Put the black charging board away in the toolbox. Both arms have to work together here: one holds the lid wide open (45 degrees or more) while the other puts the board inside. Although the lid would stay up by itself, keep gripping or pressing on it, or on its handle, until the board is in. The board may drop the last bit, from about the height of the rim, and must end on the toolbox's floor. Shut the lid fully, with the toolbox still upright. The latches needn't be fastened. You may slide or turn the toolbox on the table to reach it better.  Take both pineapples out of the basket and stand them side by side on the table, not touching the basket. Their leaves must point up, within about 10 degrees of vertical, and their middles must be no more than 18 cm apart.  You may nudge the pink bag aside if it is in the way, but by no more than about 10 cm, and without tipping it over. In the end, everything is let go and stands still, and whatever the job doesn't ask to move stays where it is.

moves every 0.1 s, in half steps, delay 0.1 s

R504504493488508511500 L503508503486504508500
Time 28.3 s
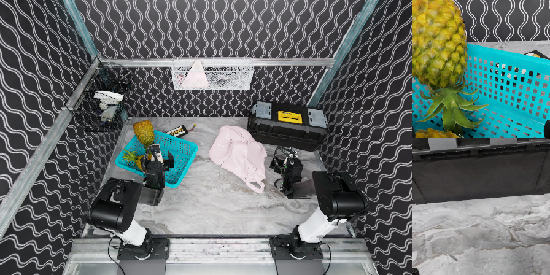C552 R600711380523543587596506472096 L440694380481520596598510517095

R509506486480516522500 L507514504473510518500
R513486490477526533500 L512506519463516525500
R517464498479532539500 L515492530460520530500
R518454499479536545500 L517488541455522532500
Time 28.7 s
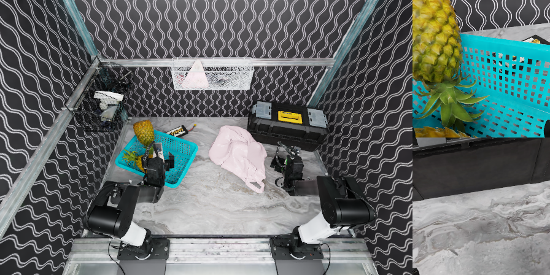C552 R600708381524552582592515464096 L441694382483531594597521511095

R517456495478540546500 L519498540448524533500
R513456493478540549500 L519502540446526533500
R509452495478540549500 L519506540443528533500
R507448499480540549500 L517518541440528533500
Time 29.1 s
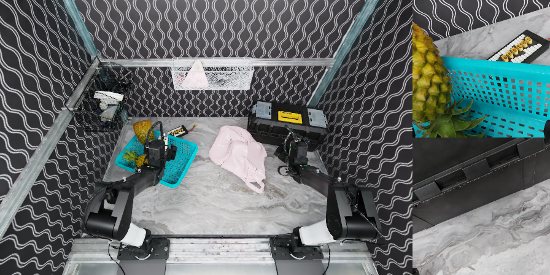C552 R602697384525562574579531447096 L445688392488545588594535495095

R504444502483540549500 L516524537438528531500
R503446503485542551500 L516524534438530531500
R501454504483542549500 L513518531440530530500
R500462508483542549500 L513516529444530528500
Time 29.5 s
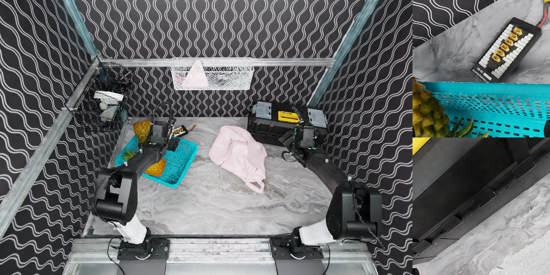C552 R603684388523569569559547434096 L448687403491564576586544473095

R498466510485544548500 L511516523446528527500
R498466513488544548500 L509518519446528527500
R498464516489546546500 L508516517446530527500
R500470514491542542500 L511506526460526522500
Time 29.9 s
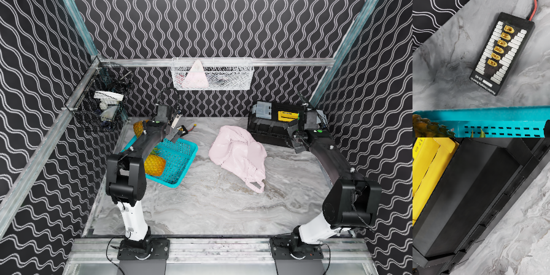C552 R603675393519575563534555424096 L451685413491577563575547454095

R498476513492538538500 L512498533471522516500
R498484507491534534500 L513494537481516512500
R500494500491526525500 L511498523486512508500
R500486508495528527500 L506508500487508504500
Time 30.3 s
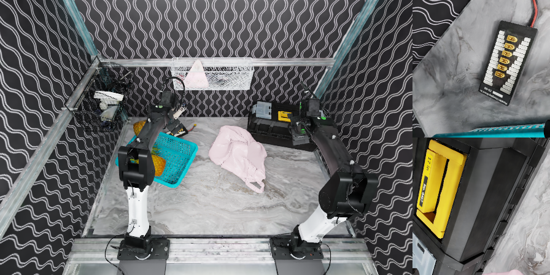C552 R602670397516579560511559420096 L453682422490580559568548445095

R501482513495532530500 L500514483487504504500
R501480516498528527500 L502512487490504501500
R503484514500522520500 L502508493494502500500
R503492509498518516500 L502506496
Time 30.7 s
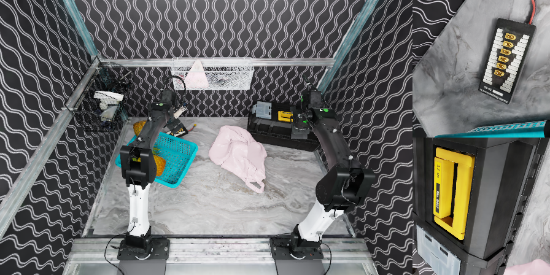C552 R602666400514580559495560420096 L452683420490583555567547442095

R504490513500514511500 L503504497
R504490513500512508500 L503502500
R504492510498510507500
R504490510500508506500
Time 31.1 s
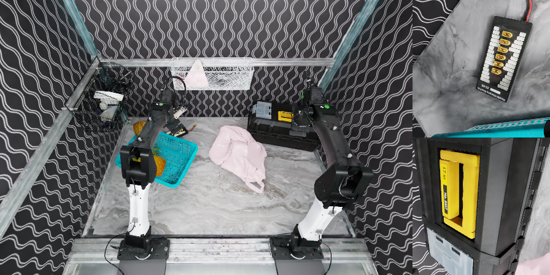C552 R602663403513579559488561422096 L453683420490583554567546441095

R504492510500508506500
R504492510500508506500
R505496509498506504500
R504502504498504504500
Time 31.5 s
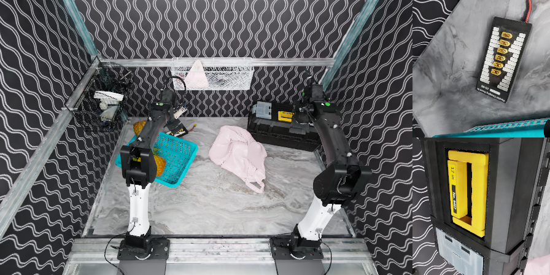C552 R602661404513578561484562423096 L453683420491583554567546441095

R506506500
R504506499
R504506499
R504506499
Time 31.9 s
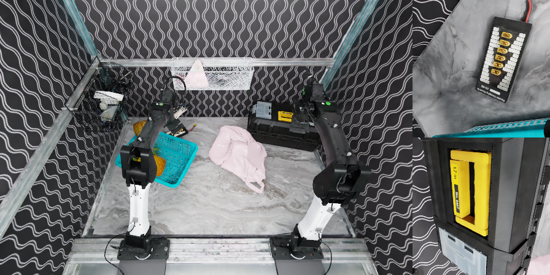C552 R602661405513579561483562423096 L453683420491583554567546441095

R503506500
R503504500
hold
hold
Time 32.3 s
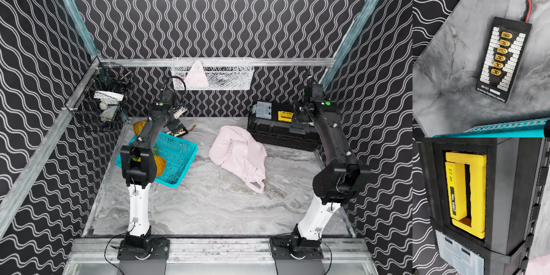C552 R602662404513580559483560422096 L453683420491583554567546441095

R501496501
hold
hold
hold
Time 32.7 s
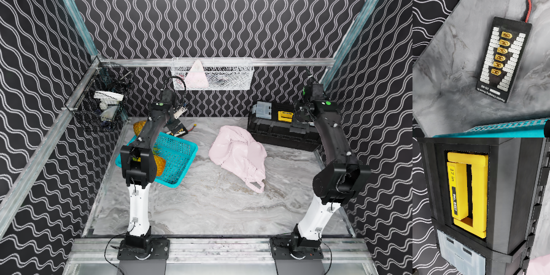C552 R602661404513579560482561423096 L453683420491583554567546441095

hold
L497518523503502506460
L492538546504502510460
L492538546504502510460
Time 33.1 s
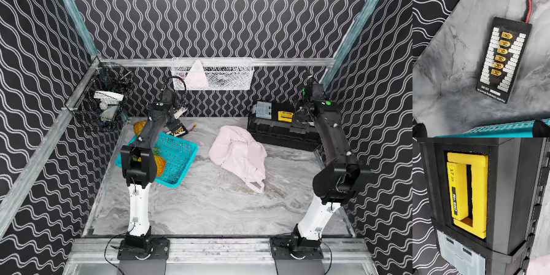C552 R602662405513579560482561423096 L453685422491583555566546440056

L490548551504502510460
L485546551505502511460
L485522545508500509472
L479532548507500510489
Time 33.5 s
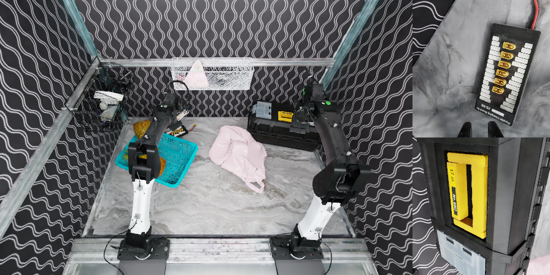C552 R602662405513579560482561423096 L454696429489584554562548438000

L475540552505500511500
L476530545507498510500
L474544542504500510500
L474550542503502511500
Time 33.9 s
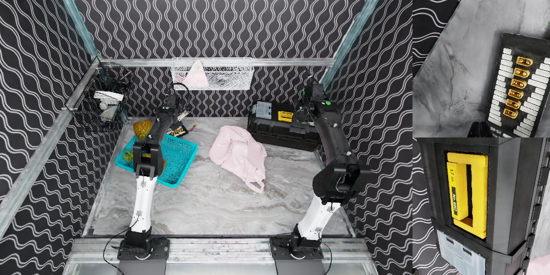C552 R602662405513579560482561423096 L452703435487583554560550437000

L476530539505502509500
L472536535504502510500
L470540529501502510500
L467542532504504510500
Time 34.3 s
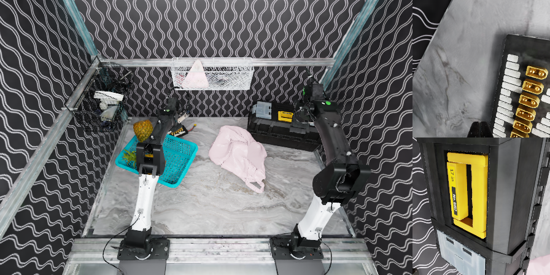C552 R602662405513579560482561423096 L450710440487583555556552435000

L463548527503506509500
L469538516500504508500
L471534511500504506500
L477534508498504504500
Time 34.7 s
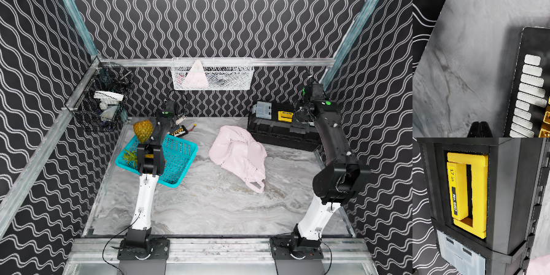C552 R602662405513579560482561423096 L446717442485582555553553434000

L481530507498504504500
L480530505
L480530502
L482526501499500501500
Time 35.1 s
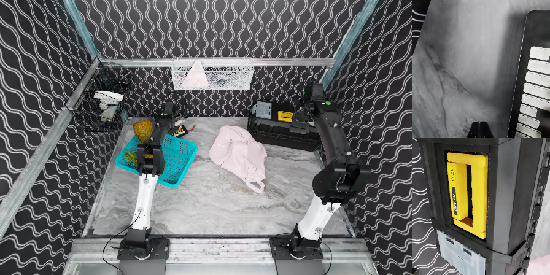C552 R602662405513579560482561423096 L444720443484583554550554433000

L483524500497500500500
L483526500
L486528500496500501500
L486524500
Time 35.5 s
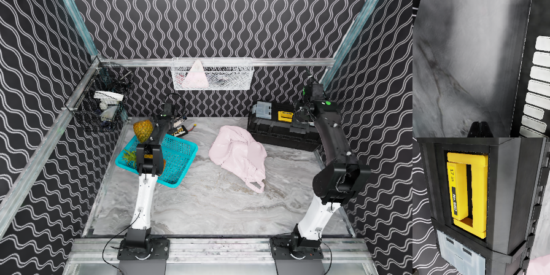C552 R602662405513579560482561423096 L442723443484583553550553432000

L490516501
L492506500
L491500503
L492502500
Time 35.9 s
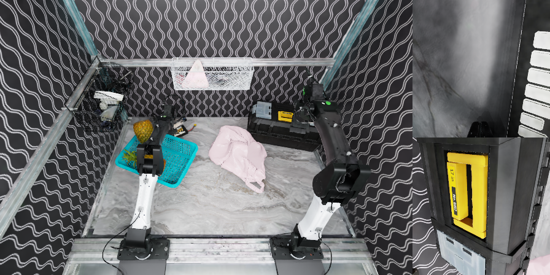C552 R602662405513579560482561423096 L442725443484583553550553431000

L492502500
L492504500
L494504500
L499504499
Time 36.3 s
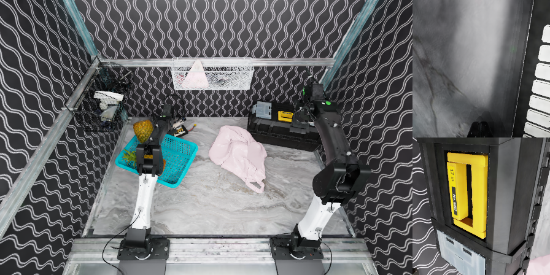C552 R602662405513579560482561423096 L441724443484583553550553432000

hold
hold
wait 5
L513502485497490497500
L526502472494482497500
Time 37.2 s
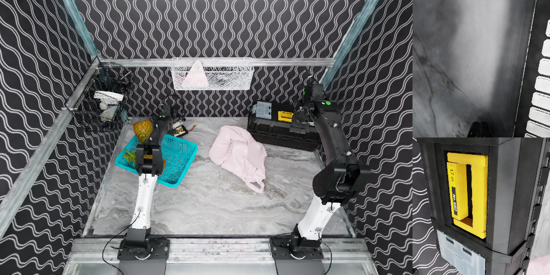C552 R602662405513579560482561423096 L440725443483583553550553432000

L536502460492476494500
L549502450487476495500
L565500443485480493500
L572500442485482490500
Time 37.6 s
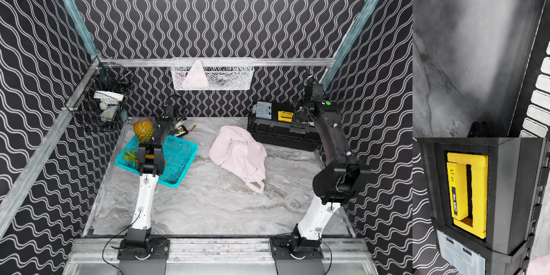C552 R602662405513579560482561423096 L444725442478582553558554439000

L572500439485484490500
L568500441485486490500
L566500442485488490500
L566498445486488488500
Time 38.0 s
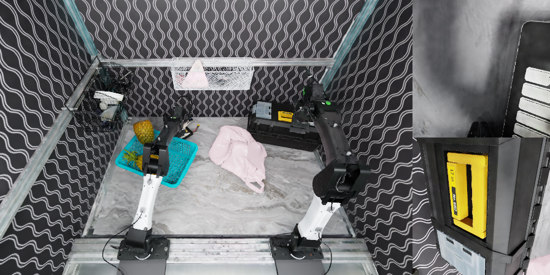C552 R602662405513579560482561423096 L454725438478584550563551442000

L568498446488490490500
L569498448489490488500
L572498451488494490500
L573498452489498491500
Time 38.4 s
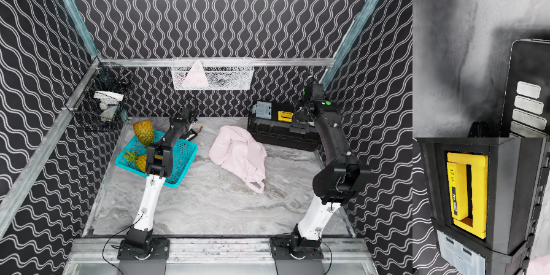C552 R602662405513579560482561423096 L462725434478584549568549445000

L556498457489500494500
L538498464489500494500
L520472475495496489500
L510444482502494482500
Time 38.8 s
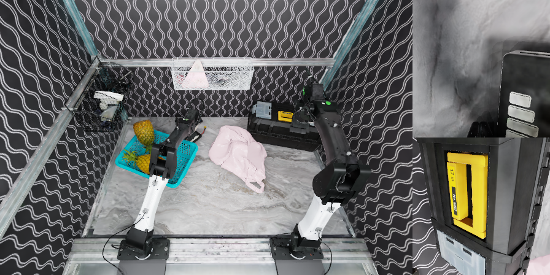C552 R602662405513579560482561423096 L468725432479585549568548445000

L520408486501500466529
L530374494502506453529
L536352485501510443540
L529340470499512441540
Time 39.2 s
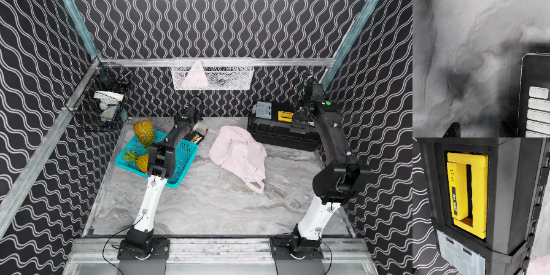C552 R602662405513579560482561423096 L473718431495588547574535442038

L520342437490516443540
L518354414484520446536
L508378401481518454522
L499396401480518461509
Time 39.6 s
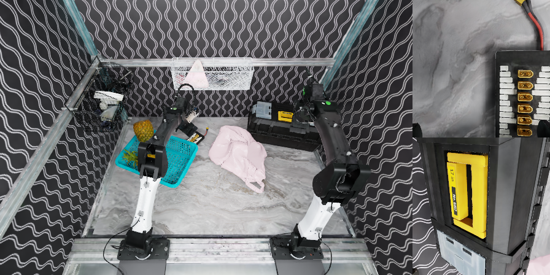C552 R602662405513579560482561423096 L473700423521589541577511437094

L499422429486512474500
L501440455493508484500
L503456472497506491500
L505464479500506494500
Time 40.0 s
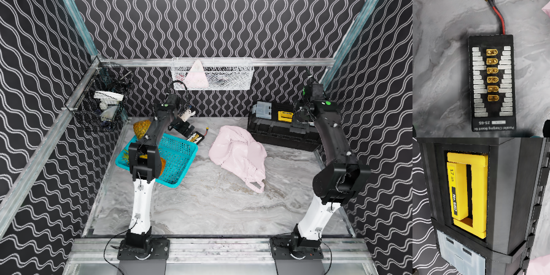C552 R602662405513579560482561423096 L473695416530589534575499434094

L503460483502504496500
L502460484
L500462489
L499464493506502497500
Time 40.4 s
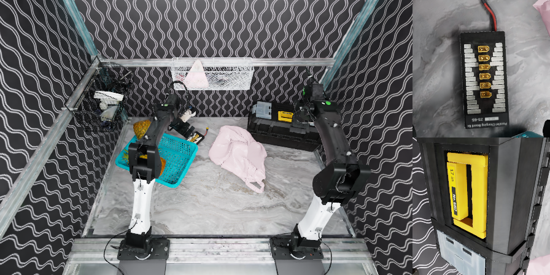C552 R602662405513579560483561423096 L473693414532589533574498433094

L499478499
L499496499
L497510500
L496512501
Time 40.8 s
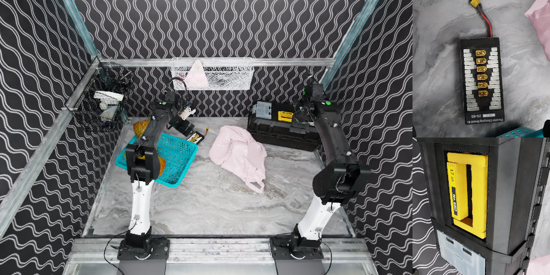C552 R602662405513579560483561423096 L474690413533588534573498432094

L498506504
L498504504
L500506503
L501504504
L501504504
L500504503
L500504503
R505528511493500501500 L518514527507496496500
R512554524484500504500 L533522552514492492500
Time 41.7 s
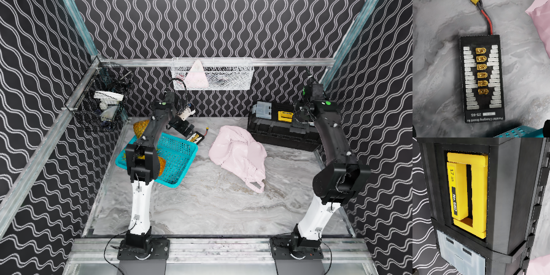C552 R602662405513580559483561422096 L473689414533588535574499432094

R516576534477500505500 L547530569519488488500
R518578539477500505500 L551554565514488489500
R515572533479500507500 L554572554507490490500
R513560531481500507500 L551576542503492494500
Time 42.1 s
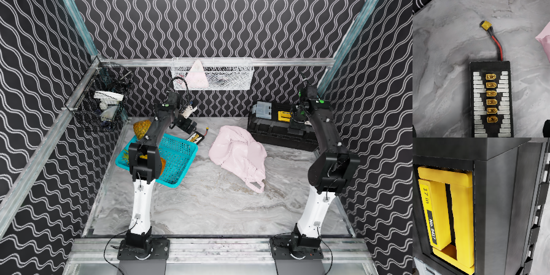C552 R606677412513587548481550416096 L479693422536582543576501435094

R509548524484500507500 L543588536499492499500
R504544516484500507500 L535596530497492503500
R498532504487498507500 L523580525498492504500
R496526504490498507500 L517576517496492507500
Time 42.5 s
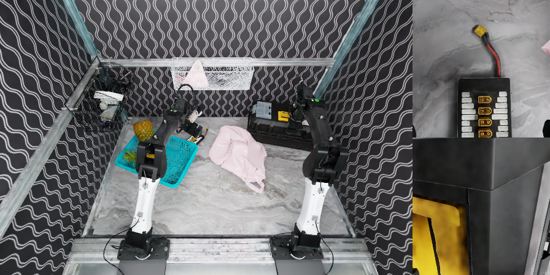C552 R609685417512590542479544412096 L484706425536584541577498436094

R497522503491498505500 L510570513494492508500
R497516503494500506500 L505566509493492510500
R496510498496500504500 L499564499490494512500
R493504496 L495556491487496512500
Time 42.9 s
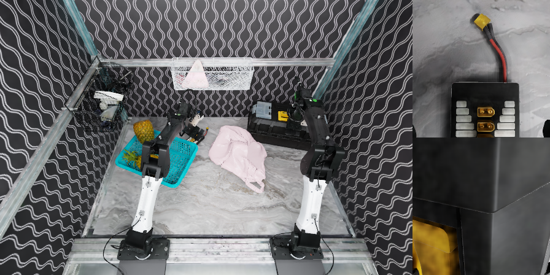C552 R609689417511591539479541411096 L485715426533586540578499438094

R494498497 L492548486487498512500
R494498497 L492546483487498512500
R494498497 L492546480486498511500
R494498497 L493546484488498511500
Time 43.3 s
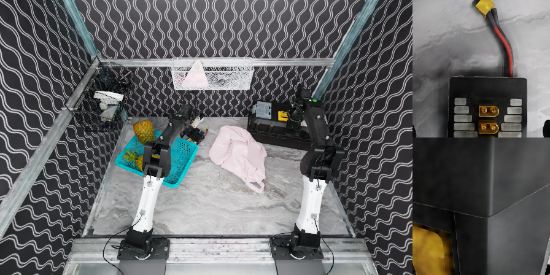C552 R609689417510591539479540411096 L484717425530588537579499438094

R494496497 L495546486488500511500
R496498498 L496546487490500510500
L497544489490500510500
L499542490491500508500
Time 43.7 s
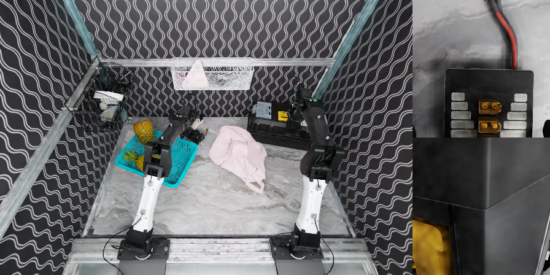C552 R608688417509592539479540411096 L483721424528590534579499439094

L499536493493500507500
L500530492493500507500
R500500500500500500491 L500524492496500507500
R500500500500500500491 L499522493496500507500
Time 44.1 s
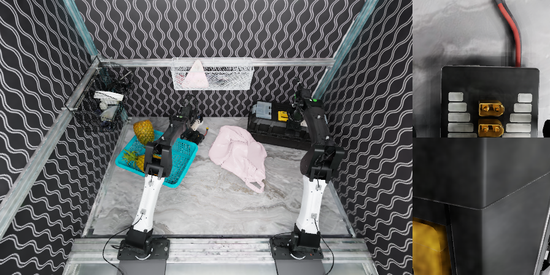C552 R608689417509592539479540411093 L483722424527590533579498439094

R500500500500500500482 L500524492496500507500
R501498501500500500482 L500524492496500507500
R500498500500500500482 L502524493496500504500
R500500500500500500482 L502520493
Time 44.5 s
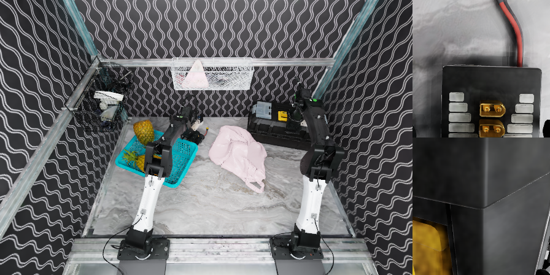C552 R608689417509592538479540411070 L483723424526591532579499439094

R500500500500500500482 L500514494
R500500500500500500491 L497506497
R500500500500500500491
R500500500500500500491
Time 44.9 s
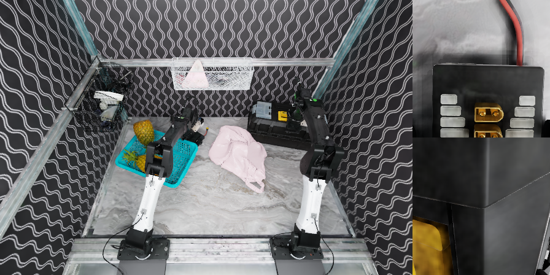C552 R608689417509592538479540411070 L483725423525592531579499439094

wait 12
L500502497499500501491
L500502497499500501491
L502502496497500500482
L500502497497500500482
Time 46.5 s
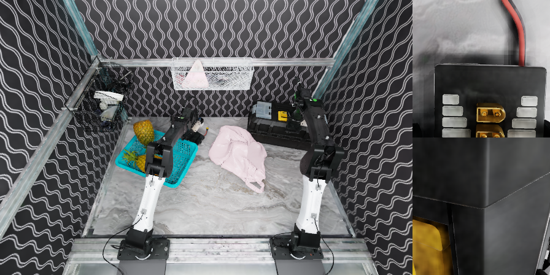C552 R608689417509592538479540411070 L483725423525592532579500439080

L500502497497500500482
L501502499500500500482
L501500501500500500482
L501500501500500500482
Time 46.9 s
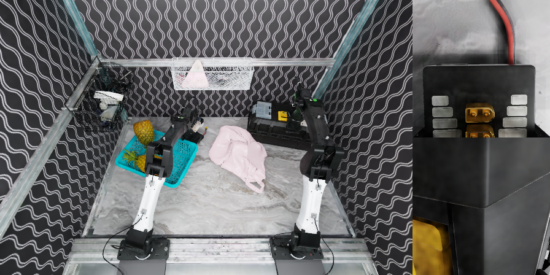C552 R608689417509592538479540411070 L483725423524592531579500439064

L501502499500500500491
L501500501500500500491
L501500501500500500491
hold
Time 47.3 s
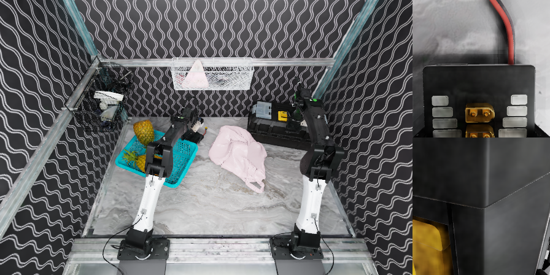C552 R608689417509592538479540411070 L483725423524592531579500439064

hold
hold
R499496501497498500490 L500490494497500500490
R494490503496496501490 L497478489494500500490
R490486501499492501490 L502454496499502499490
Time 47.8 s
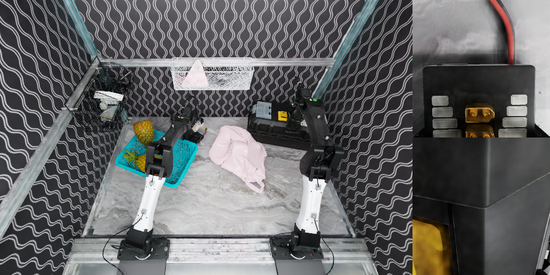C552 R608688417509592537479538410069 L483724423524592530579499439064

R484482501503488500490 L507432504504502496490
R479476501504484499490 L525414512513508490490
R475470499504480499490 L543398517520514483490
R468470498504476499490 L555394514525518479490
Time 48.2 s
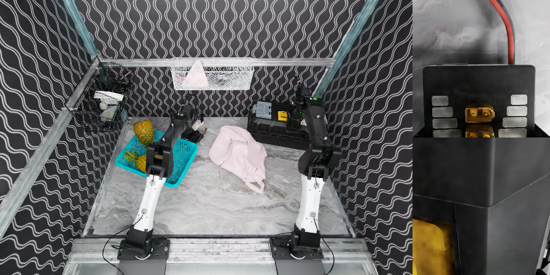C552 R608688417509593536479537410069 L483719422525593528578497438064

R459470498504472499490 L563386514527520477490
R448470497504464499490 L565374513532520475490
R438470496501458499490 L565354518536520474490
R439470497501458499490 L548356524537516478490
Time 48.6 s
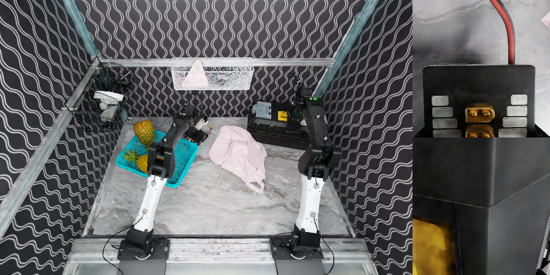C552 R608688417508593536481537409068 L491717419533591526573492432064

R436470497503454500490 L546344531540514478490
R442470500504460499490 L535358533539510482490
R442472503506458500490 L539348532540512481490
R449472502508454500490 L533364526537510484490
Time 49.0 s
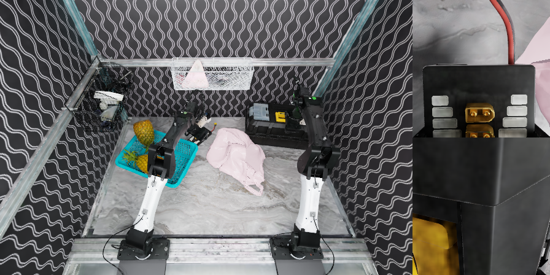C552 R605688416505594534488535407067 L495711421539588529570493429064

R453472500508448500490 L528374523533508485490
R465472501508446500490 L519388520530506488490
R477472502510444502490 L515392522530506488490
R490472504511448500490 L514392523530504488490
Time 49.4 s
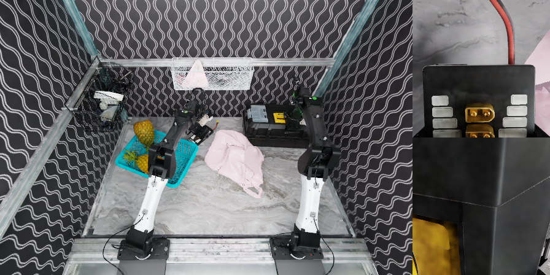C552 R604688415500594534499534406067 L497709421540586530569493428064

R501472504516450499490 L514392523530504488490
R508474503516454499490 L512396521527504488490
R514474503514454497490 L511416517521504491490
R518474507514454497490 L507450510514502495490
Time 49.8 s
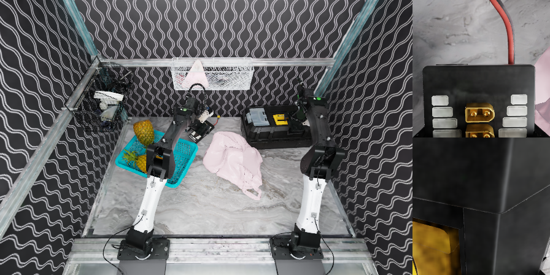C552 R605688412493594532510533406067 L498698423545581538567497426064

R521474510517456498490 L501480507506500497490
R518472513518458496490
R512472513520458495490 L497510497
R505472511520458495490 L497510497
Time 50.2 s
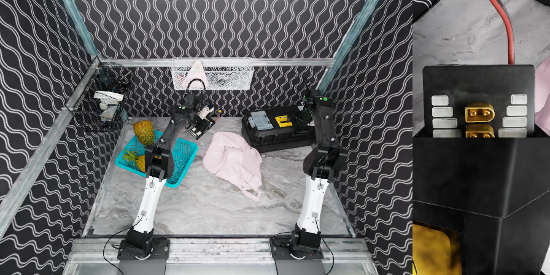C552 R609688410489595530521532408067 L499694424546579541567499426064

R500472511520458495490 L497510497
R491472505517458495490 L499510499
R486474503516458496490 L499510499
R483474500513460496490 L499508499
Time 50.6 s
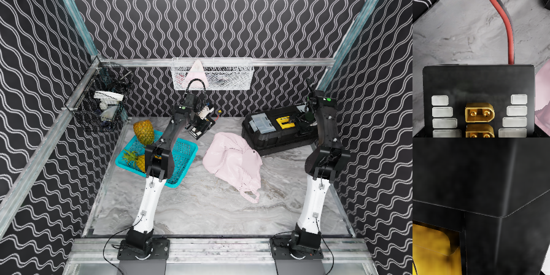C552 R610688409486595529529532410067 L499694424546579541567499426064

R483474500513464496490 L499508499
R480472500513462496490 L499508499
R479470495513460496490 L499508499
R480470491511460497490 L499508499
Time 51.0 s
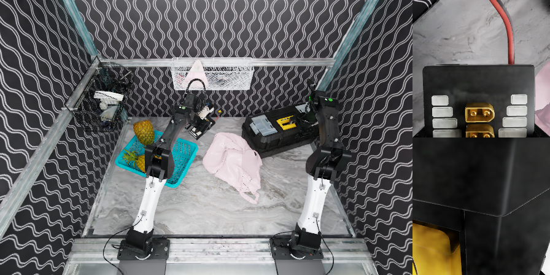C552 R610688408485595529535532412067 L499694424546579541567499426064

R483470488511464497490 L499508499
R482470490511468497490 L499508499
R480470494511472497490 L499508499
R480470497511474497490 L499506499
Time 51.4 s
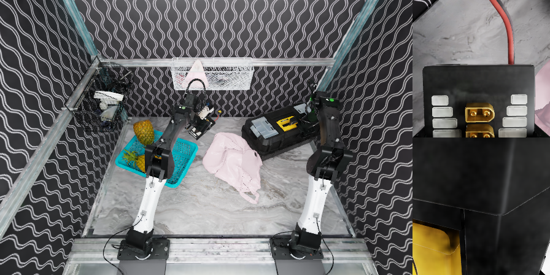C552 R611688407483595528539532414066 L499694424546579540567499426064

R480470497510476499490 L500506500
R480470497510476499490 L500506500
R480470497510476499490 L500506500
R482472498510478499490 L499504501
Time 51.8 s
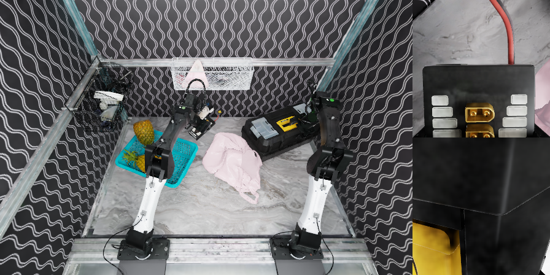C552 R610688406483595527541532415066 L499695424546579540567499426064

R483472500510482499490 L499504501
R486472503511486500490 L499504501
R489472505511492500490 L501504501
R491474508511496500490 L501504501
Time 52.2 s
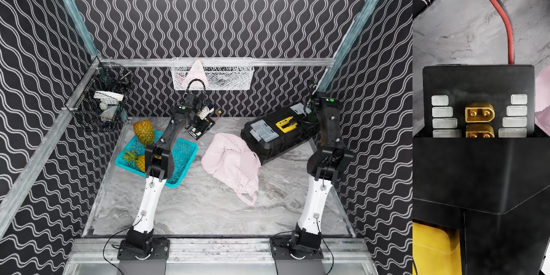C552 R609688405481595526549532419066 L499695424546579540567499426064

R495474513511500500490 L500504500
R498474513510504502490 L499504501
R503474514510506502490
R503476514510506502490
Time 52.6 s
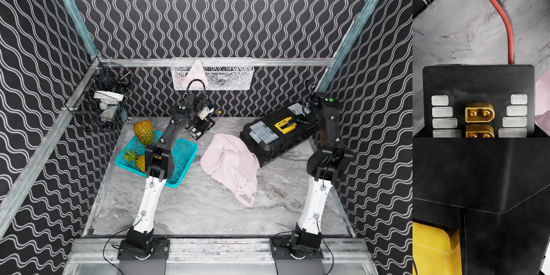C552 R608688405481595525551532420066 L499695424546579540567499426064

R503474514510506502490
R503476514510506502490
R503476514510506502490
R503476514510506502490
R503478514510506502490
R504482513508504500490
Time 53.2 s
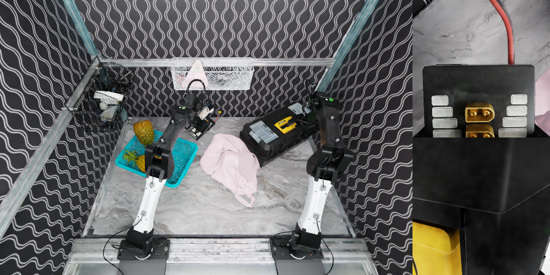C552 R608687405481595526550532419066 L499695424546580540567499426064

R504486513508502500490
R504488513508502500490
R504490510508500500490
R504490510507500499490
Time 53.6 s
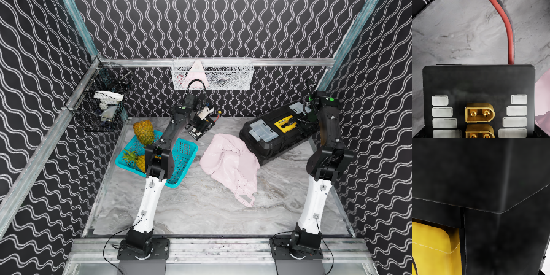C552 R608686405481594527548533419066 L499695424546579540567499426064

R503490509507500499490
R501494507
R503494506
R503500506
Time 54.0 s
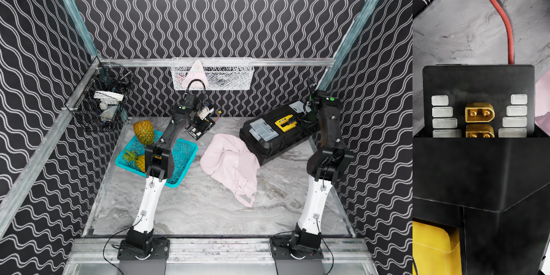C552 R608685406481594529548535420066 L499695424546579540567499426064

R503506503
R501510501
R501510499
R503508497
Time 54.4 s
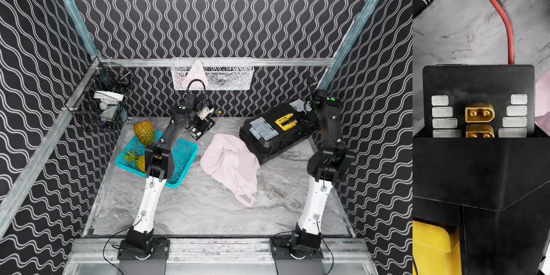C552 R608684407481593531548536420066 L499695424546579540567499426064

R503508497
R502508496
R500508497
R501504499499500501490 L514478503507502493490
R500496500500500503490 L527456505515502483490
R501492507510500504490 L531440501519502479490
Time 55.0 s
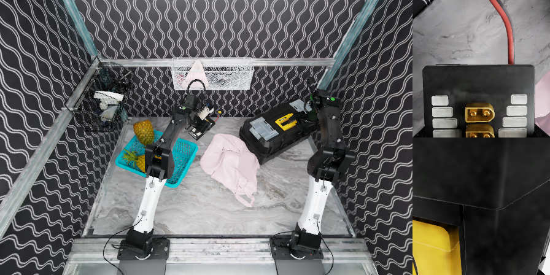C552 R608684407481593531548537420066 L499698424546579540567498426064

R498486516517498506490 L537404495523504475490
R500480517527496511490 L544364497533504471490
R500474517525496509490 L540358504533504474490
R499464523532496511490 L540364498532504472490
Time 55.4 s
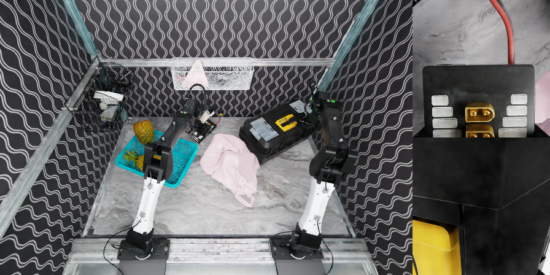C552 R608686406478591534547540421066 L502696422551575542567496426064

R500456520541494516490 L540382492529504472490
R500450517548494521490 L540400481525506474490
R501446513553492524490 L543398478525506474490
R501440513555492525490 L547388480529506472490
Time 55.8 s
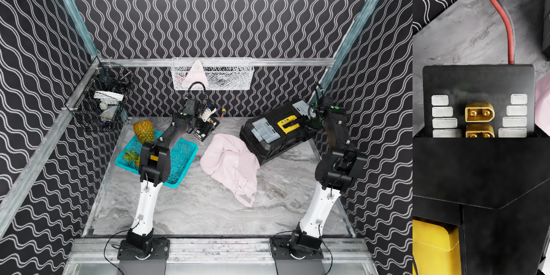C552 R610686403474586544543551425066 L506692420557568546566495425064

R500442517556490527490 L547382480530506471490
R497442520559488527490 L546380478532506470490
R494444520560486528490 L544380480533506471490
R493444518562486527490 L543384478533504471490
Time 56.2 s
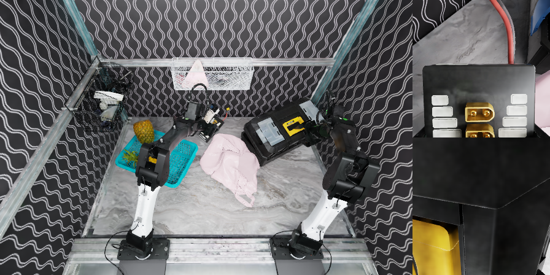C552 R613685399468576557536565434066 L512687417563559549564495424064

R494446517562486527490 L543386478532504470490
R495450515562486527490 L542388477532504470490
R497452514562484527490 L540386475533506468490
R498454513562484527490 L537386475535506470490
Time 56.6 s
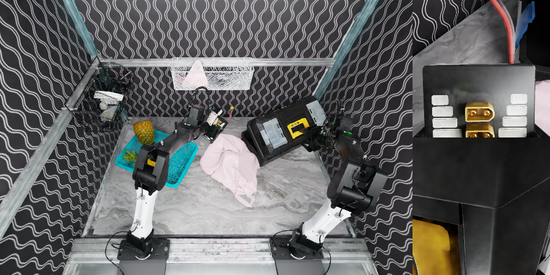C552 R614684396462561570529580447066 L517684413569550553563495423064

R500458511560484525490 L539386474535506470490
R501460510559484524490 L537384473535504470490
R501464507557484523490 L539386471535504470490
R501468501556484521490 L537388470533504468490
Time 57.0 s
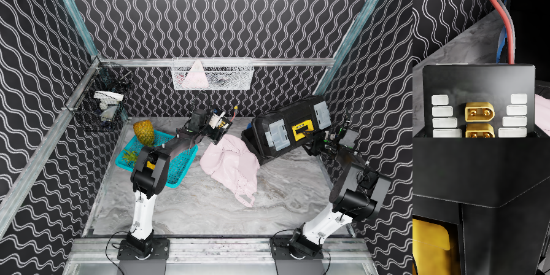C552 R616684394457542580520591463066 L522681408574540555561495421064

R500476497549484520490 L535388470535504470490
R497482494545484518490 L533390471535502470490
R496486496541484516490 L532394470535502470490
R497488497536484515490 L529396472535502470490
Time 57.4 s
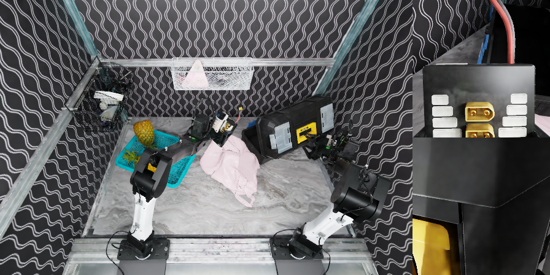C552 R618684391456526586512597477066 L528679404578529555559495419064

R496488501531484512490 L522400479530500474490
R493494501522484509490 L516406485526498478490
R491500503517484506490 L510412488523498481490
R490508501514486506490 L507424487520498483490
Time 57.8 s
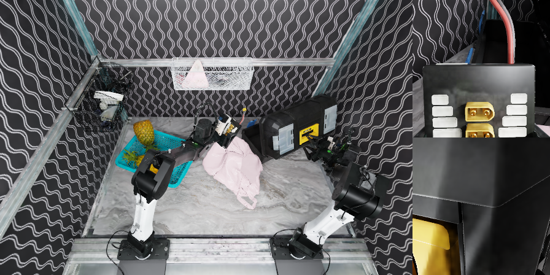C552 R619683391454516587508599485066 L532677401581521555557496418064

R492516500510488507490 L506432486517498486490
R493522498507488507490 L506434486516498488490
R494524500506490506490 L507436485516500488490
R497526500504492507490 L507436487514500489490
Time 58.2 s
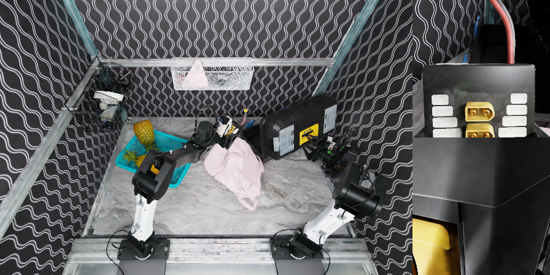C552 R618683390452514587507599488066 L533677399582519555556496417064

R496524501504492507490 L504436490514498489490
R497524503503492506490 L504438490513498490490
R496522504503492506490 L502438493513498490490
R496522504503492506490 L500438494513498490490
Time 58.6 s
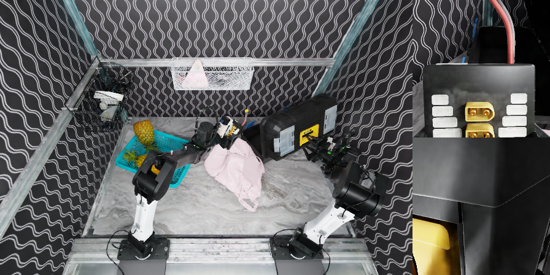C552 R618684390452513587506599489066 L534677399582518555556497417064

R496522504503492506490 L499438493512498492490
R496522504503492506490 L499438493512498492490
R496520504501494504490 L499442496512498492490
R499514501 L499452499510498493490
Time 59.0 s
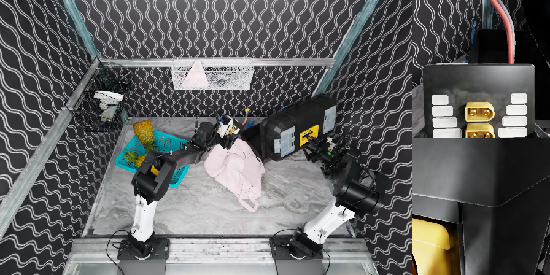C552 R618685390450510586505599491066 L534673398582515555556498417064

R500512503 L499472501506498494490
R500510503 L499492501
R500508503 L500504503
R501508501 L501504501
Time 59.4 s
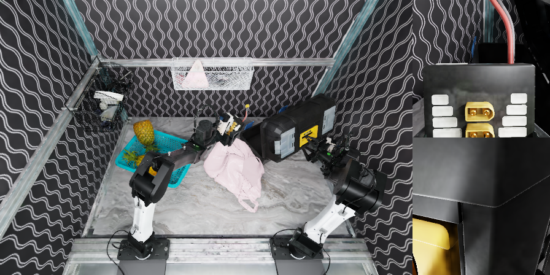C552 R618685390448510585505600492066 L534669398582511556557499418064

R501506501 L501506501
R501506501 L500506500
R501506501 L500504500
R501506501 L500504500
R501506501 L501504501
R501506501 L500504500
R501506501 L500504500
R501506501 L500504500
R501506501 L527510516
R501506501 L552516531497498503490
R501506501 L557520537496498504490
R501506501 L566540540491498505490
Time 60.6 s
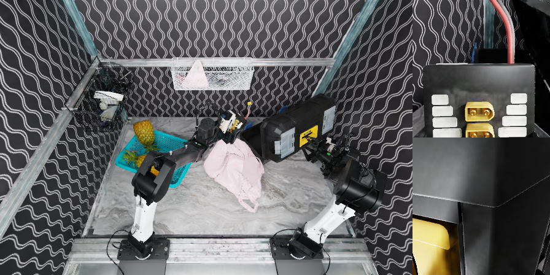C552 R618685390448510585505600492066 L540664401582508556556500417064

R501506501 L568556543487498510490
R501506501 L560556542487498510490
R501506501 L563556542487498510490
R501506501 L566556540487500510490
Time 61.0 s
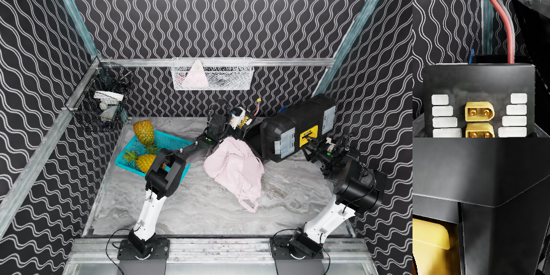C552 R618685390448510585505600492066 L550667406582510556556500417064

R501506501 L559552538488498508490
R501506501 L564556538490498507490
R501504501 L568558540490498507490
R501504501 L561552538493498507490
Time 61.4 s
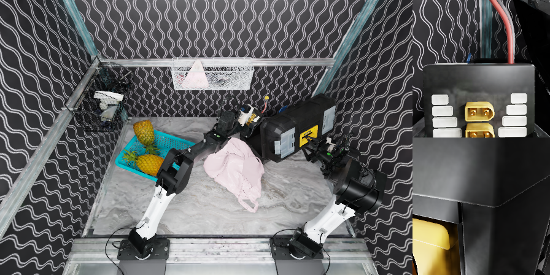C552 R618685390448510585505600492066 L561667412583508556556500417064

R501506501 L557572528491500508490
R501506501 L555590520493500510490
R501504501 L546612511490498512490
R501504501 L538628502487498515490
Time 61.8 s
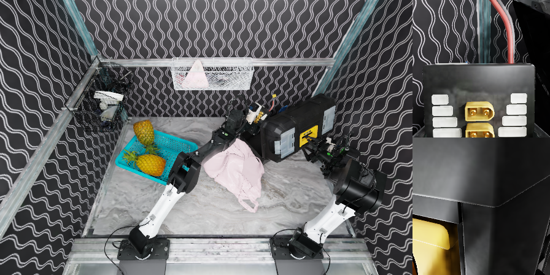C552 R618685390448510585505600492066 L570671415583507555555500417064

R503504500 L523614498485498517490
R503506500 L518594499490498515490
R503504500 L514576500493498513490
R503504500 L513566502494498511490
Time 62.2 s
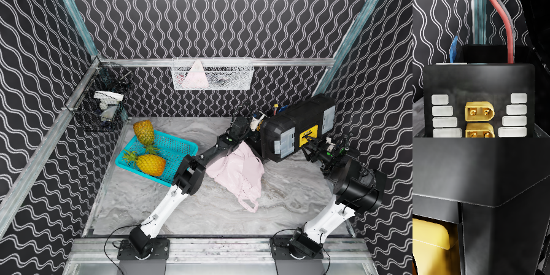C552 R618685390448510585505600492066 L573683414582515555555499417064

R503504500 L511566500494498511490
R501504499 L513568499494500511490
R501504499 L513568499494500511490
R501504499 L513566499496500510490
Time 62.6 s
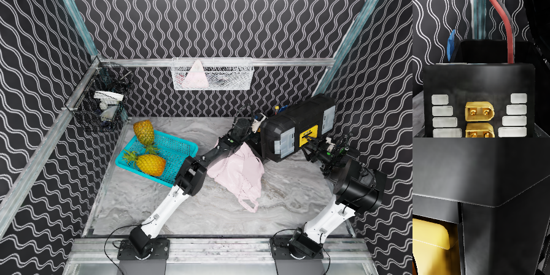C552 R618685390448510585505600492066 L575686413582516555555498417064

R501504499 L511562497496500510490
R501504499 L511560497496500510490
R501504499 L511558497496500510490
L510554499497500508490
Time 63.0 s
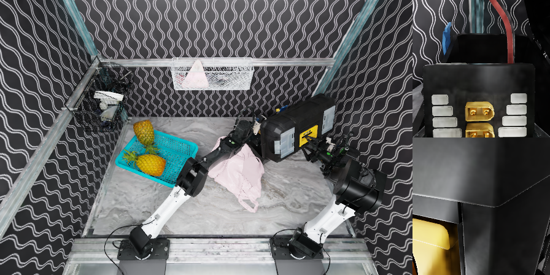C552 R618685390448510585505600492066 L577689412582518554555498417064

L506552500497500508490
L503550500497500508490
L501546501497500508490
L500544503497500508490
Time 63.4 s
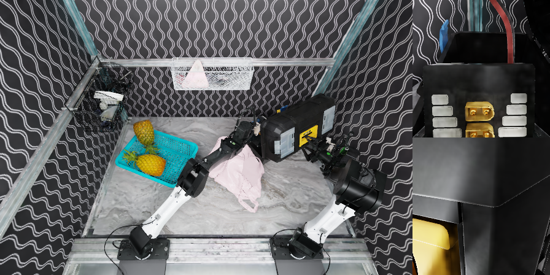C552 R618685390448510585505600492066 L577690412582518554555498417064

L501546501497500508522
L501544501497500508522
L500542503498500507516
L500544500496500507500
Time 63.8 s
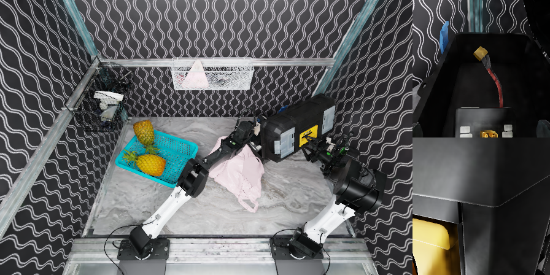C552 R618685390448510585505600492066 L578690412582518554555499417084

L500542500496500507500
L499528499496500504500
L499514499
L499504499
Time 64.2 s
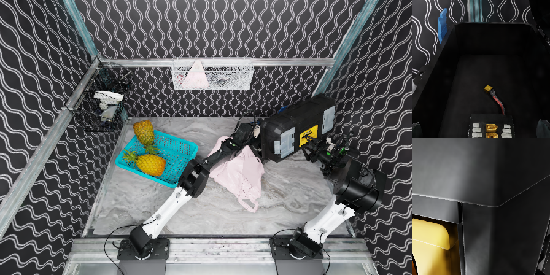C552 R618685390448510585505600492066 L578694412582520554555500417084

L499504499
L499504499
hold
hold
L500494500
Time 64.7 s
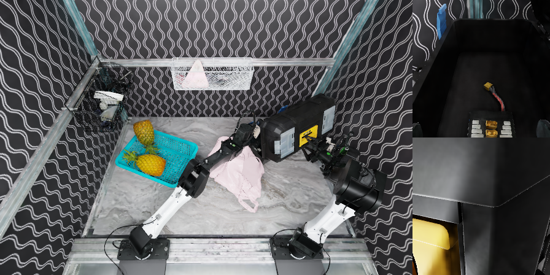C552 R618685390448510585505600492066 L577696412581522554555499417084

L500492500
L500492500
L500492500
L500492500
L500492500
L500492500
L500492500
L500492500
L483472488503500497500
L465450475504502496500
L453420468509502492500
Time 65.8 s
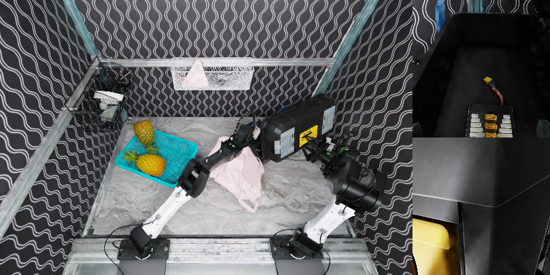C552 R618685390448510585505600492066 L575699410581526553555498417084

R499502499499500501529 L446396466510502490500
R503502503499502501529 L441386468512500489500
R504502502500502500520 L433376470513498490500
L431374474514498489500
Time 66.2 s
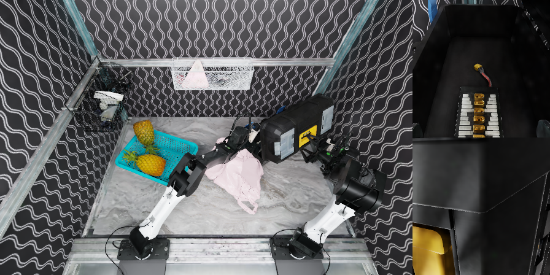C552 R618686390449510585503599489093 L567692401581528551554497416085

L433384476513498490500
L434396474513498490500
L452420482510500493500
R500498492 L447430482510496493500
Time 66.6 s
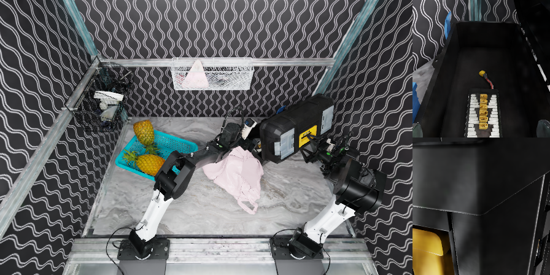C552 R618686390449510585503599489093 L557680397580525554556498417085

R502498484 L437434483509492495500
R503498477503494497500 L420438480506488494500
R502498479503494497500 L435434490510488493500
R502494473503494497500 L429434498512482492500
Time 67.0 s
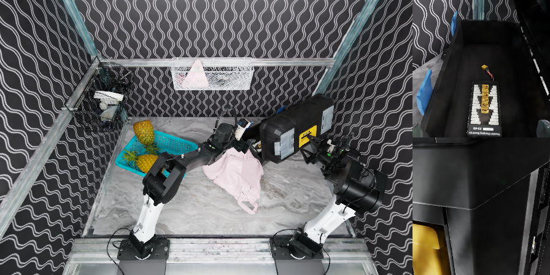C552 R619686389449510585503599490093 L547675393579526556559498419085

R501494466501494499500 L421448504510476493500
R504492458501494499500 L405462502506470494500
R504490463501494499500 L419462508506472494500
R502488465501494499500 L416460511507470493511
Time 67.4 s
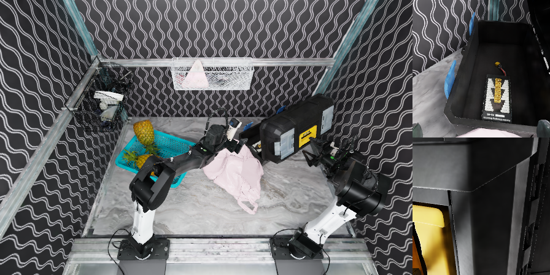C552 R621686385449511585503599490093 L536673391572527564567499426085

R501490466501496499500 L413464511507468493511
R502490462 L402474508503466494506
R501492469501498499500 L416472511504470493500
R496492479 L416472511506468494500
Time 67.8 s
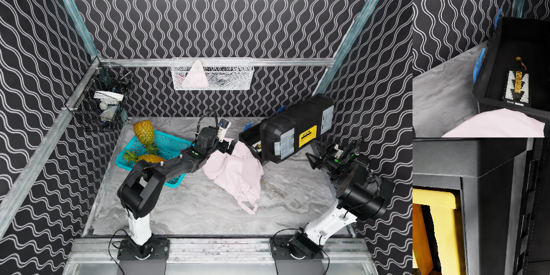C552 R623685381450511586504599490093 L523672391562528573576499436095

R490496487 L414478508506468494500
R490496490 L402486505504464496500
R490496490 L419482508506470494500
R490496490 L418480509506468494500
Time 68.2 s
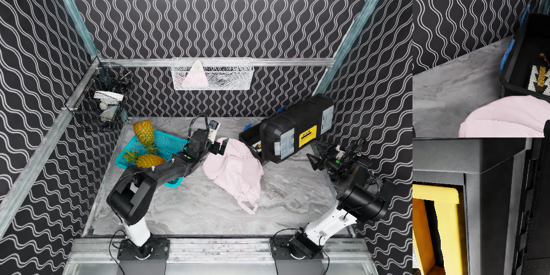C552 R623685380450511586504599490093 L511674390551529581585499447095

R493494493 L414482508506468494500
R496496496 L399490505506464494500
L421484507506470494500
L421484507506470494500
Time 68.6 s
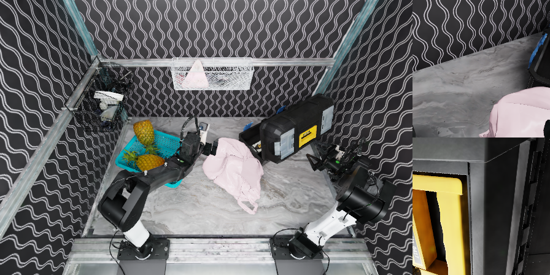C552 R622684379448510585505599491093 L499675390539530587592500460095

L418484507507468496500
L400492502507464496500
L421488504507470496500
L421488504507470496500
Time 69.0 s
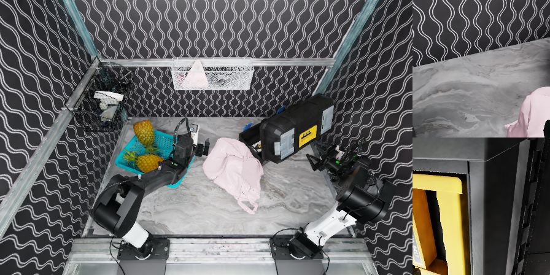C552 R622685379448510585504599491093 L487677389526530592596500473095

L419488502507468496500
L401494501507464496500
L422490502507470496500
L422490502507470496500
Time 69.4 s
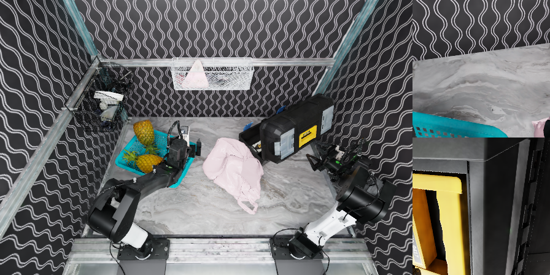C552 R622685379448510585504599491093 L475679389513530594599501487095

L419490500507470496500
L402496496506464497500
L422490497506470497500
L424490498507470496500
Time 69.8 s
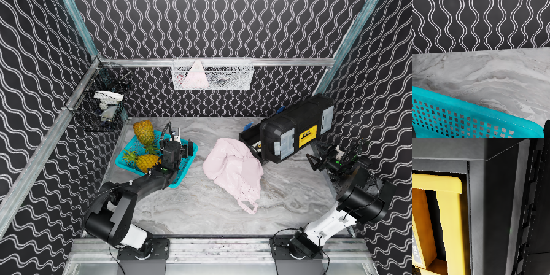C552 R622685379448510585504599491093 L464680389499531595600502500095

L419494497506470497500
L401500495506464497500
L394502493506460497500
L398500492507460499500
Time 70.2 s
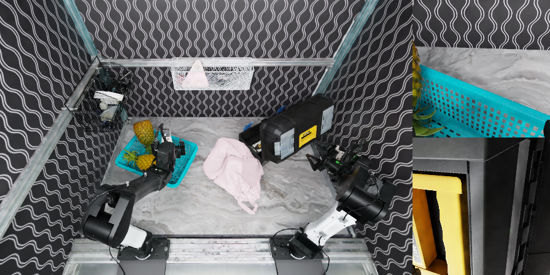C552 R622685379448510585504599491093 L452683388485531594599502515095

L405498491507464499500
L427492493507472499500
L436492494507476499500
L446492496507480499500
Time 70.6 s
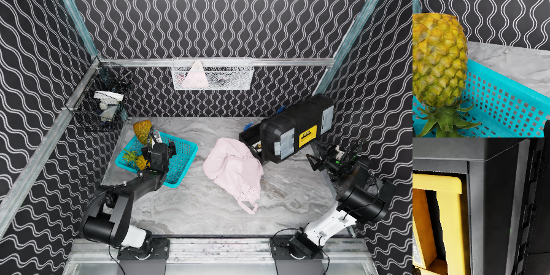C552 R622685379448510585504599491093 L440684387472531591596503529095

L451494495507480499500
L456496495504482499500
L462498495504486499500
L466500496503486500500
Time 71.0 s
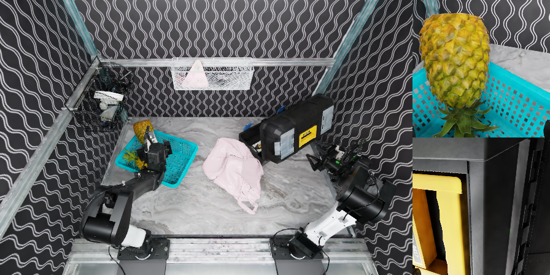C552 R622685379448510585504599491093 L435684386466530589594502535095

L466500496503488500500
L470500498503488500500
L469502496503488500500
L473504498501490499500
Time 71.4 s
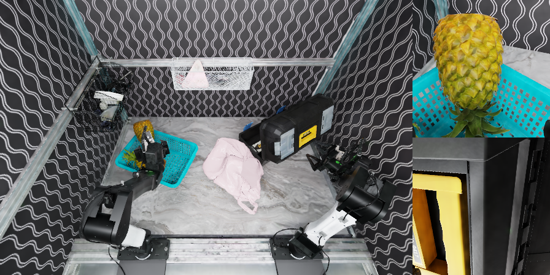C552 R622685379448510585504599491093 L431685386463530588592502539095

L479504498501492499500
L484504498501492499500
L489504500
L489504500
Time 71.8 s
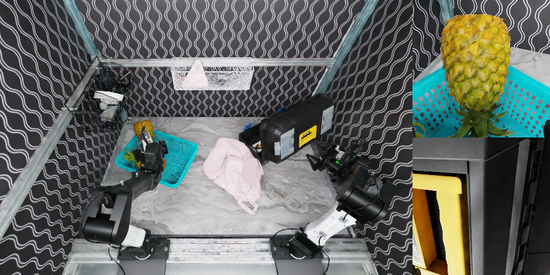C552 R622685379448510585504599491093 L430685386461530587592502540095

L490504498
L492504500
L492504500
L494504500
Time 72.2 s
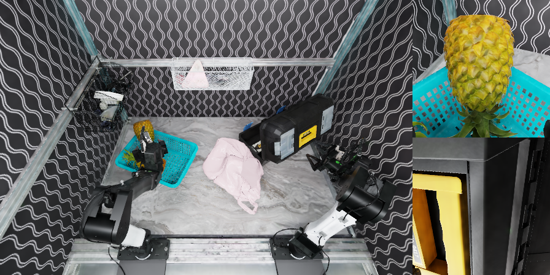C552 R622685379448510585504599491093 L429685386460530586591502542095

hold
hold
hold
hold
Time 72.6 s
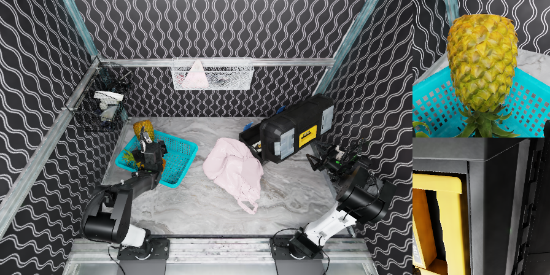C552 R622685379448510585504599491094 L429685386459530586590501543095

R501486499486508503491 L495490527504506502500
R502472496469516505491 L489480555510510504500
R501444504465520501482 L486480566510512504500
R502428517465520495482 L491470569513512505500
R498440521465520495482 L497466561511512503500
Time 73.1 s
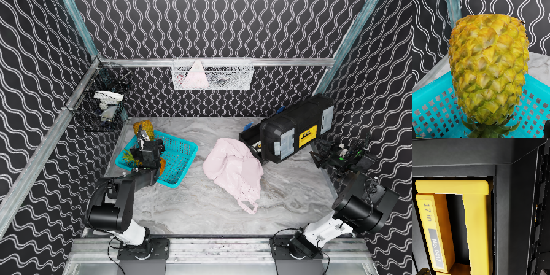C552 R624673380457519588505598482071 L424687392458529586590502543095

R492456527468516495482 L499476554510512502500
R492460527473514495482 L498486547507510502500
R494450531480512491482 L496494542506508503500
R494458522486508491482 L502492534503508503500
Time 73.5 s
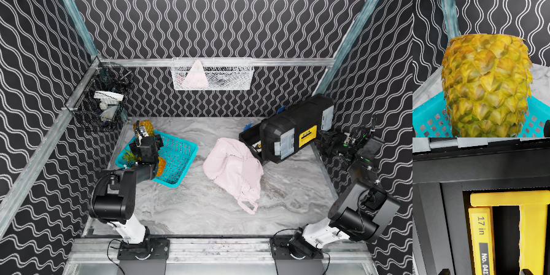C552 R623664385464530588507595471045 L422687398459527587591501542095

R484464532489504491482 L505486531506508503500
R472474543487502493482 L506482527506508503500
R463486557486500491482 L504488530506508503500
R463504563483500494484 L501494533504506502500
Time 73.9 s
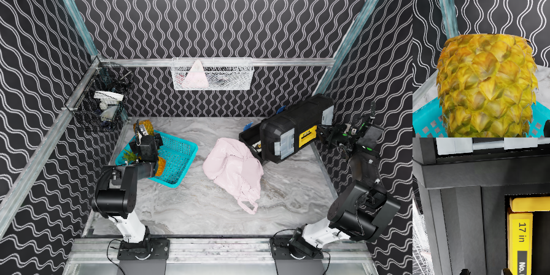C552 R619655391467534588513594469018 L421688400459526587591501542095

R469530560477504497487 L499498537504506502500
R470542559470506498490 L501498538504508502500
R469542560469506496500 L501500538504508502500
R457546566466502494500 L499500540506508503500
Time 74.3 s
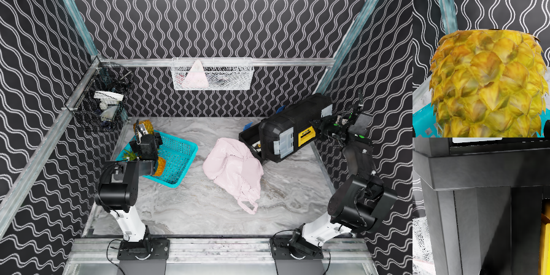C552 R615656399470542586516591461000 L419691404459527587591501542095

R450560567462500495500 L499500540506508503500
R445570564459498495500 L499500540506508503500
R442578564459498495500 L499500537504506502500
R441586565459498495500 L498500538504506502500
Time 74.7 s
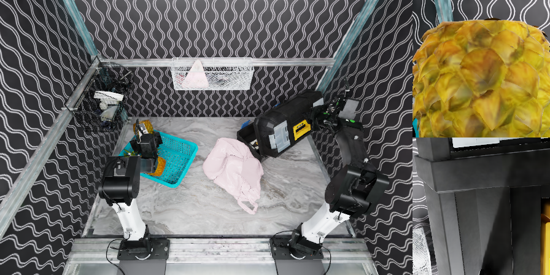C552 R609656411472551581521586453000 L418695408460527588591501541095

R443596565462498495500 L498504535504506502500
R448604561463500496500 L498510535503506503500
R454612553465500498500 L501504527503506503500
R456620547465502498500 L504494521503506503500
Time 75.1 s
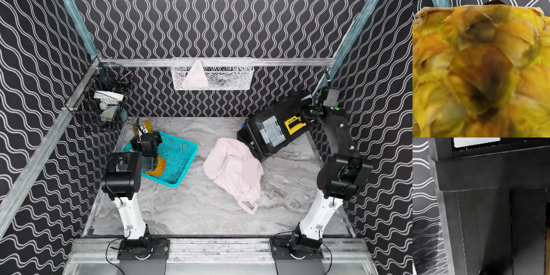C552 R600661423472558577525581448000 L417698411460527587591501542095

R465626536465502498500 L504484516504506502500
R471632528463502496500 L505484514504506502500
R477634519463502496500 L505484514504506502500
R478632515466502496500 L505484514504506502500
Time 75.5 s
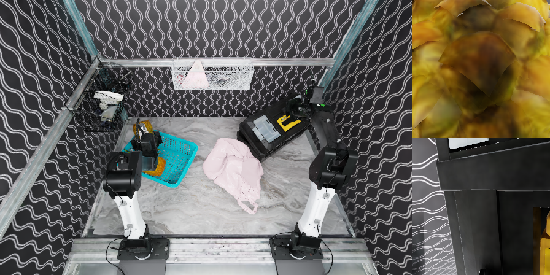C552 R595671430472563572527577443000 L417698412460527588591501541095

R486610503470502498500 L504486513503504503500
R492584494473502498500 L503492509
R496560490479502498500 L504496504
R497544491484502498500 L503504500
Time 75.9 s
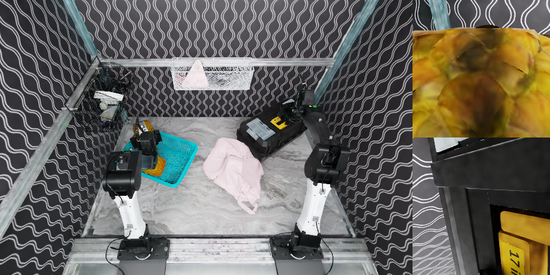C552 R594680431473569568527573437000 L417696413461525589591501540095

R496542493486502500500 L503506500
R496542493486502500500 L501506499
R500514483490500501500 L501504499
R505486470496498504500
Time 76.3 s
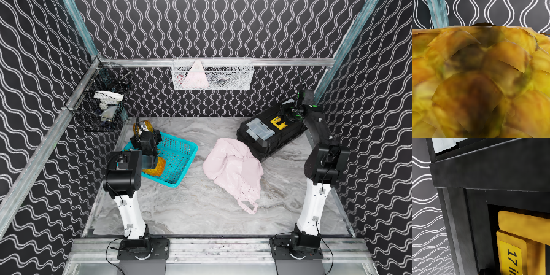C552 R594680432473569567527573437000 L417696414461525589592502540095

R508464462500496508500
R517458437498490507500
R530450419498484504500
R534442414501480501500
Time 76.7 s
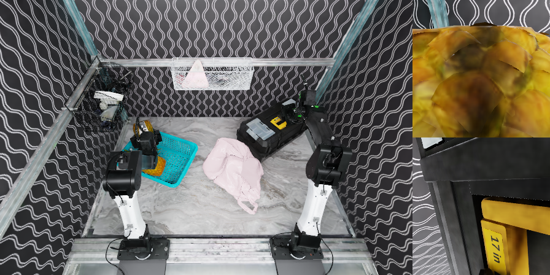C552 R596680425471572564526570433000 L417696414461525589592502540095

R536436416507478499514
R532436414507476499510
R526442414507474499507
R527442416508474500531
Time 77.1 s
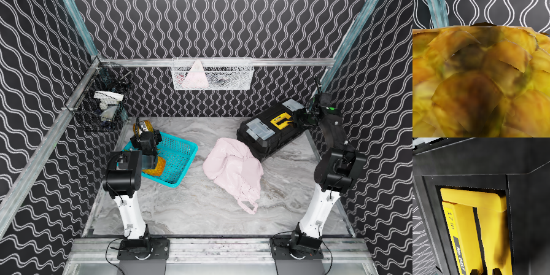C552 R604677413469574559531567432011 L417696414461525589592502540095

R527448416508476500531
R523448420507476502518
R511452439508480500500
R510450452511484500540
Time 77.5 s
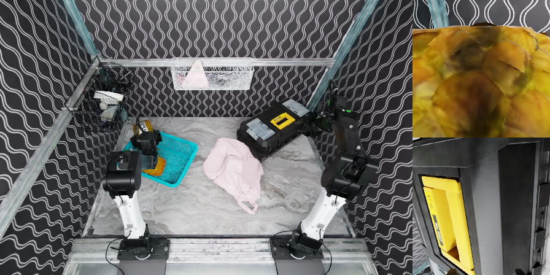C552 R611675402465576555535565432042 L417696414461525589592502540095

R511448462514488500540
R512446466516490502527
R513446471516492502507
R509450475514492500500
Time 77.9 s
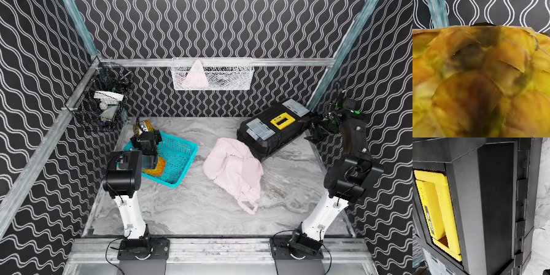C552 R615673398465576554537564433086 L417696414461525589592502540095

R503450480514492500500
R500448483516492499500
R505444485517494500500
R507442485518494499500
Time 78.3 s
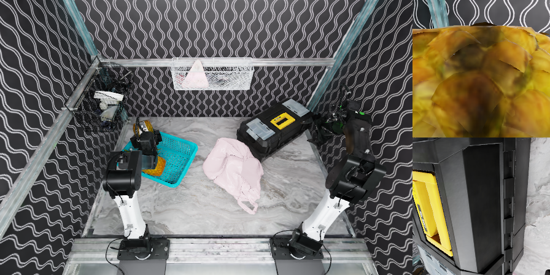C552 R617674395464577552537563432086 L417696414461525589592502540095

R505440487518494499500
R499440493520494500500
R493440496520494500500
R492442497520494500500
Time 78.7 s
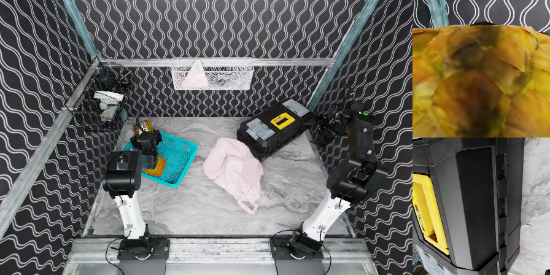C552 R618674394464577552537563432086 L417696413461525588592502540095

R493442498518494499500
R493444498518494499500
R496452498517496498500
R496468498513498499500
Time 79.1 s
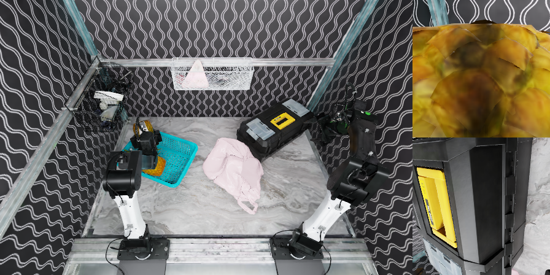C552 R618668393463574556538567436086 L417697413461525588592502540095

R499488501506498500500
R501506507
R503514506
R506516506
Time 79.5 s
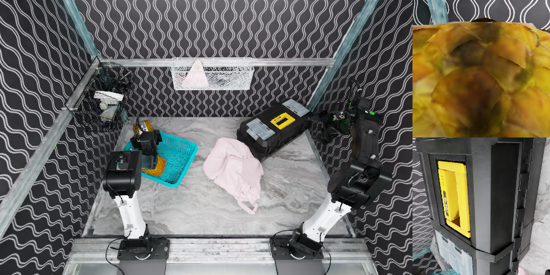C552 R617664393463572558539569439086 L417697413461525588592502540095

R506516506
R504516504
R501514504
R501508501
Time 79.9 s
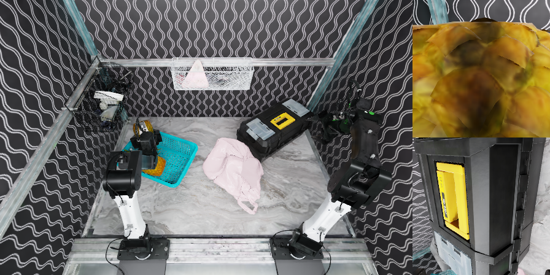C552 R617666393463572558539569439086 L417697413461525588592502540095

R500504500
hold
hold
L500500500500500500493
L500500500500500500493
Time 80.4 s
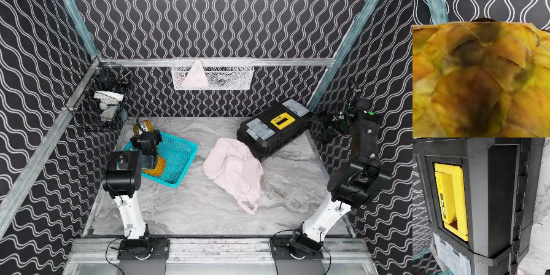C552 R617666394463573558539569439086 L417697413461525588592502540093

L500500500500500500486
L500500500500500500486
L500500500500500500486
L500500500500500500486
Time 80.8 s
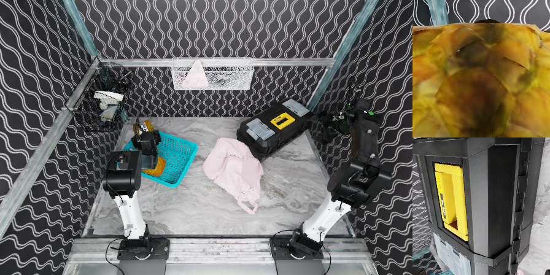C552 R617666394463573558539569439086 L417697413461525588592502540087

L500500500500500500493
L500500500500500500493
R485512476494502494493 L502484496494500500493
R470522451490502490493 L502470493487500498490
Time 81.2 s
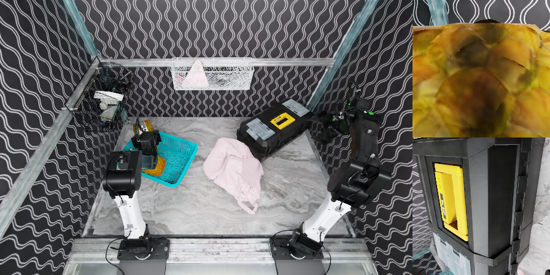C552 R617667393463573557538568438084 L417697413461525588592502540087

R474514453492502488489 L500470494487500498490
R463490450497500486486 L513446493489500497490
R460482450500500486486 L527422496492500494490
R460490450499500490489 L526412498
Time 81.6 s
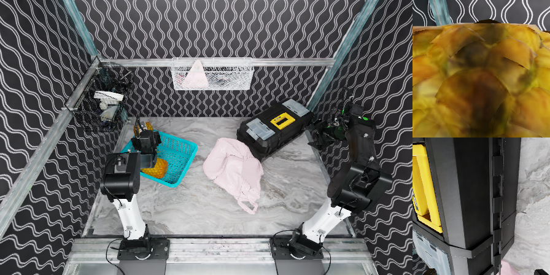C552 R612673385466579551541562433066 L418698411462538584592506539087

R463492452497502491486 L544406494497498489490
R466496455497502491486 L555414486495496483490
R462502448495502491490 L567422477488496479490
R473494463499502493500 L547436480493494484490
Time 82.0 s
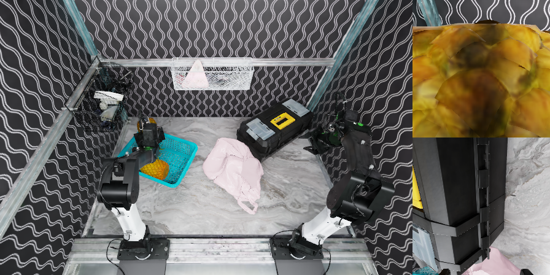C552 R605675377467582547544557431049 L428689409468546583593502536081

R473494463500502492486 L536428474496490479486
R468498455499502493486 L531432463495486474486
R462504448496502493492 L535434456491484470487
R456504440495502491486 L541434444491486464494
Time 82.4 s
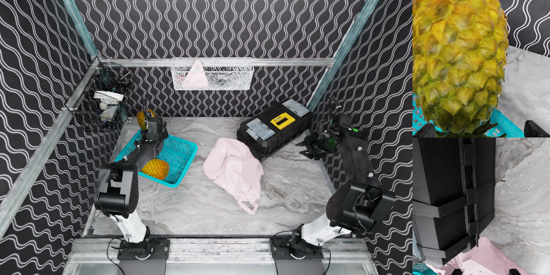C552 R600677370469584544546554430035 L435681406471552580592493538062

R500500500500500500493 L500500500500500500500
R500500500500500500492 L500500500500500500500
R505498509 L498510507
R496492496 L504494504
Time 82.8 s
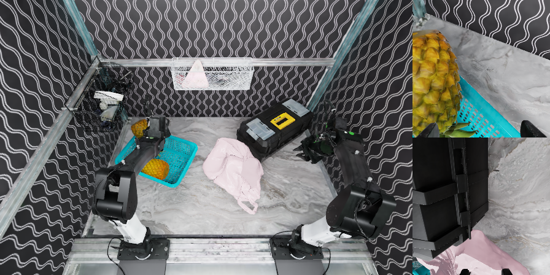C552 R599679369470585542546552428022 L438680404473555579592489539060

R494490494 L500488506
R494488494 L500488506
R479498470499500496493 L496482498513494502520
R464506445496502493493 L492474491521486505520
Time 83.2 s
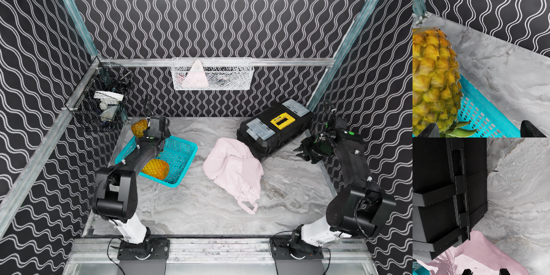C552 R599679368470585542546552428019 L438680404473555579592489539068

R454514425492504488500 L485470484530480508511
R472504447496506490500 L486460488528482506500
R474506450496506490494 L485448484532480508512
R470514446495506491494 L485448478535480508512
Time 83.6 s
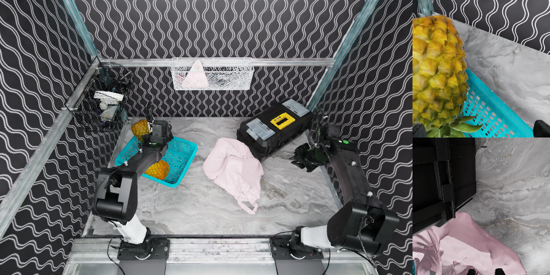C552 R592681359472587540549548427013 L437682402467549581590491543084

R455522430492504491492 L485460464535478508507
R469510447496506493494 L486462474530480505500
R473510448496506493500 L486460477530480505505
R472518441493508493500 L485458476532480505505
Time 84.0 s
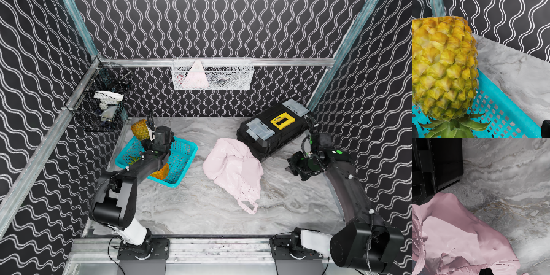C552 R585683350475589537551545427000 L437682397460540582588491547093

R461526427492506494500 L487466466531480506500
R472516441494506494500 L488466473527482505500
R477516441494508494500 L488462473528482503500
R476520437492508494500 L488462470530480505500
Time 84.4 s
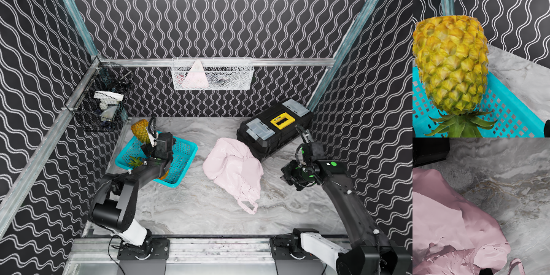C552 R578686340476590535553543427000 L437682393454532583585490551095

R469528424489508494500 L488468464530480505500
R477520439492508494500 L489468471525482503500
R483518447493506496500 L491474476521486505500
R488516456494504494500 L492478477515490505500
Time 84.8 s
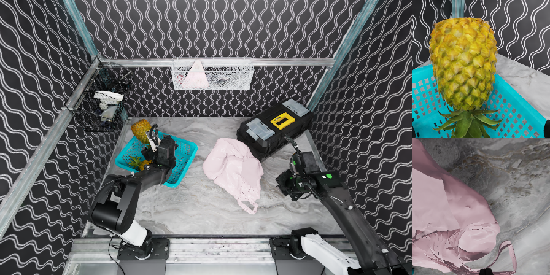C552 R572689331476591533556541427000 L436683388449525582583488555095

R488518456496500496500 L495488477511492506500
R490514460496500496500 L498490480510494504500
R494512467496500496500 L498486483508494503500
R496510473 L497488486508494503500
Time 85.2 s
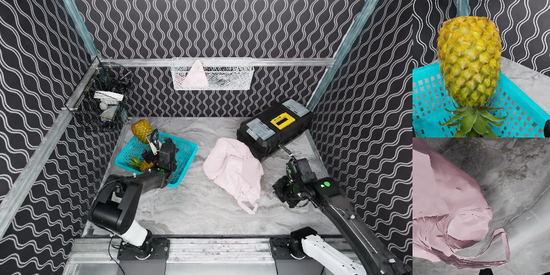C552 R568691325475592531559540430000 L437684386448522582582488556095

R499510476496502496500 L496488487507494504500
R501510477496502496500 L496490487506494503500
R501510477497500497500 L496492487506494503500
R501510477 L496494487504496504500
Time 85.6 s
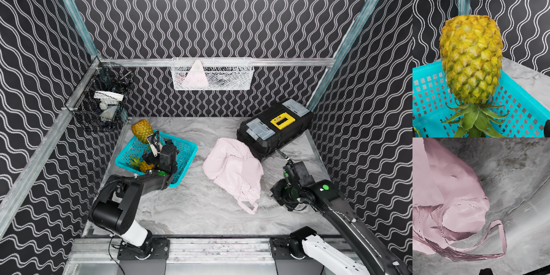C552 R566692323474592530560540431000 L437685385447521582582488556095

R502510482 L496492490504496504500
R505506487497504494500 L495490491504496502500
R509506492497504494500 L497488494504496502500
R510504493499504496500 L497488494504496502500
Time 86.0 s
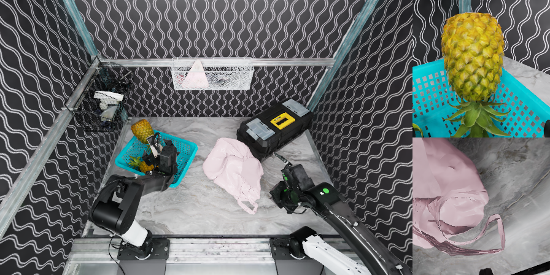C552 R565692321473591530561541432000 L437685384447521582582489556095

R510504493499504496500 L497488494504496502500
R510504493499504496500 L494488494504496502500
R509504495 L494488494504496502500
R507504496 L496490496
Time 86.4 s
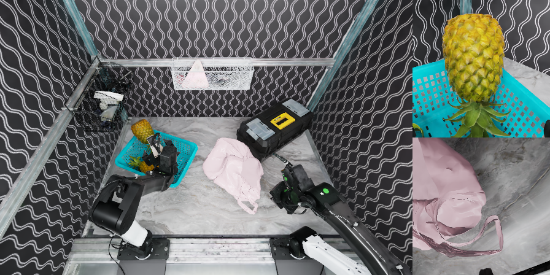C552 R566692321475592530560539431000 L437685383446520582582489557095

R503502497 L497492497
L500494500
hold
hold
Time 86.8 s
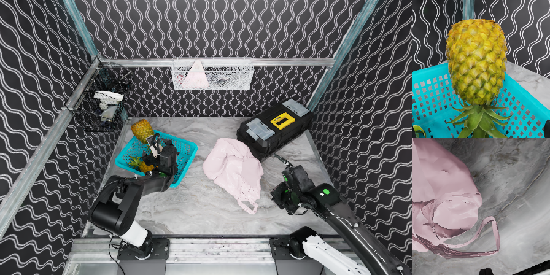C552 R566693321476592530560539430000 L436684383445519581581489557095

hold
R493520518506502503500 L492502530503510494500
R486542535510504507500 L485506559505520487500
R482546545513506507500 L484508573507526485500
R482548548514506509500 L474518580505522487500
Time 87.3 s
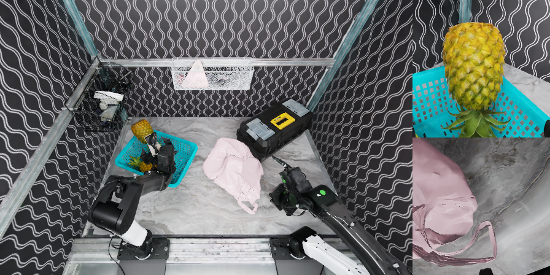C552 R566699321476593529560538429000 L433684387448519583582484555095

R482548548514506509500 L474526580503518489500
R486548541511506506500 L471524574503514492500
R487554532507504504500 L469530569502510493500
R488558528506504503500 L472536566499508496500
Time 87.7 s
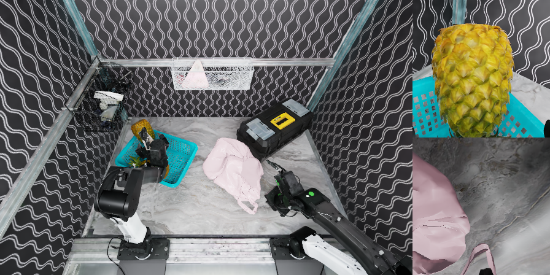C552 R565709324476592530558538428000 L426688397452521585583480552095

R482546534504504502500 L482532556500508497500
R475526543506504503500 L490528545500508497500
R465502556510502504500 L493524539501508499500
R462492561511502506500 L490522545501506499500
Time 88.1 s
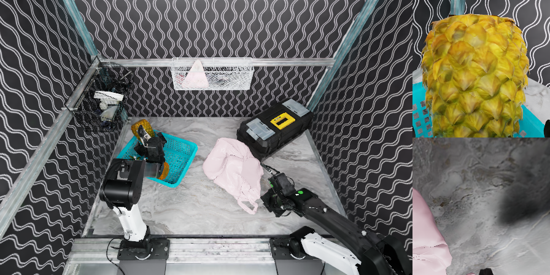C552 R563719325479594525558533426000 L424692402453522586584480551095

R459480564511502506500 L485526548
R457476568513502507500 L483530546
R459480561510500504500 L485532545
R462486556507500504500 L483534546499506499500
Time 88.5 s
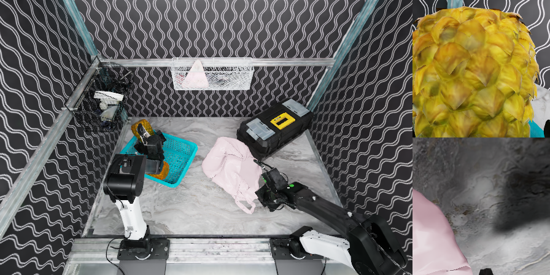C552 R559719332478594526558534426000 L421695408453522586584480551095

R471486542506500503500 L481532546
R479486533507502504500 L479530545499504499500
R501472501503500500500 L486524535
R520460475496500496500 L495520524
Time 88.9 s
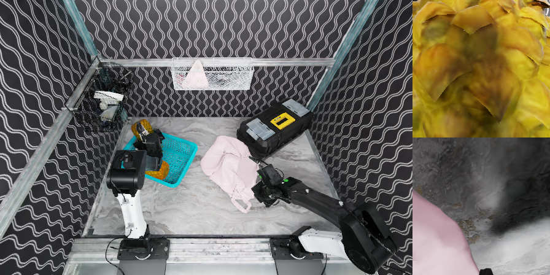C552 R556719334478594525558533426000 L418698413453522585583480551095

R529452461492500494500 L498518516
R544440477494502497500 L498516513
R557438493496506498500 L498516513
R559440504497506500500 L498516513
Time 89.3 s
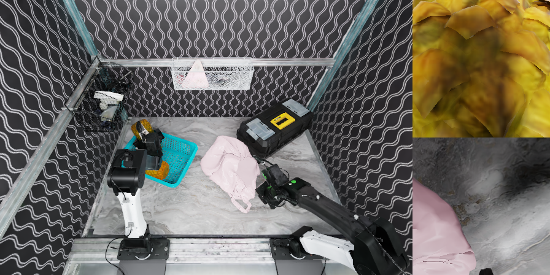C552 R562711331480595525556532423000 L418698413453522585583480551095

R555440508499504501522 L498516510
R555442511500504503522 L500510506
R558440514500506503514 L500506503
R538454511 L500506500
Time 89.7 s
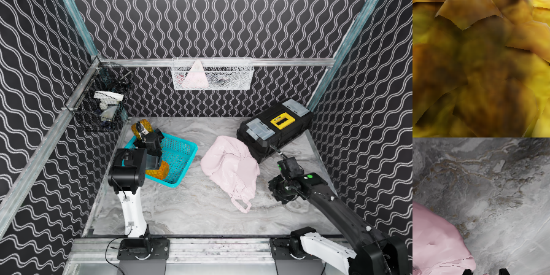C552 R573702334483595528548532418021 L418699415454522586584479550095

R529458513503500503540 L500506500
R527464513503502503540 L501506499
R528462520506506503540 L501506499
R526464522506506503527 L501506499
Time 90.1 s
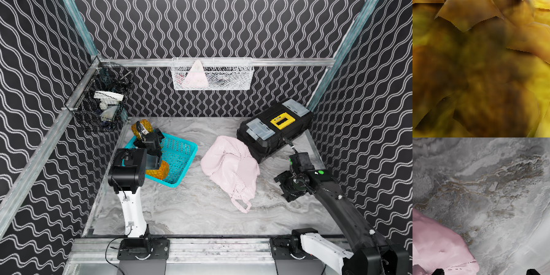C552 R580697336485594530544533416069 L418699415454522586584479550095

R518470519506502503518 L501506499
R514474517504502504505 L501506499
R511476517504500504500 L501506499
R511476517504500504500 L501506499
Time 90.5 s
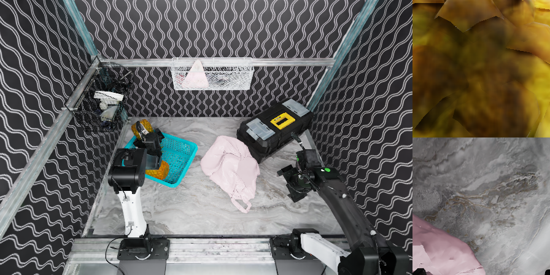C552 R583695338487594531540534415086 L418699415454522586584479550095

R510476516506500503500 L501506499
R505480514506498503500 L501506499
R505480514506498503500 L501506499
R505480514506500503500 L500506500
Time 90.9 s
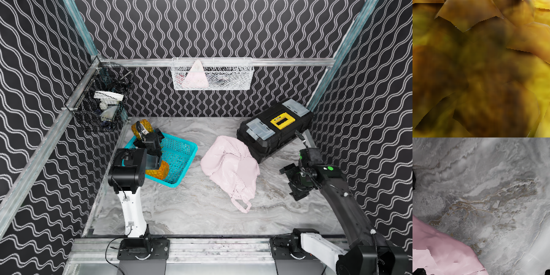C552 R585694338488594532539534414086 L418699415454522586584479550095

R503480514506498503500 L499506499
R498484513504498504500 L499506499
R497486511504496504500 L501506499
R498486510504496504500 L501506499
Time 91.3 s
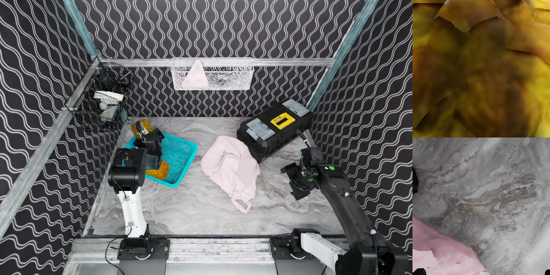C552 R586693339488594532538535414086 L418699415454522586584479550095

R497486511504496504500 L501506499
R498488510 L499506499
R497494506 L499504499
L499504499
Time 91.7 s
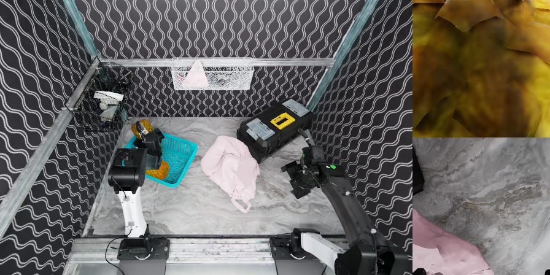C552 R585691340486593534538537415086 L418699415454522586584479550095

L501504499
L499504499
L499504499
L499504499
L501504499
L501504499499500499492
L501504499499500499492
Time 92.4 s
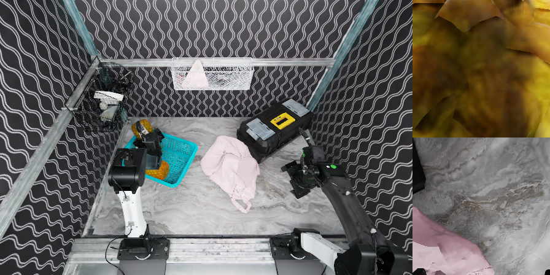C552 R585691340485593534539537415086 L418699415454522586584479550093

L499504499497500500484
L499504499499500501484
L501504499499500501484
L501504499499500501484
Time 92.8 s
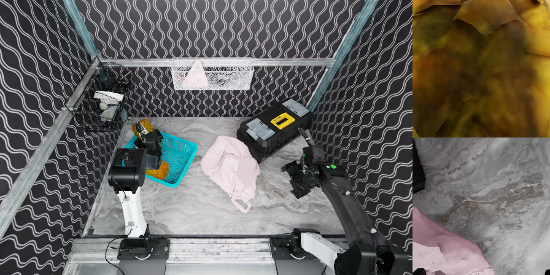C552 R585691340485593534539537415086 L417699415454522586584479550084

L501504499499500501492
L499504499499500501492
L499504499499500501492
L499504499
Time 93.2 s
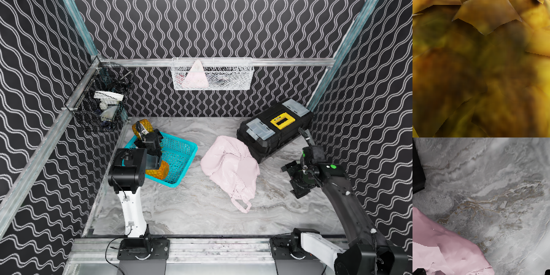C552 R585691340485593534539537415086 L417699415454521586584479550084

L500504500
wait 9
L502488493493500498490
L502474487489500500490
L503448486490500498490
L503424483493500498490
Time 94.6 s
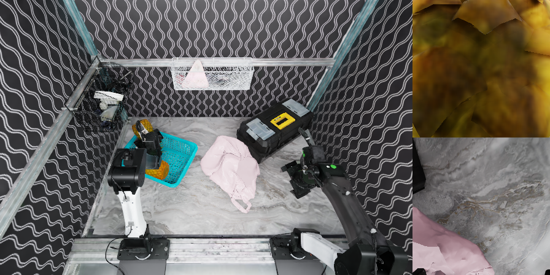C552 R585691340485593534539537415086 L417699414454526585584482551084

L506404483
L507382487506498497490
L530374479509496486490
L554358476512496475490
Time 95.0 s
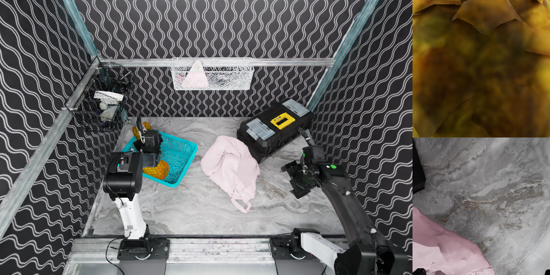C552 R585691340485593534539537415086 L419701409455541579585493552084

L547360486522494476490
L534374487523490475490
L530384479522486468490
L539378468519484459490
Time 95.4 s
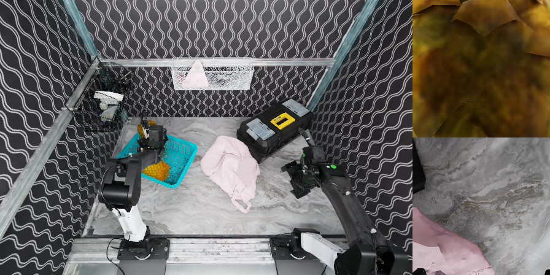C552 R585691340485593534539537415086 L427695405460551576585489552084

L536368474524486461490
L542366468522488457490
L538378461518488452490
L541390450514488448490
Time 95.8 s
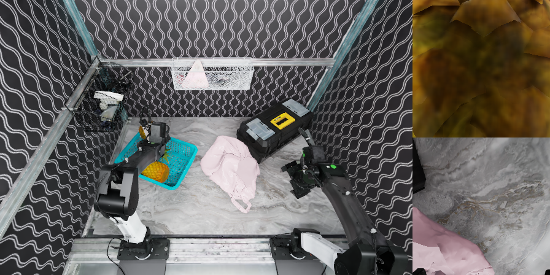C552 R585691340485593534539537415086 L433689398465562571581481556084

L544390444511488445490
L542394440510488444490
L540398437507486444490
L537406434505486445490
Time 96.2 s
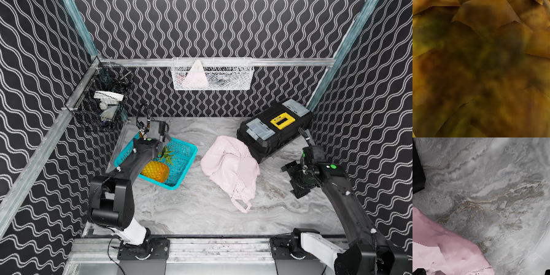C552 R585691340485593534539537415086 L439685386477575562574472562084

L537410434503484445490
L535414433503484445490
L534414434501484446490
L534416431501484446490
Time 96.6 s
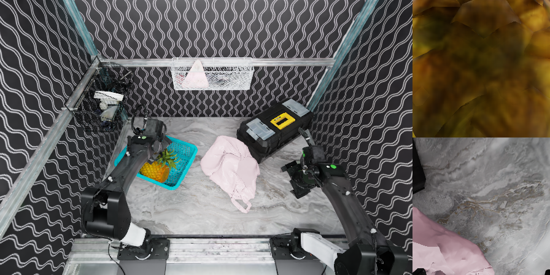C552 R585691340485593534539537415086 L444683374492586550564467569084

L530416433501482449490
L527420433500480450490
L527422433498480449490
L526424434497480450490
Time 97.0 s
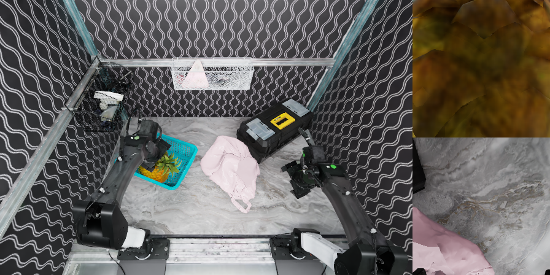C552 R585691340485593534539537415086 L448680361507593537553465577084

L524426433497480450490
L527428433495482452490
L528432431495482452490
L530436433495480452490
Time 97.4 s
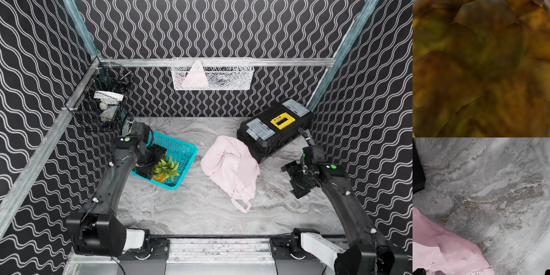C552 R585691340485593534539537415086 L450677349523594524540468586084

L531438434495480455490
L533446436494480453490
L534456434491482456490
L534466434490482454490
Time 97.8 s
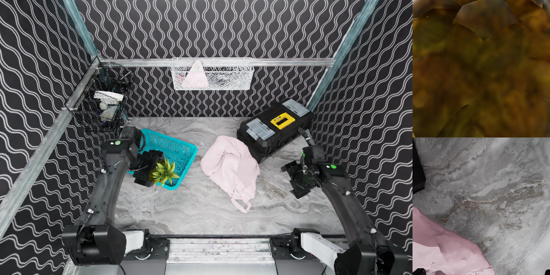C552 R585691340485593534539537415086 L453674339540590517527471592084

L535470439488482456490
L539476446490482454490
L539480451490482454490
L542488457490482454490
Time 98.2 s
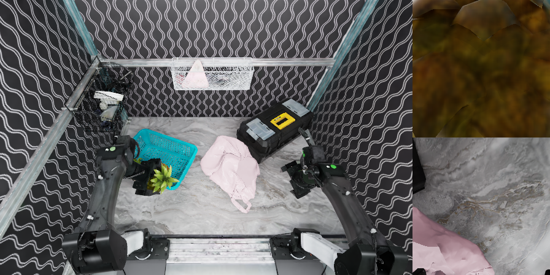C552 R585691340485593534539537415086 L457675329556583508517480596084

L543492461490482454490
L546500467491484453490
L546504473491484453490
L546514487494486453490
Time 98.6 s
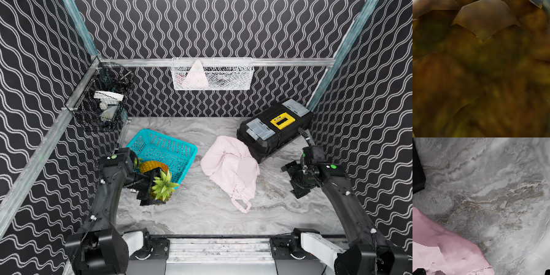C552 R585691340485593534539537415086 L462680321571570500508492599084

L544522500498486452490
L535536519508488462490
L528548535515490469490
L520554547522492476490
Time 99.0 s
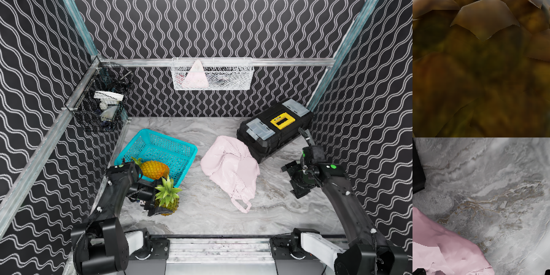C552 R585691340485593534539537415086 L467690317582557496503502600084

L514536547524492482490
L510532537520492486490
L511526529517494489490
L509528519513494490490
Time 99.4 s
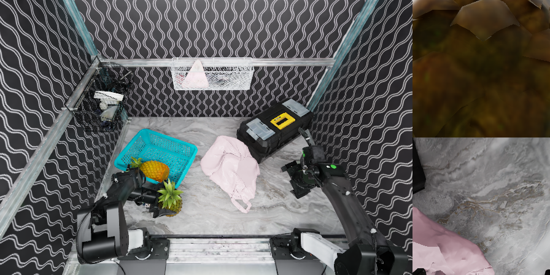C552 R585691340485593534539537415086 L469700319585552499502500600084

L508522517509494492490
L508514520512494492490
L507500521513494493490
L507498519510494493490
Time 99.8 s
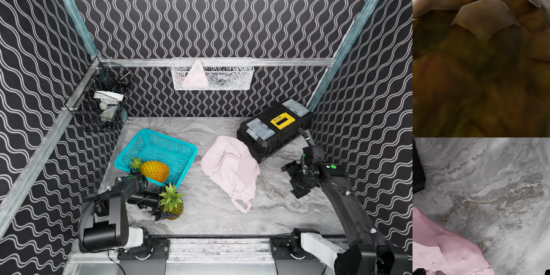C552 R585691340485593534539537415086 L469706319586551498502502600084

L507494516507494493490
L508496512504494493490
L507498510504494493490
L505500509503494494490
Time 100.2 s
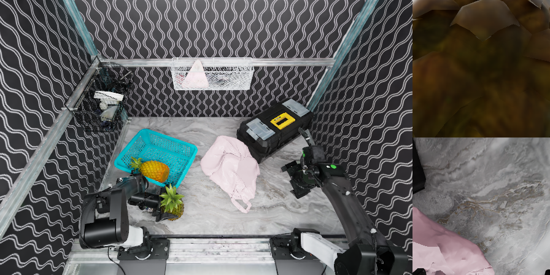C552 R585691340485593534539537415086 L470707318587549498501502600084

L504506507502496496490
L501506507
L500504508506496503490
L497504508508498506490
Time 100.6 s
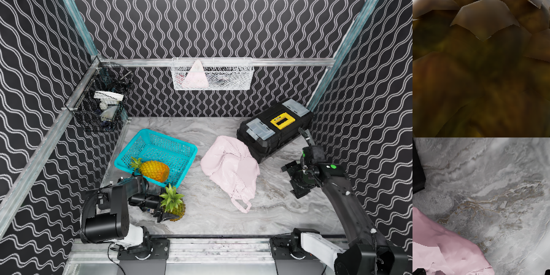C552 R585691340485593534539537415086 L471707318589545498500505600084

L497504508507498507490
L497504508507498507490
L496504510507498507490
L496504510507498507490
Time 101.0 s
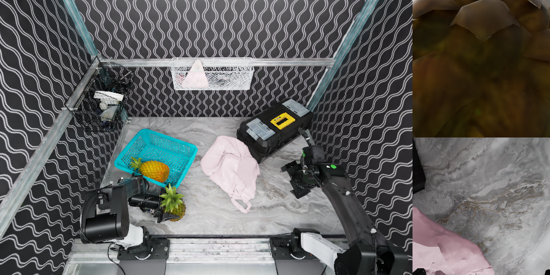C552 R585691340485593534539537415086 L471707318589545498500504600084

L496504510507500507490
L496504510507500504490
L497502508506500503490
L496502507
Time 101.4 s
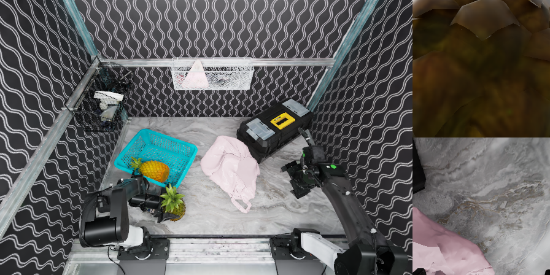C552 R585691340485593534539537415086 L471707318589546499499504600084

L497502506
L497502506
L498502504
L498502504
L498502504
L498502504
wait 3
L499502501501500501514
L499502501501500501513
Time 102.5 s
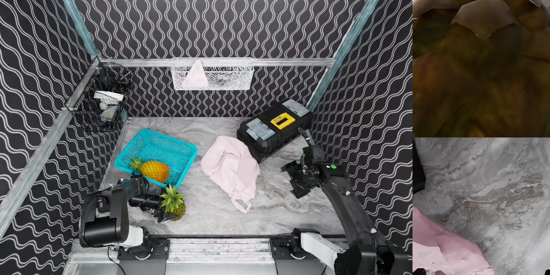C552 R585691340485593534539537415086 L471708319588547499499503600087

L499500501501500501510
L506490494494498494500
L507486490490498493500
L507486490490496493500
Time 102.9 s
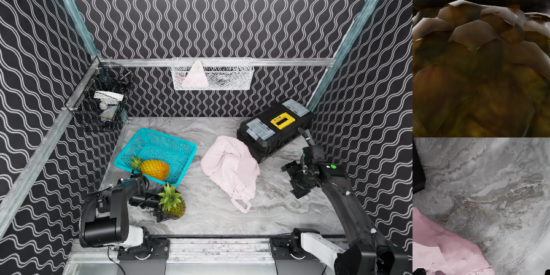C552 R585691340485593534539537415086 L469710320586551501501497600095

L489468477489502491500
L471450461488508490500
L456440465489510491500
L451444464489512491500
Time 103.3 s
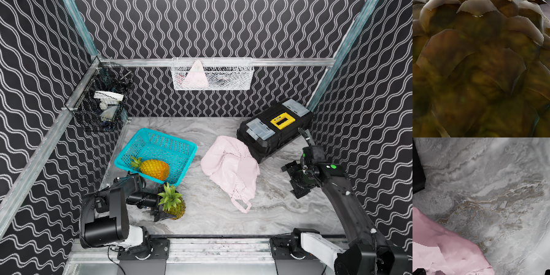C552 R585691340485593534539537415086 L465705320587550501499498600095

L453448465489512494500
L453450468489510494500
L445456480491508503500
L438464493496508510500
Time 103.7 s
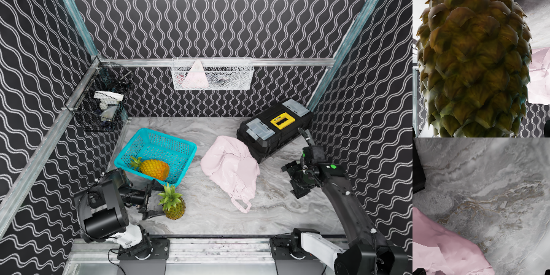C552 R585691340485593534539537415086 L455698321586551502499498600095

L454474492497508508500
L462484501497508517500
L467492509495506527500
L464490526501506538500
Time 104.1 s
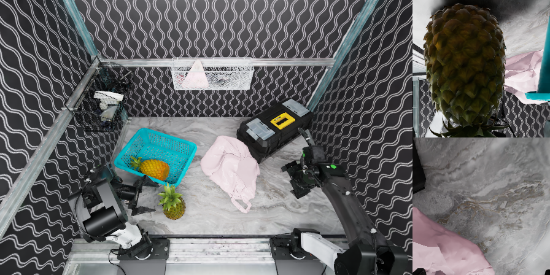C552 R585691340485593534539537415086 L446695324580560502501494600095

L462490533506506544500
L465492536507508548500
L464496537507508548500
L462498542509506550500
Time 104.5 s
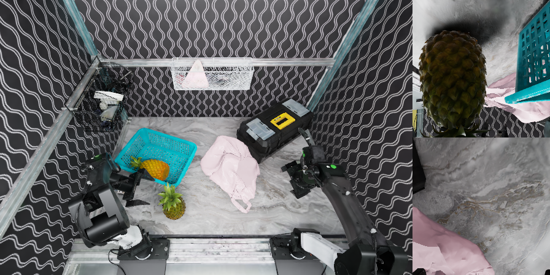C552 R585691340485593534539537415086 L441693330564577503508490599095

L461498543510506551500
L461496546513506554500
L459494547514506555500
L459492550516506554500
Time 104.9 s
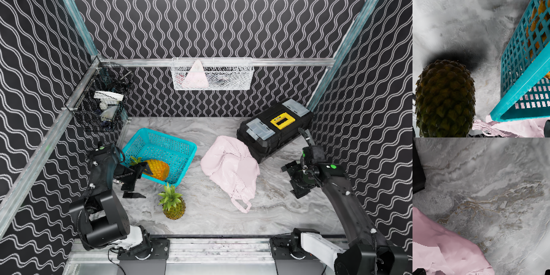C552 R585691340485593534539537415086 L437692337543590505517487598095

L456490553516504554500
L455488554517504556500
L455488554517504556500
L462490542515502544500
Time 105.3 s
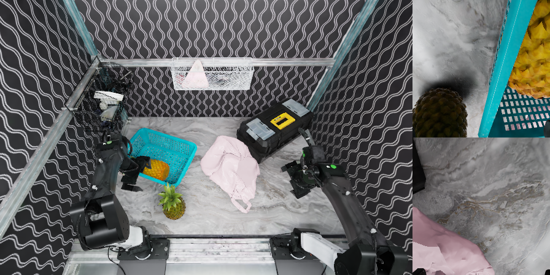C552 R585691340485593534539537415086 L433690344521597510525485596095

L464488540515502539500
L467488537515502536500
L471486539513502534500
L474488536513502531500
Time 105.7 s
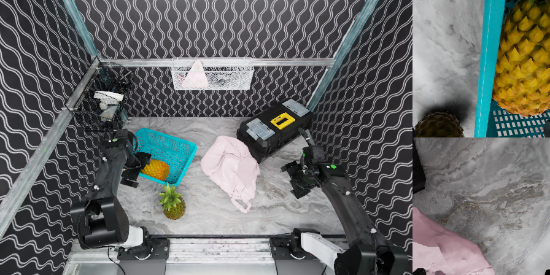C552 R585691340485593534539537415086 L430689348505599514529485595095

L479488533512502527500
L487490532511504523500
L492490532511506520500
L495490532509506519500
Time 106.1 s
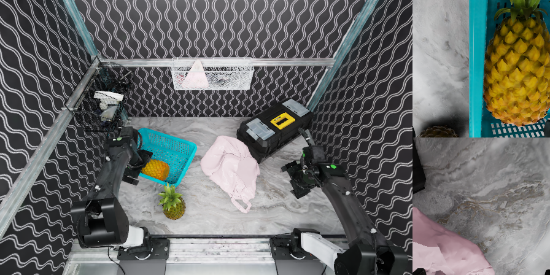C552 R585691340485593534539537415086 L429688350496599516533486593095

L492494527507504516500
L491496522507502513500
L490500518505500509500
L491502517504500507500
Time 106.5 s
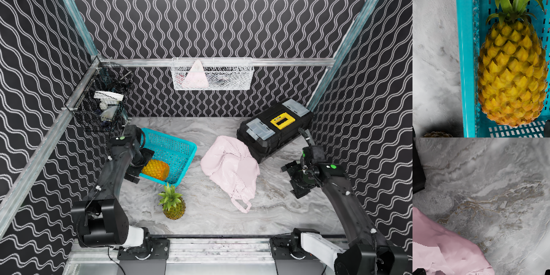C552 R585691340485593534539537415086 L429687351493598518535485593095

L493502515503502506500
L493502515503502506500
L494502514
L496500510
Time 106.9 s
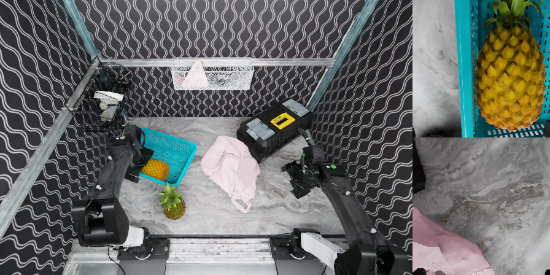C552 R585691340485593534539537415086 L429687353491598519535485593095

L498498507
hold
hold
hold
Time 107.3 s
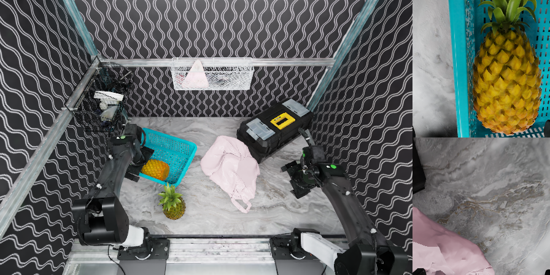C552 R585691340485593534539537415086 L428687354490597520535484592095

hold
hold
L507512490485498490500
L515520483472496480500
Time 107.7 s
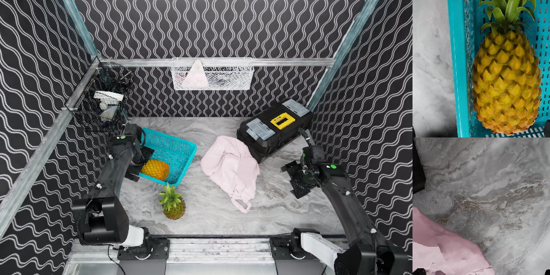C552 R585691340485593534539537415086 L428687354490597520536485592095

L517526486458496474500
L516526482450496471500
L511516509455498476500
L511508531464500482500
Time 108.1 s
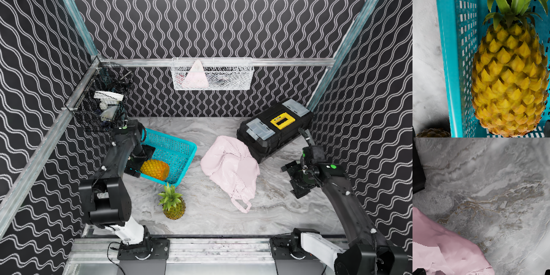C552 R585691340485593534539537415086 L429691358499600501534499594095

L512502547469502485500
L511500531475500488500
L507520524483502494500
L504536521489502500500
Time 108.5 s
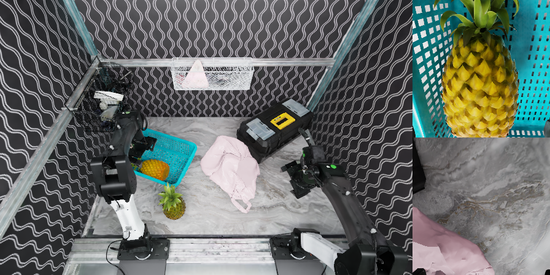C552 R585691340485593534539537415086 L429692370502600494535505594095

L498548532494504506500
L498550527497502506500
L498544516
L497538500
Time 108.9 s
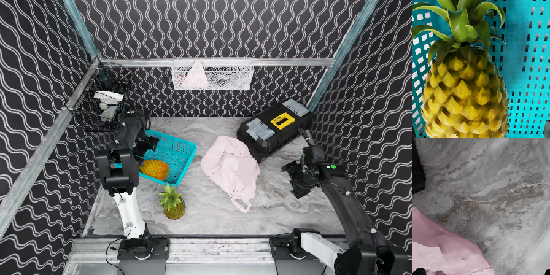C552 R585691340485593534539537415086 L429699375500600493537507593095

L497544491
L499548487
L500546489
L499546490
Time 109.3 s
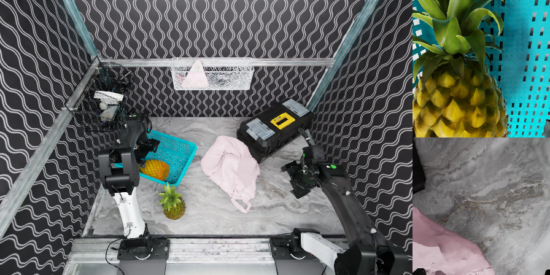C552 R585691340485593534539537415086 L428704374499600493537507593095

L499546490
L500548492
L503544494
L504542499
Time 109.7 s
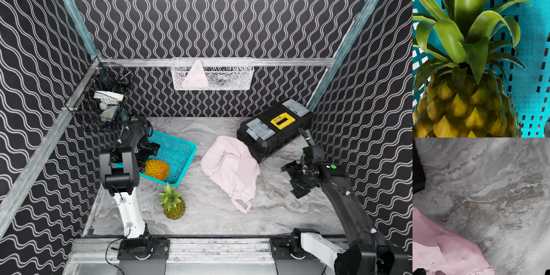C552 R585691340485593534539537415086 L428709372497599490537511592096

L506538500
L507534499500498494500
L507532490494498494500
L506530486493498496500
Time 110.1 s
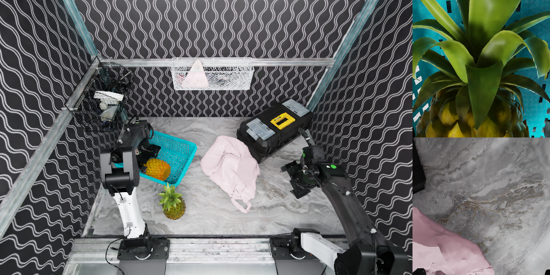C552 R585691340485593534539537415086 L427712373497600492537508593096

L507532485492498494500
L509528483492498494500
L507522485493498496500
L507516485494498494500
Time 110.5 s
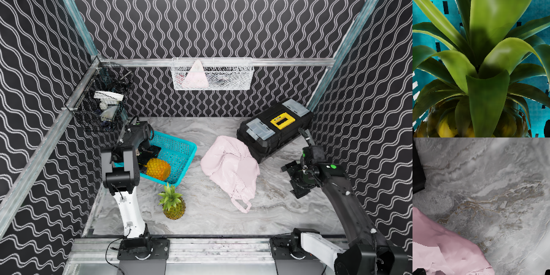C552 R585691340485593534539537415086 L427714373497600492537509592096

L507516485494498494500
L507514485494498494500
L507514485494498494500
L507510485494498494500
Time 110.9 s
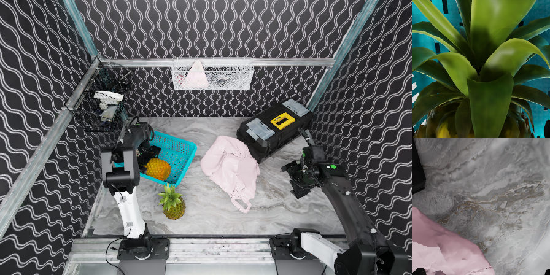C552 R585691340485593534539537415086 L428716372498600491537509592096

L506506489496498496500
L502502493
L502502496
L500500494
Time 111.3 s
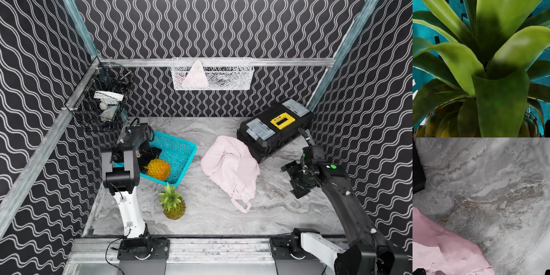C552 R585691340485593534539537415086 L429716371500600490537509592096

L500500494
L499500496
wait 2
L500500497499500501493
L500500497499500501493
L500500497499500501486
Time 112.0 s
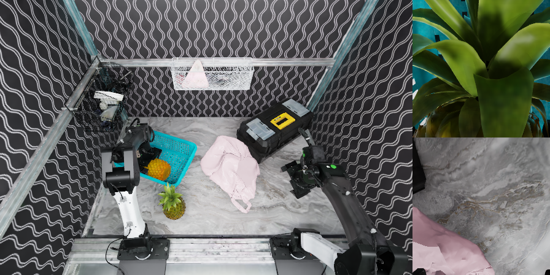C552 R585691340485593534539537415086 L429716371500599490537510592089

L497500500499498501486
L497500500500498500486
L499500501500498500486
L500500500500500500493
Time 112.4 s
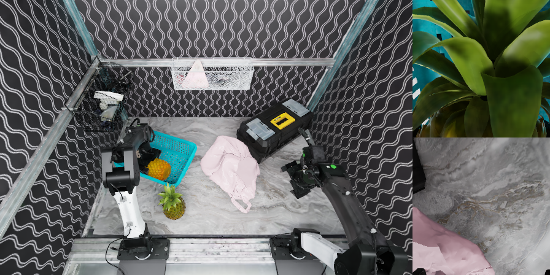C552 R585691340485593534539537415086 L429716371500599489537510592084

L501500501500500500493
L502470490494500500493
L503442480489500500490
L503416486489500500490
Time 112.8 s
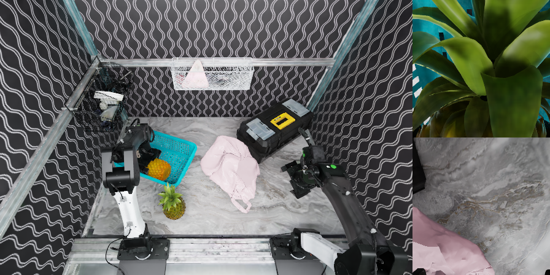C552 R585691340485593534539537415086 L429715370500599487537512592084

L504402493493500501490
L511400503497502500490
L521404508499506496490
L545420507503518494490
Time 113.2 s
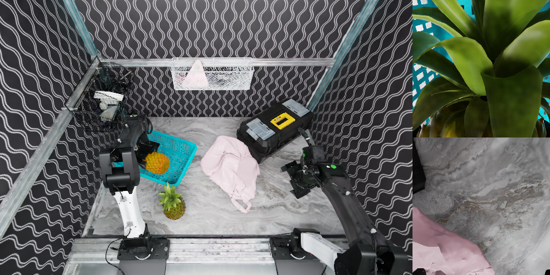C552 R585691340485593534539537415086 L429700373500599488537511592084

L566438506504530493490
L567458497502532493490
L568446496510534496490
L562432496518534499490
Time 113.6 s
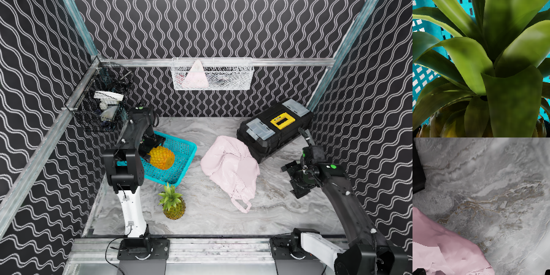C552 R585691340485593534539537415086 L439693375500599490549509586084

L565420496531534504490
L565402499542536507490
L562396499552534511490
L558406503555532514490
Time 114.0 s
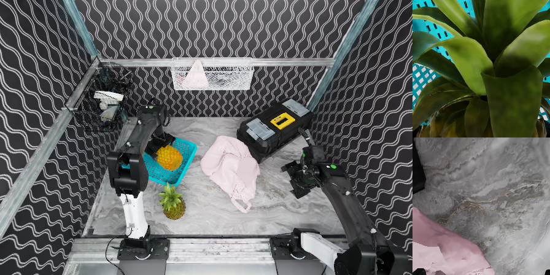C552 R585691340485593534539537415086 L451685372497600501563501577084

L556424504555528517490
L558432508555526517490
L559436510556524518490
L558434511559522515490
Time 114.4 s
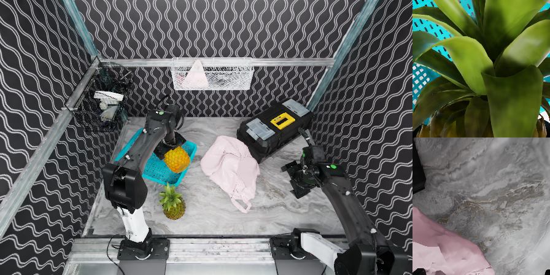C552 R585691340485593534539537415086 L462679368491598519576495565084

L555434508562520516490
L555434508563520514490
L554436507563518511490
L555436505565518510490
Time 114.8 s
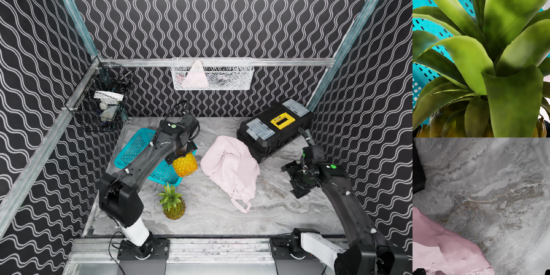C552 R585691340485593534539537415086 L472676364486591538586492550084

L554438504563516509490
L554436501565516507490
L554436501566516506490
L552436497566516506490
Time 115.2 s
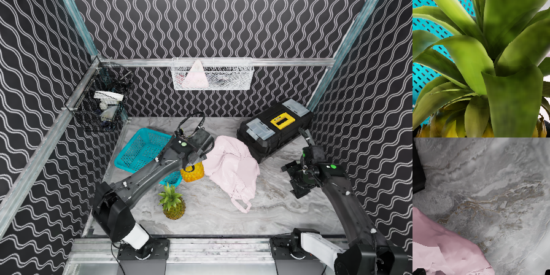C552 R585691340485593534539537415086 L481675359486581557593491535084

L552434494565516504490
L553432491566516503490
L551434490565516501490
L550434486564516500490
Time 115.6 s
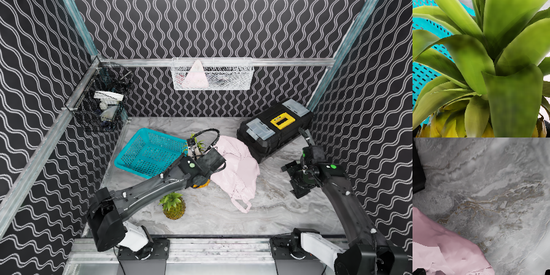C552 R585691340485593534539537415086 L490676353490566574598493520084

L549434481565516499490
L547434477564516497490
L542436471564516494490
L539436468564514492490
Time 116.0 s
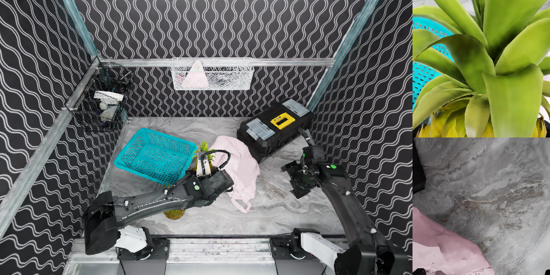C552 R585691340485593534539537415086 L498677346498549587600499503084

L536440463561514486490
L536444457560516482490
L529450461556514466490
L521456464552512453490
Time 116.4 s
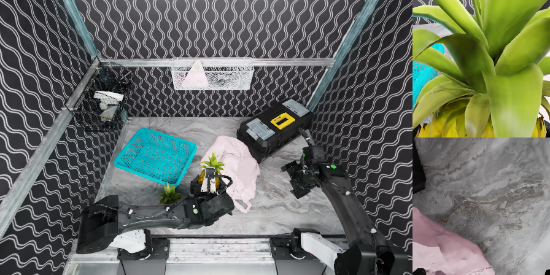C552 R585691340485593534539537415086 L503681337511529595599505487084

L507470482542506446490
L500486494532504444490
L496492501525502451490
L494508503519502462490
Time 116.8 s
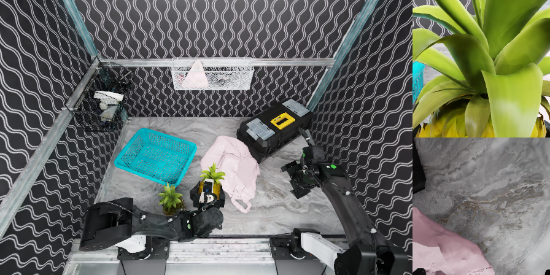C552 R585691340485593534539537415086 L503689334519516597598500481084

L500502506513500468490
L503502506511500471490
L503502506509500475490
L503492506508500476490
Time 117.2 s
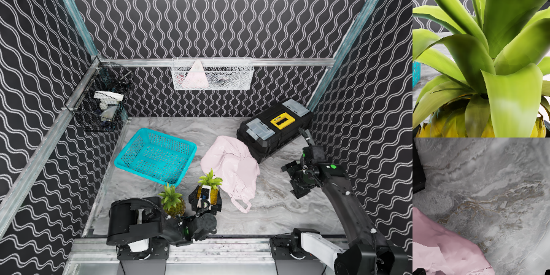C552 R585691340485593534539537415086 L502698334520514597598499480084

L503486506506500480490
L504484504505500482490
L503492503505500487490
L503498503504500490490
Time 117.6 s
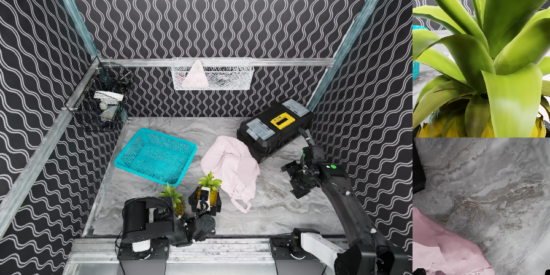C552 R585691340485593534539537415086 L502700334519512597598496481084

L501504501503502494490
L501508501
L500514500500504503490
L500520500498504507490
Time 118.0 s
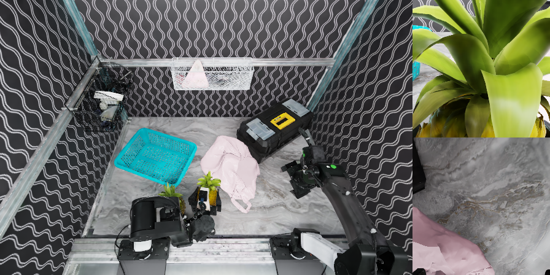C552 R585691340485593534539537415086 L501700335518509598598493483084

L499520499497504508490
L500518500497506508490
L500518500498506510490
L500520500498506510490
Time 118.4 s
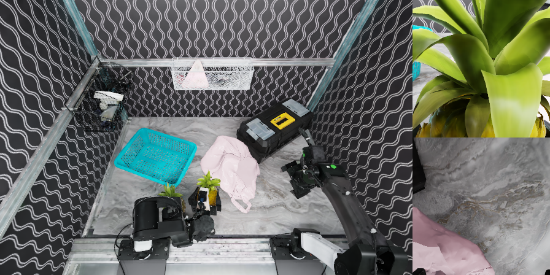C552 R585691340485593534539537415086 L501700335517509598598492483084

L500518500497506508490
L500518500497506511490
L501518499497506511490
L501518499497506511490
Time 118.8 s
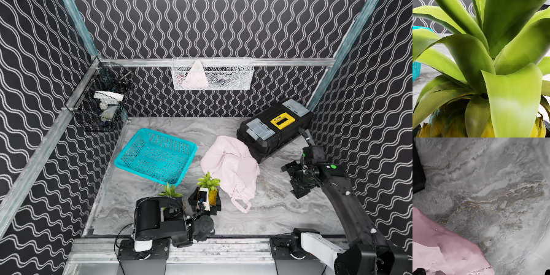C552 R585691340485593534539537415086 L501700335517508598598491484084

L500518497496506510490
L501518499496506510490
L501518499497506511490
L500518497497506511490
L501518499496506510490
L500518497496506510490
L500512497500504506490
L499506499503500500490
L499504499503500500514
L501504499501500501513
L501504499500502503510
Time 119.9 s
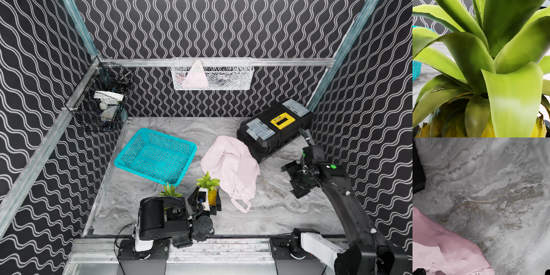C552 R585691340485593534539537415086 L501702335518509598598494483095

L503488500
L503480500503500489500
L503478500503498489500
L488484479500498503500
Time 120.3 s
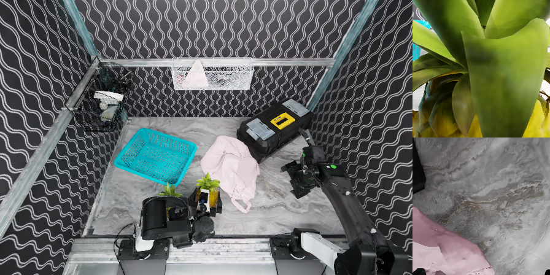C552 R585691340485593534539537415086 L501704335518510598598497482095

L471490458494496517500
L466480444495496515500
L466474441500492508500
L460486447500492511500
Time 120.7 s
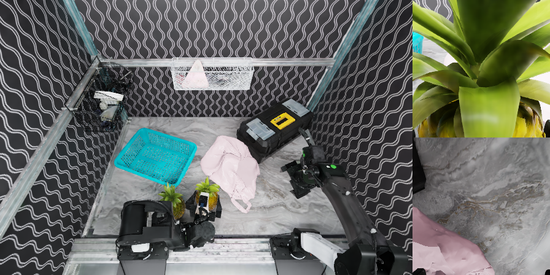C552 R585691340485593534539537415086 L500699327521513597598498479095

L456492451500494517500
L460482461498494510500
L463474469497492506500
L461476476493490507500
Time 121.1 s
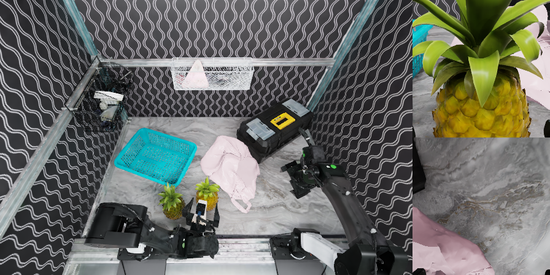C552 R585691340485593534539537415086 L498697319522517596597501477095

L458476479487490507500
L477468475484492501500
L498464469482496495500
L501472477487496495500
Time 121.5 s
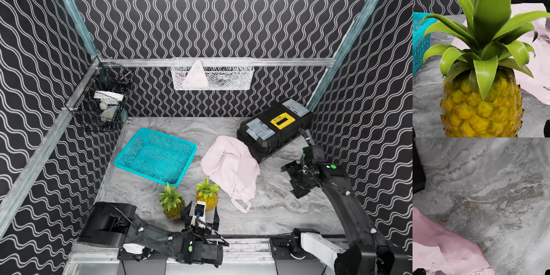C552 R585691340485593534539537415086 L498693315521525595598497479095

L493486487493496498500
L483498500
L489496500
L494492500
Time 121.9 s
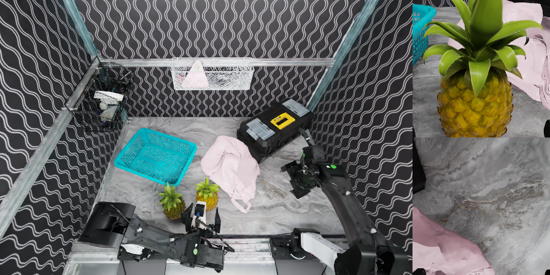C552 R585691340485593534539537415086 L497692313520529594598495481095

L497490500
L500490500
L501490499
L501492499
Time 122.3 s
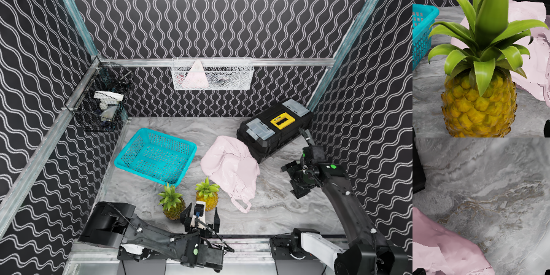C552 R585691340485593534539537415086 L497692313519529594598496481095

L501494499
L501496501
L501496501
L501496501
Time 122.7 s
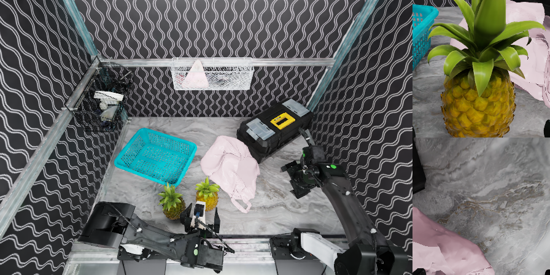C552 R585691340485593534539537415086 L497691313519529594598496481095

L501496501
L501496501
L501496501
hold
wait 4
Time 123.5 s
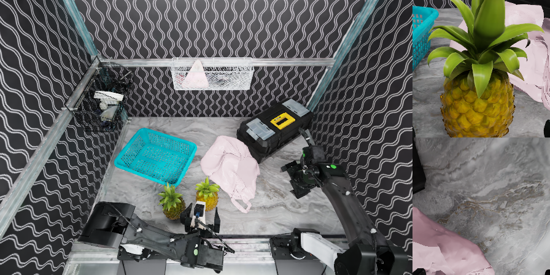C552 R585691340485593534539537415086 L497691313519528594598495481095

hold
hold
hold
hold
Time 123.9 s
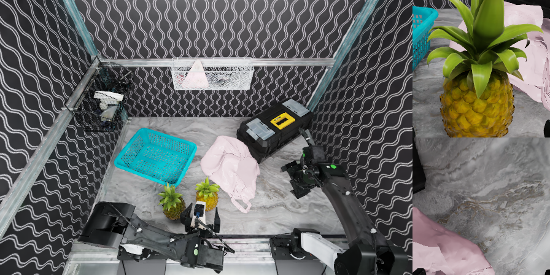C552 R585691340485593534539537415086 L497691313519528594598495481095

hold
hold
hold
hold
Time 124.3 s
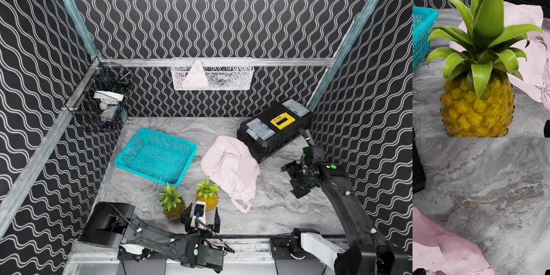C552 R585691340485593534539537415086 L497691313519528594598495481095

hold
hold
hold
hold
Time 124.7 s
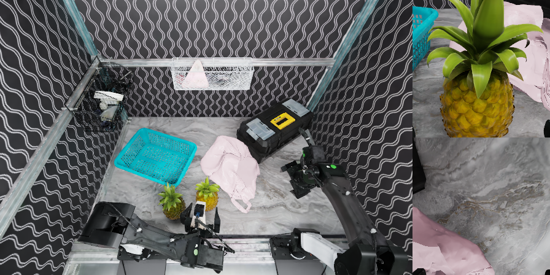C552 R585691340485593534539537415086 L497691313519528594598495481095

done
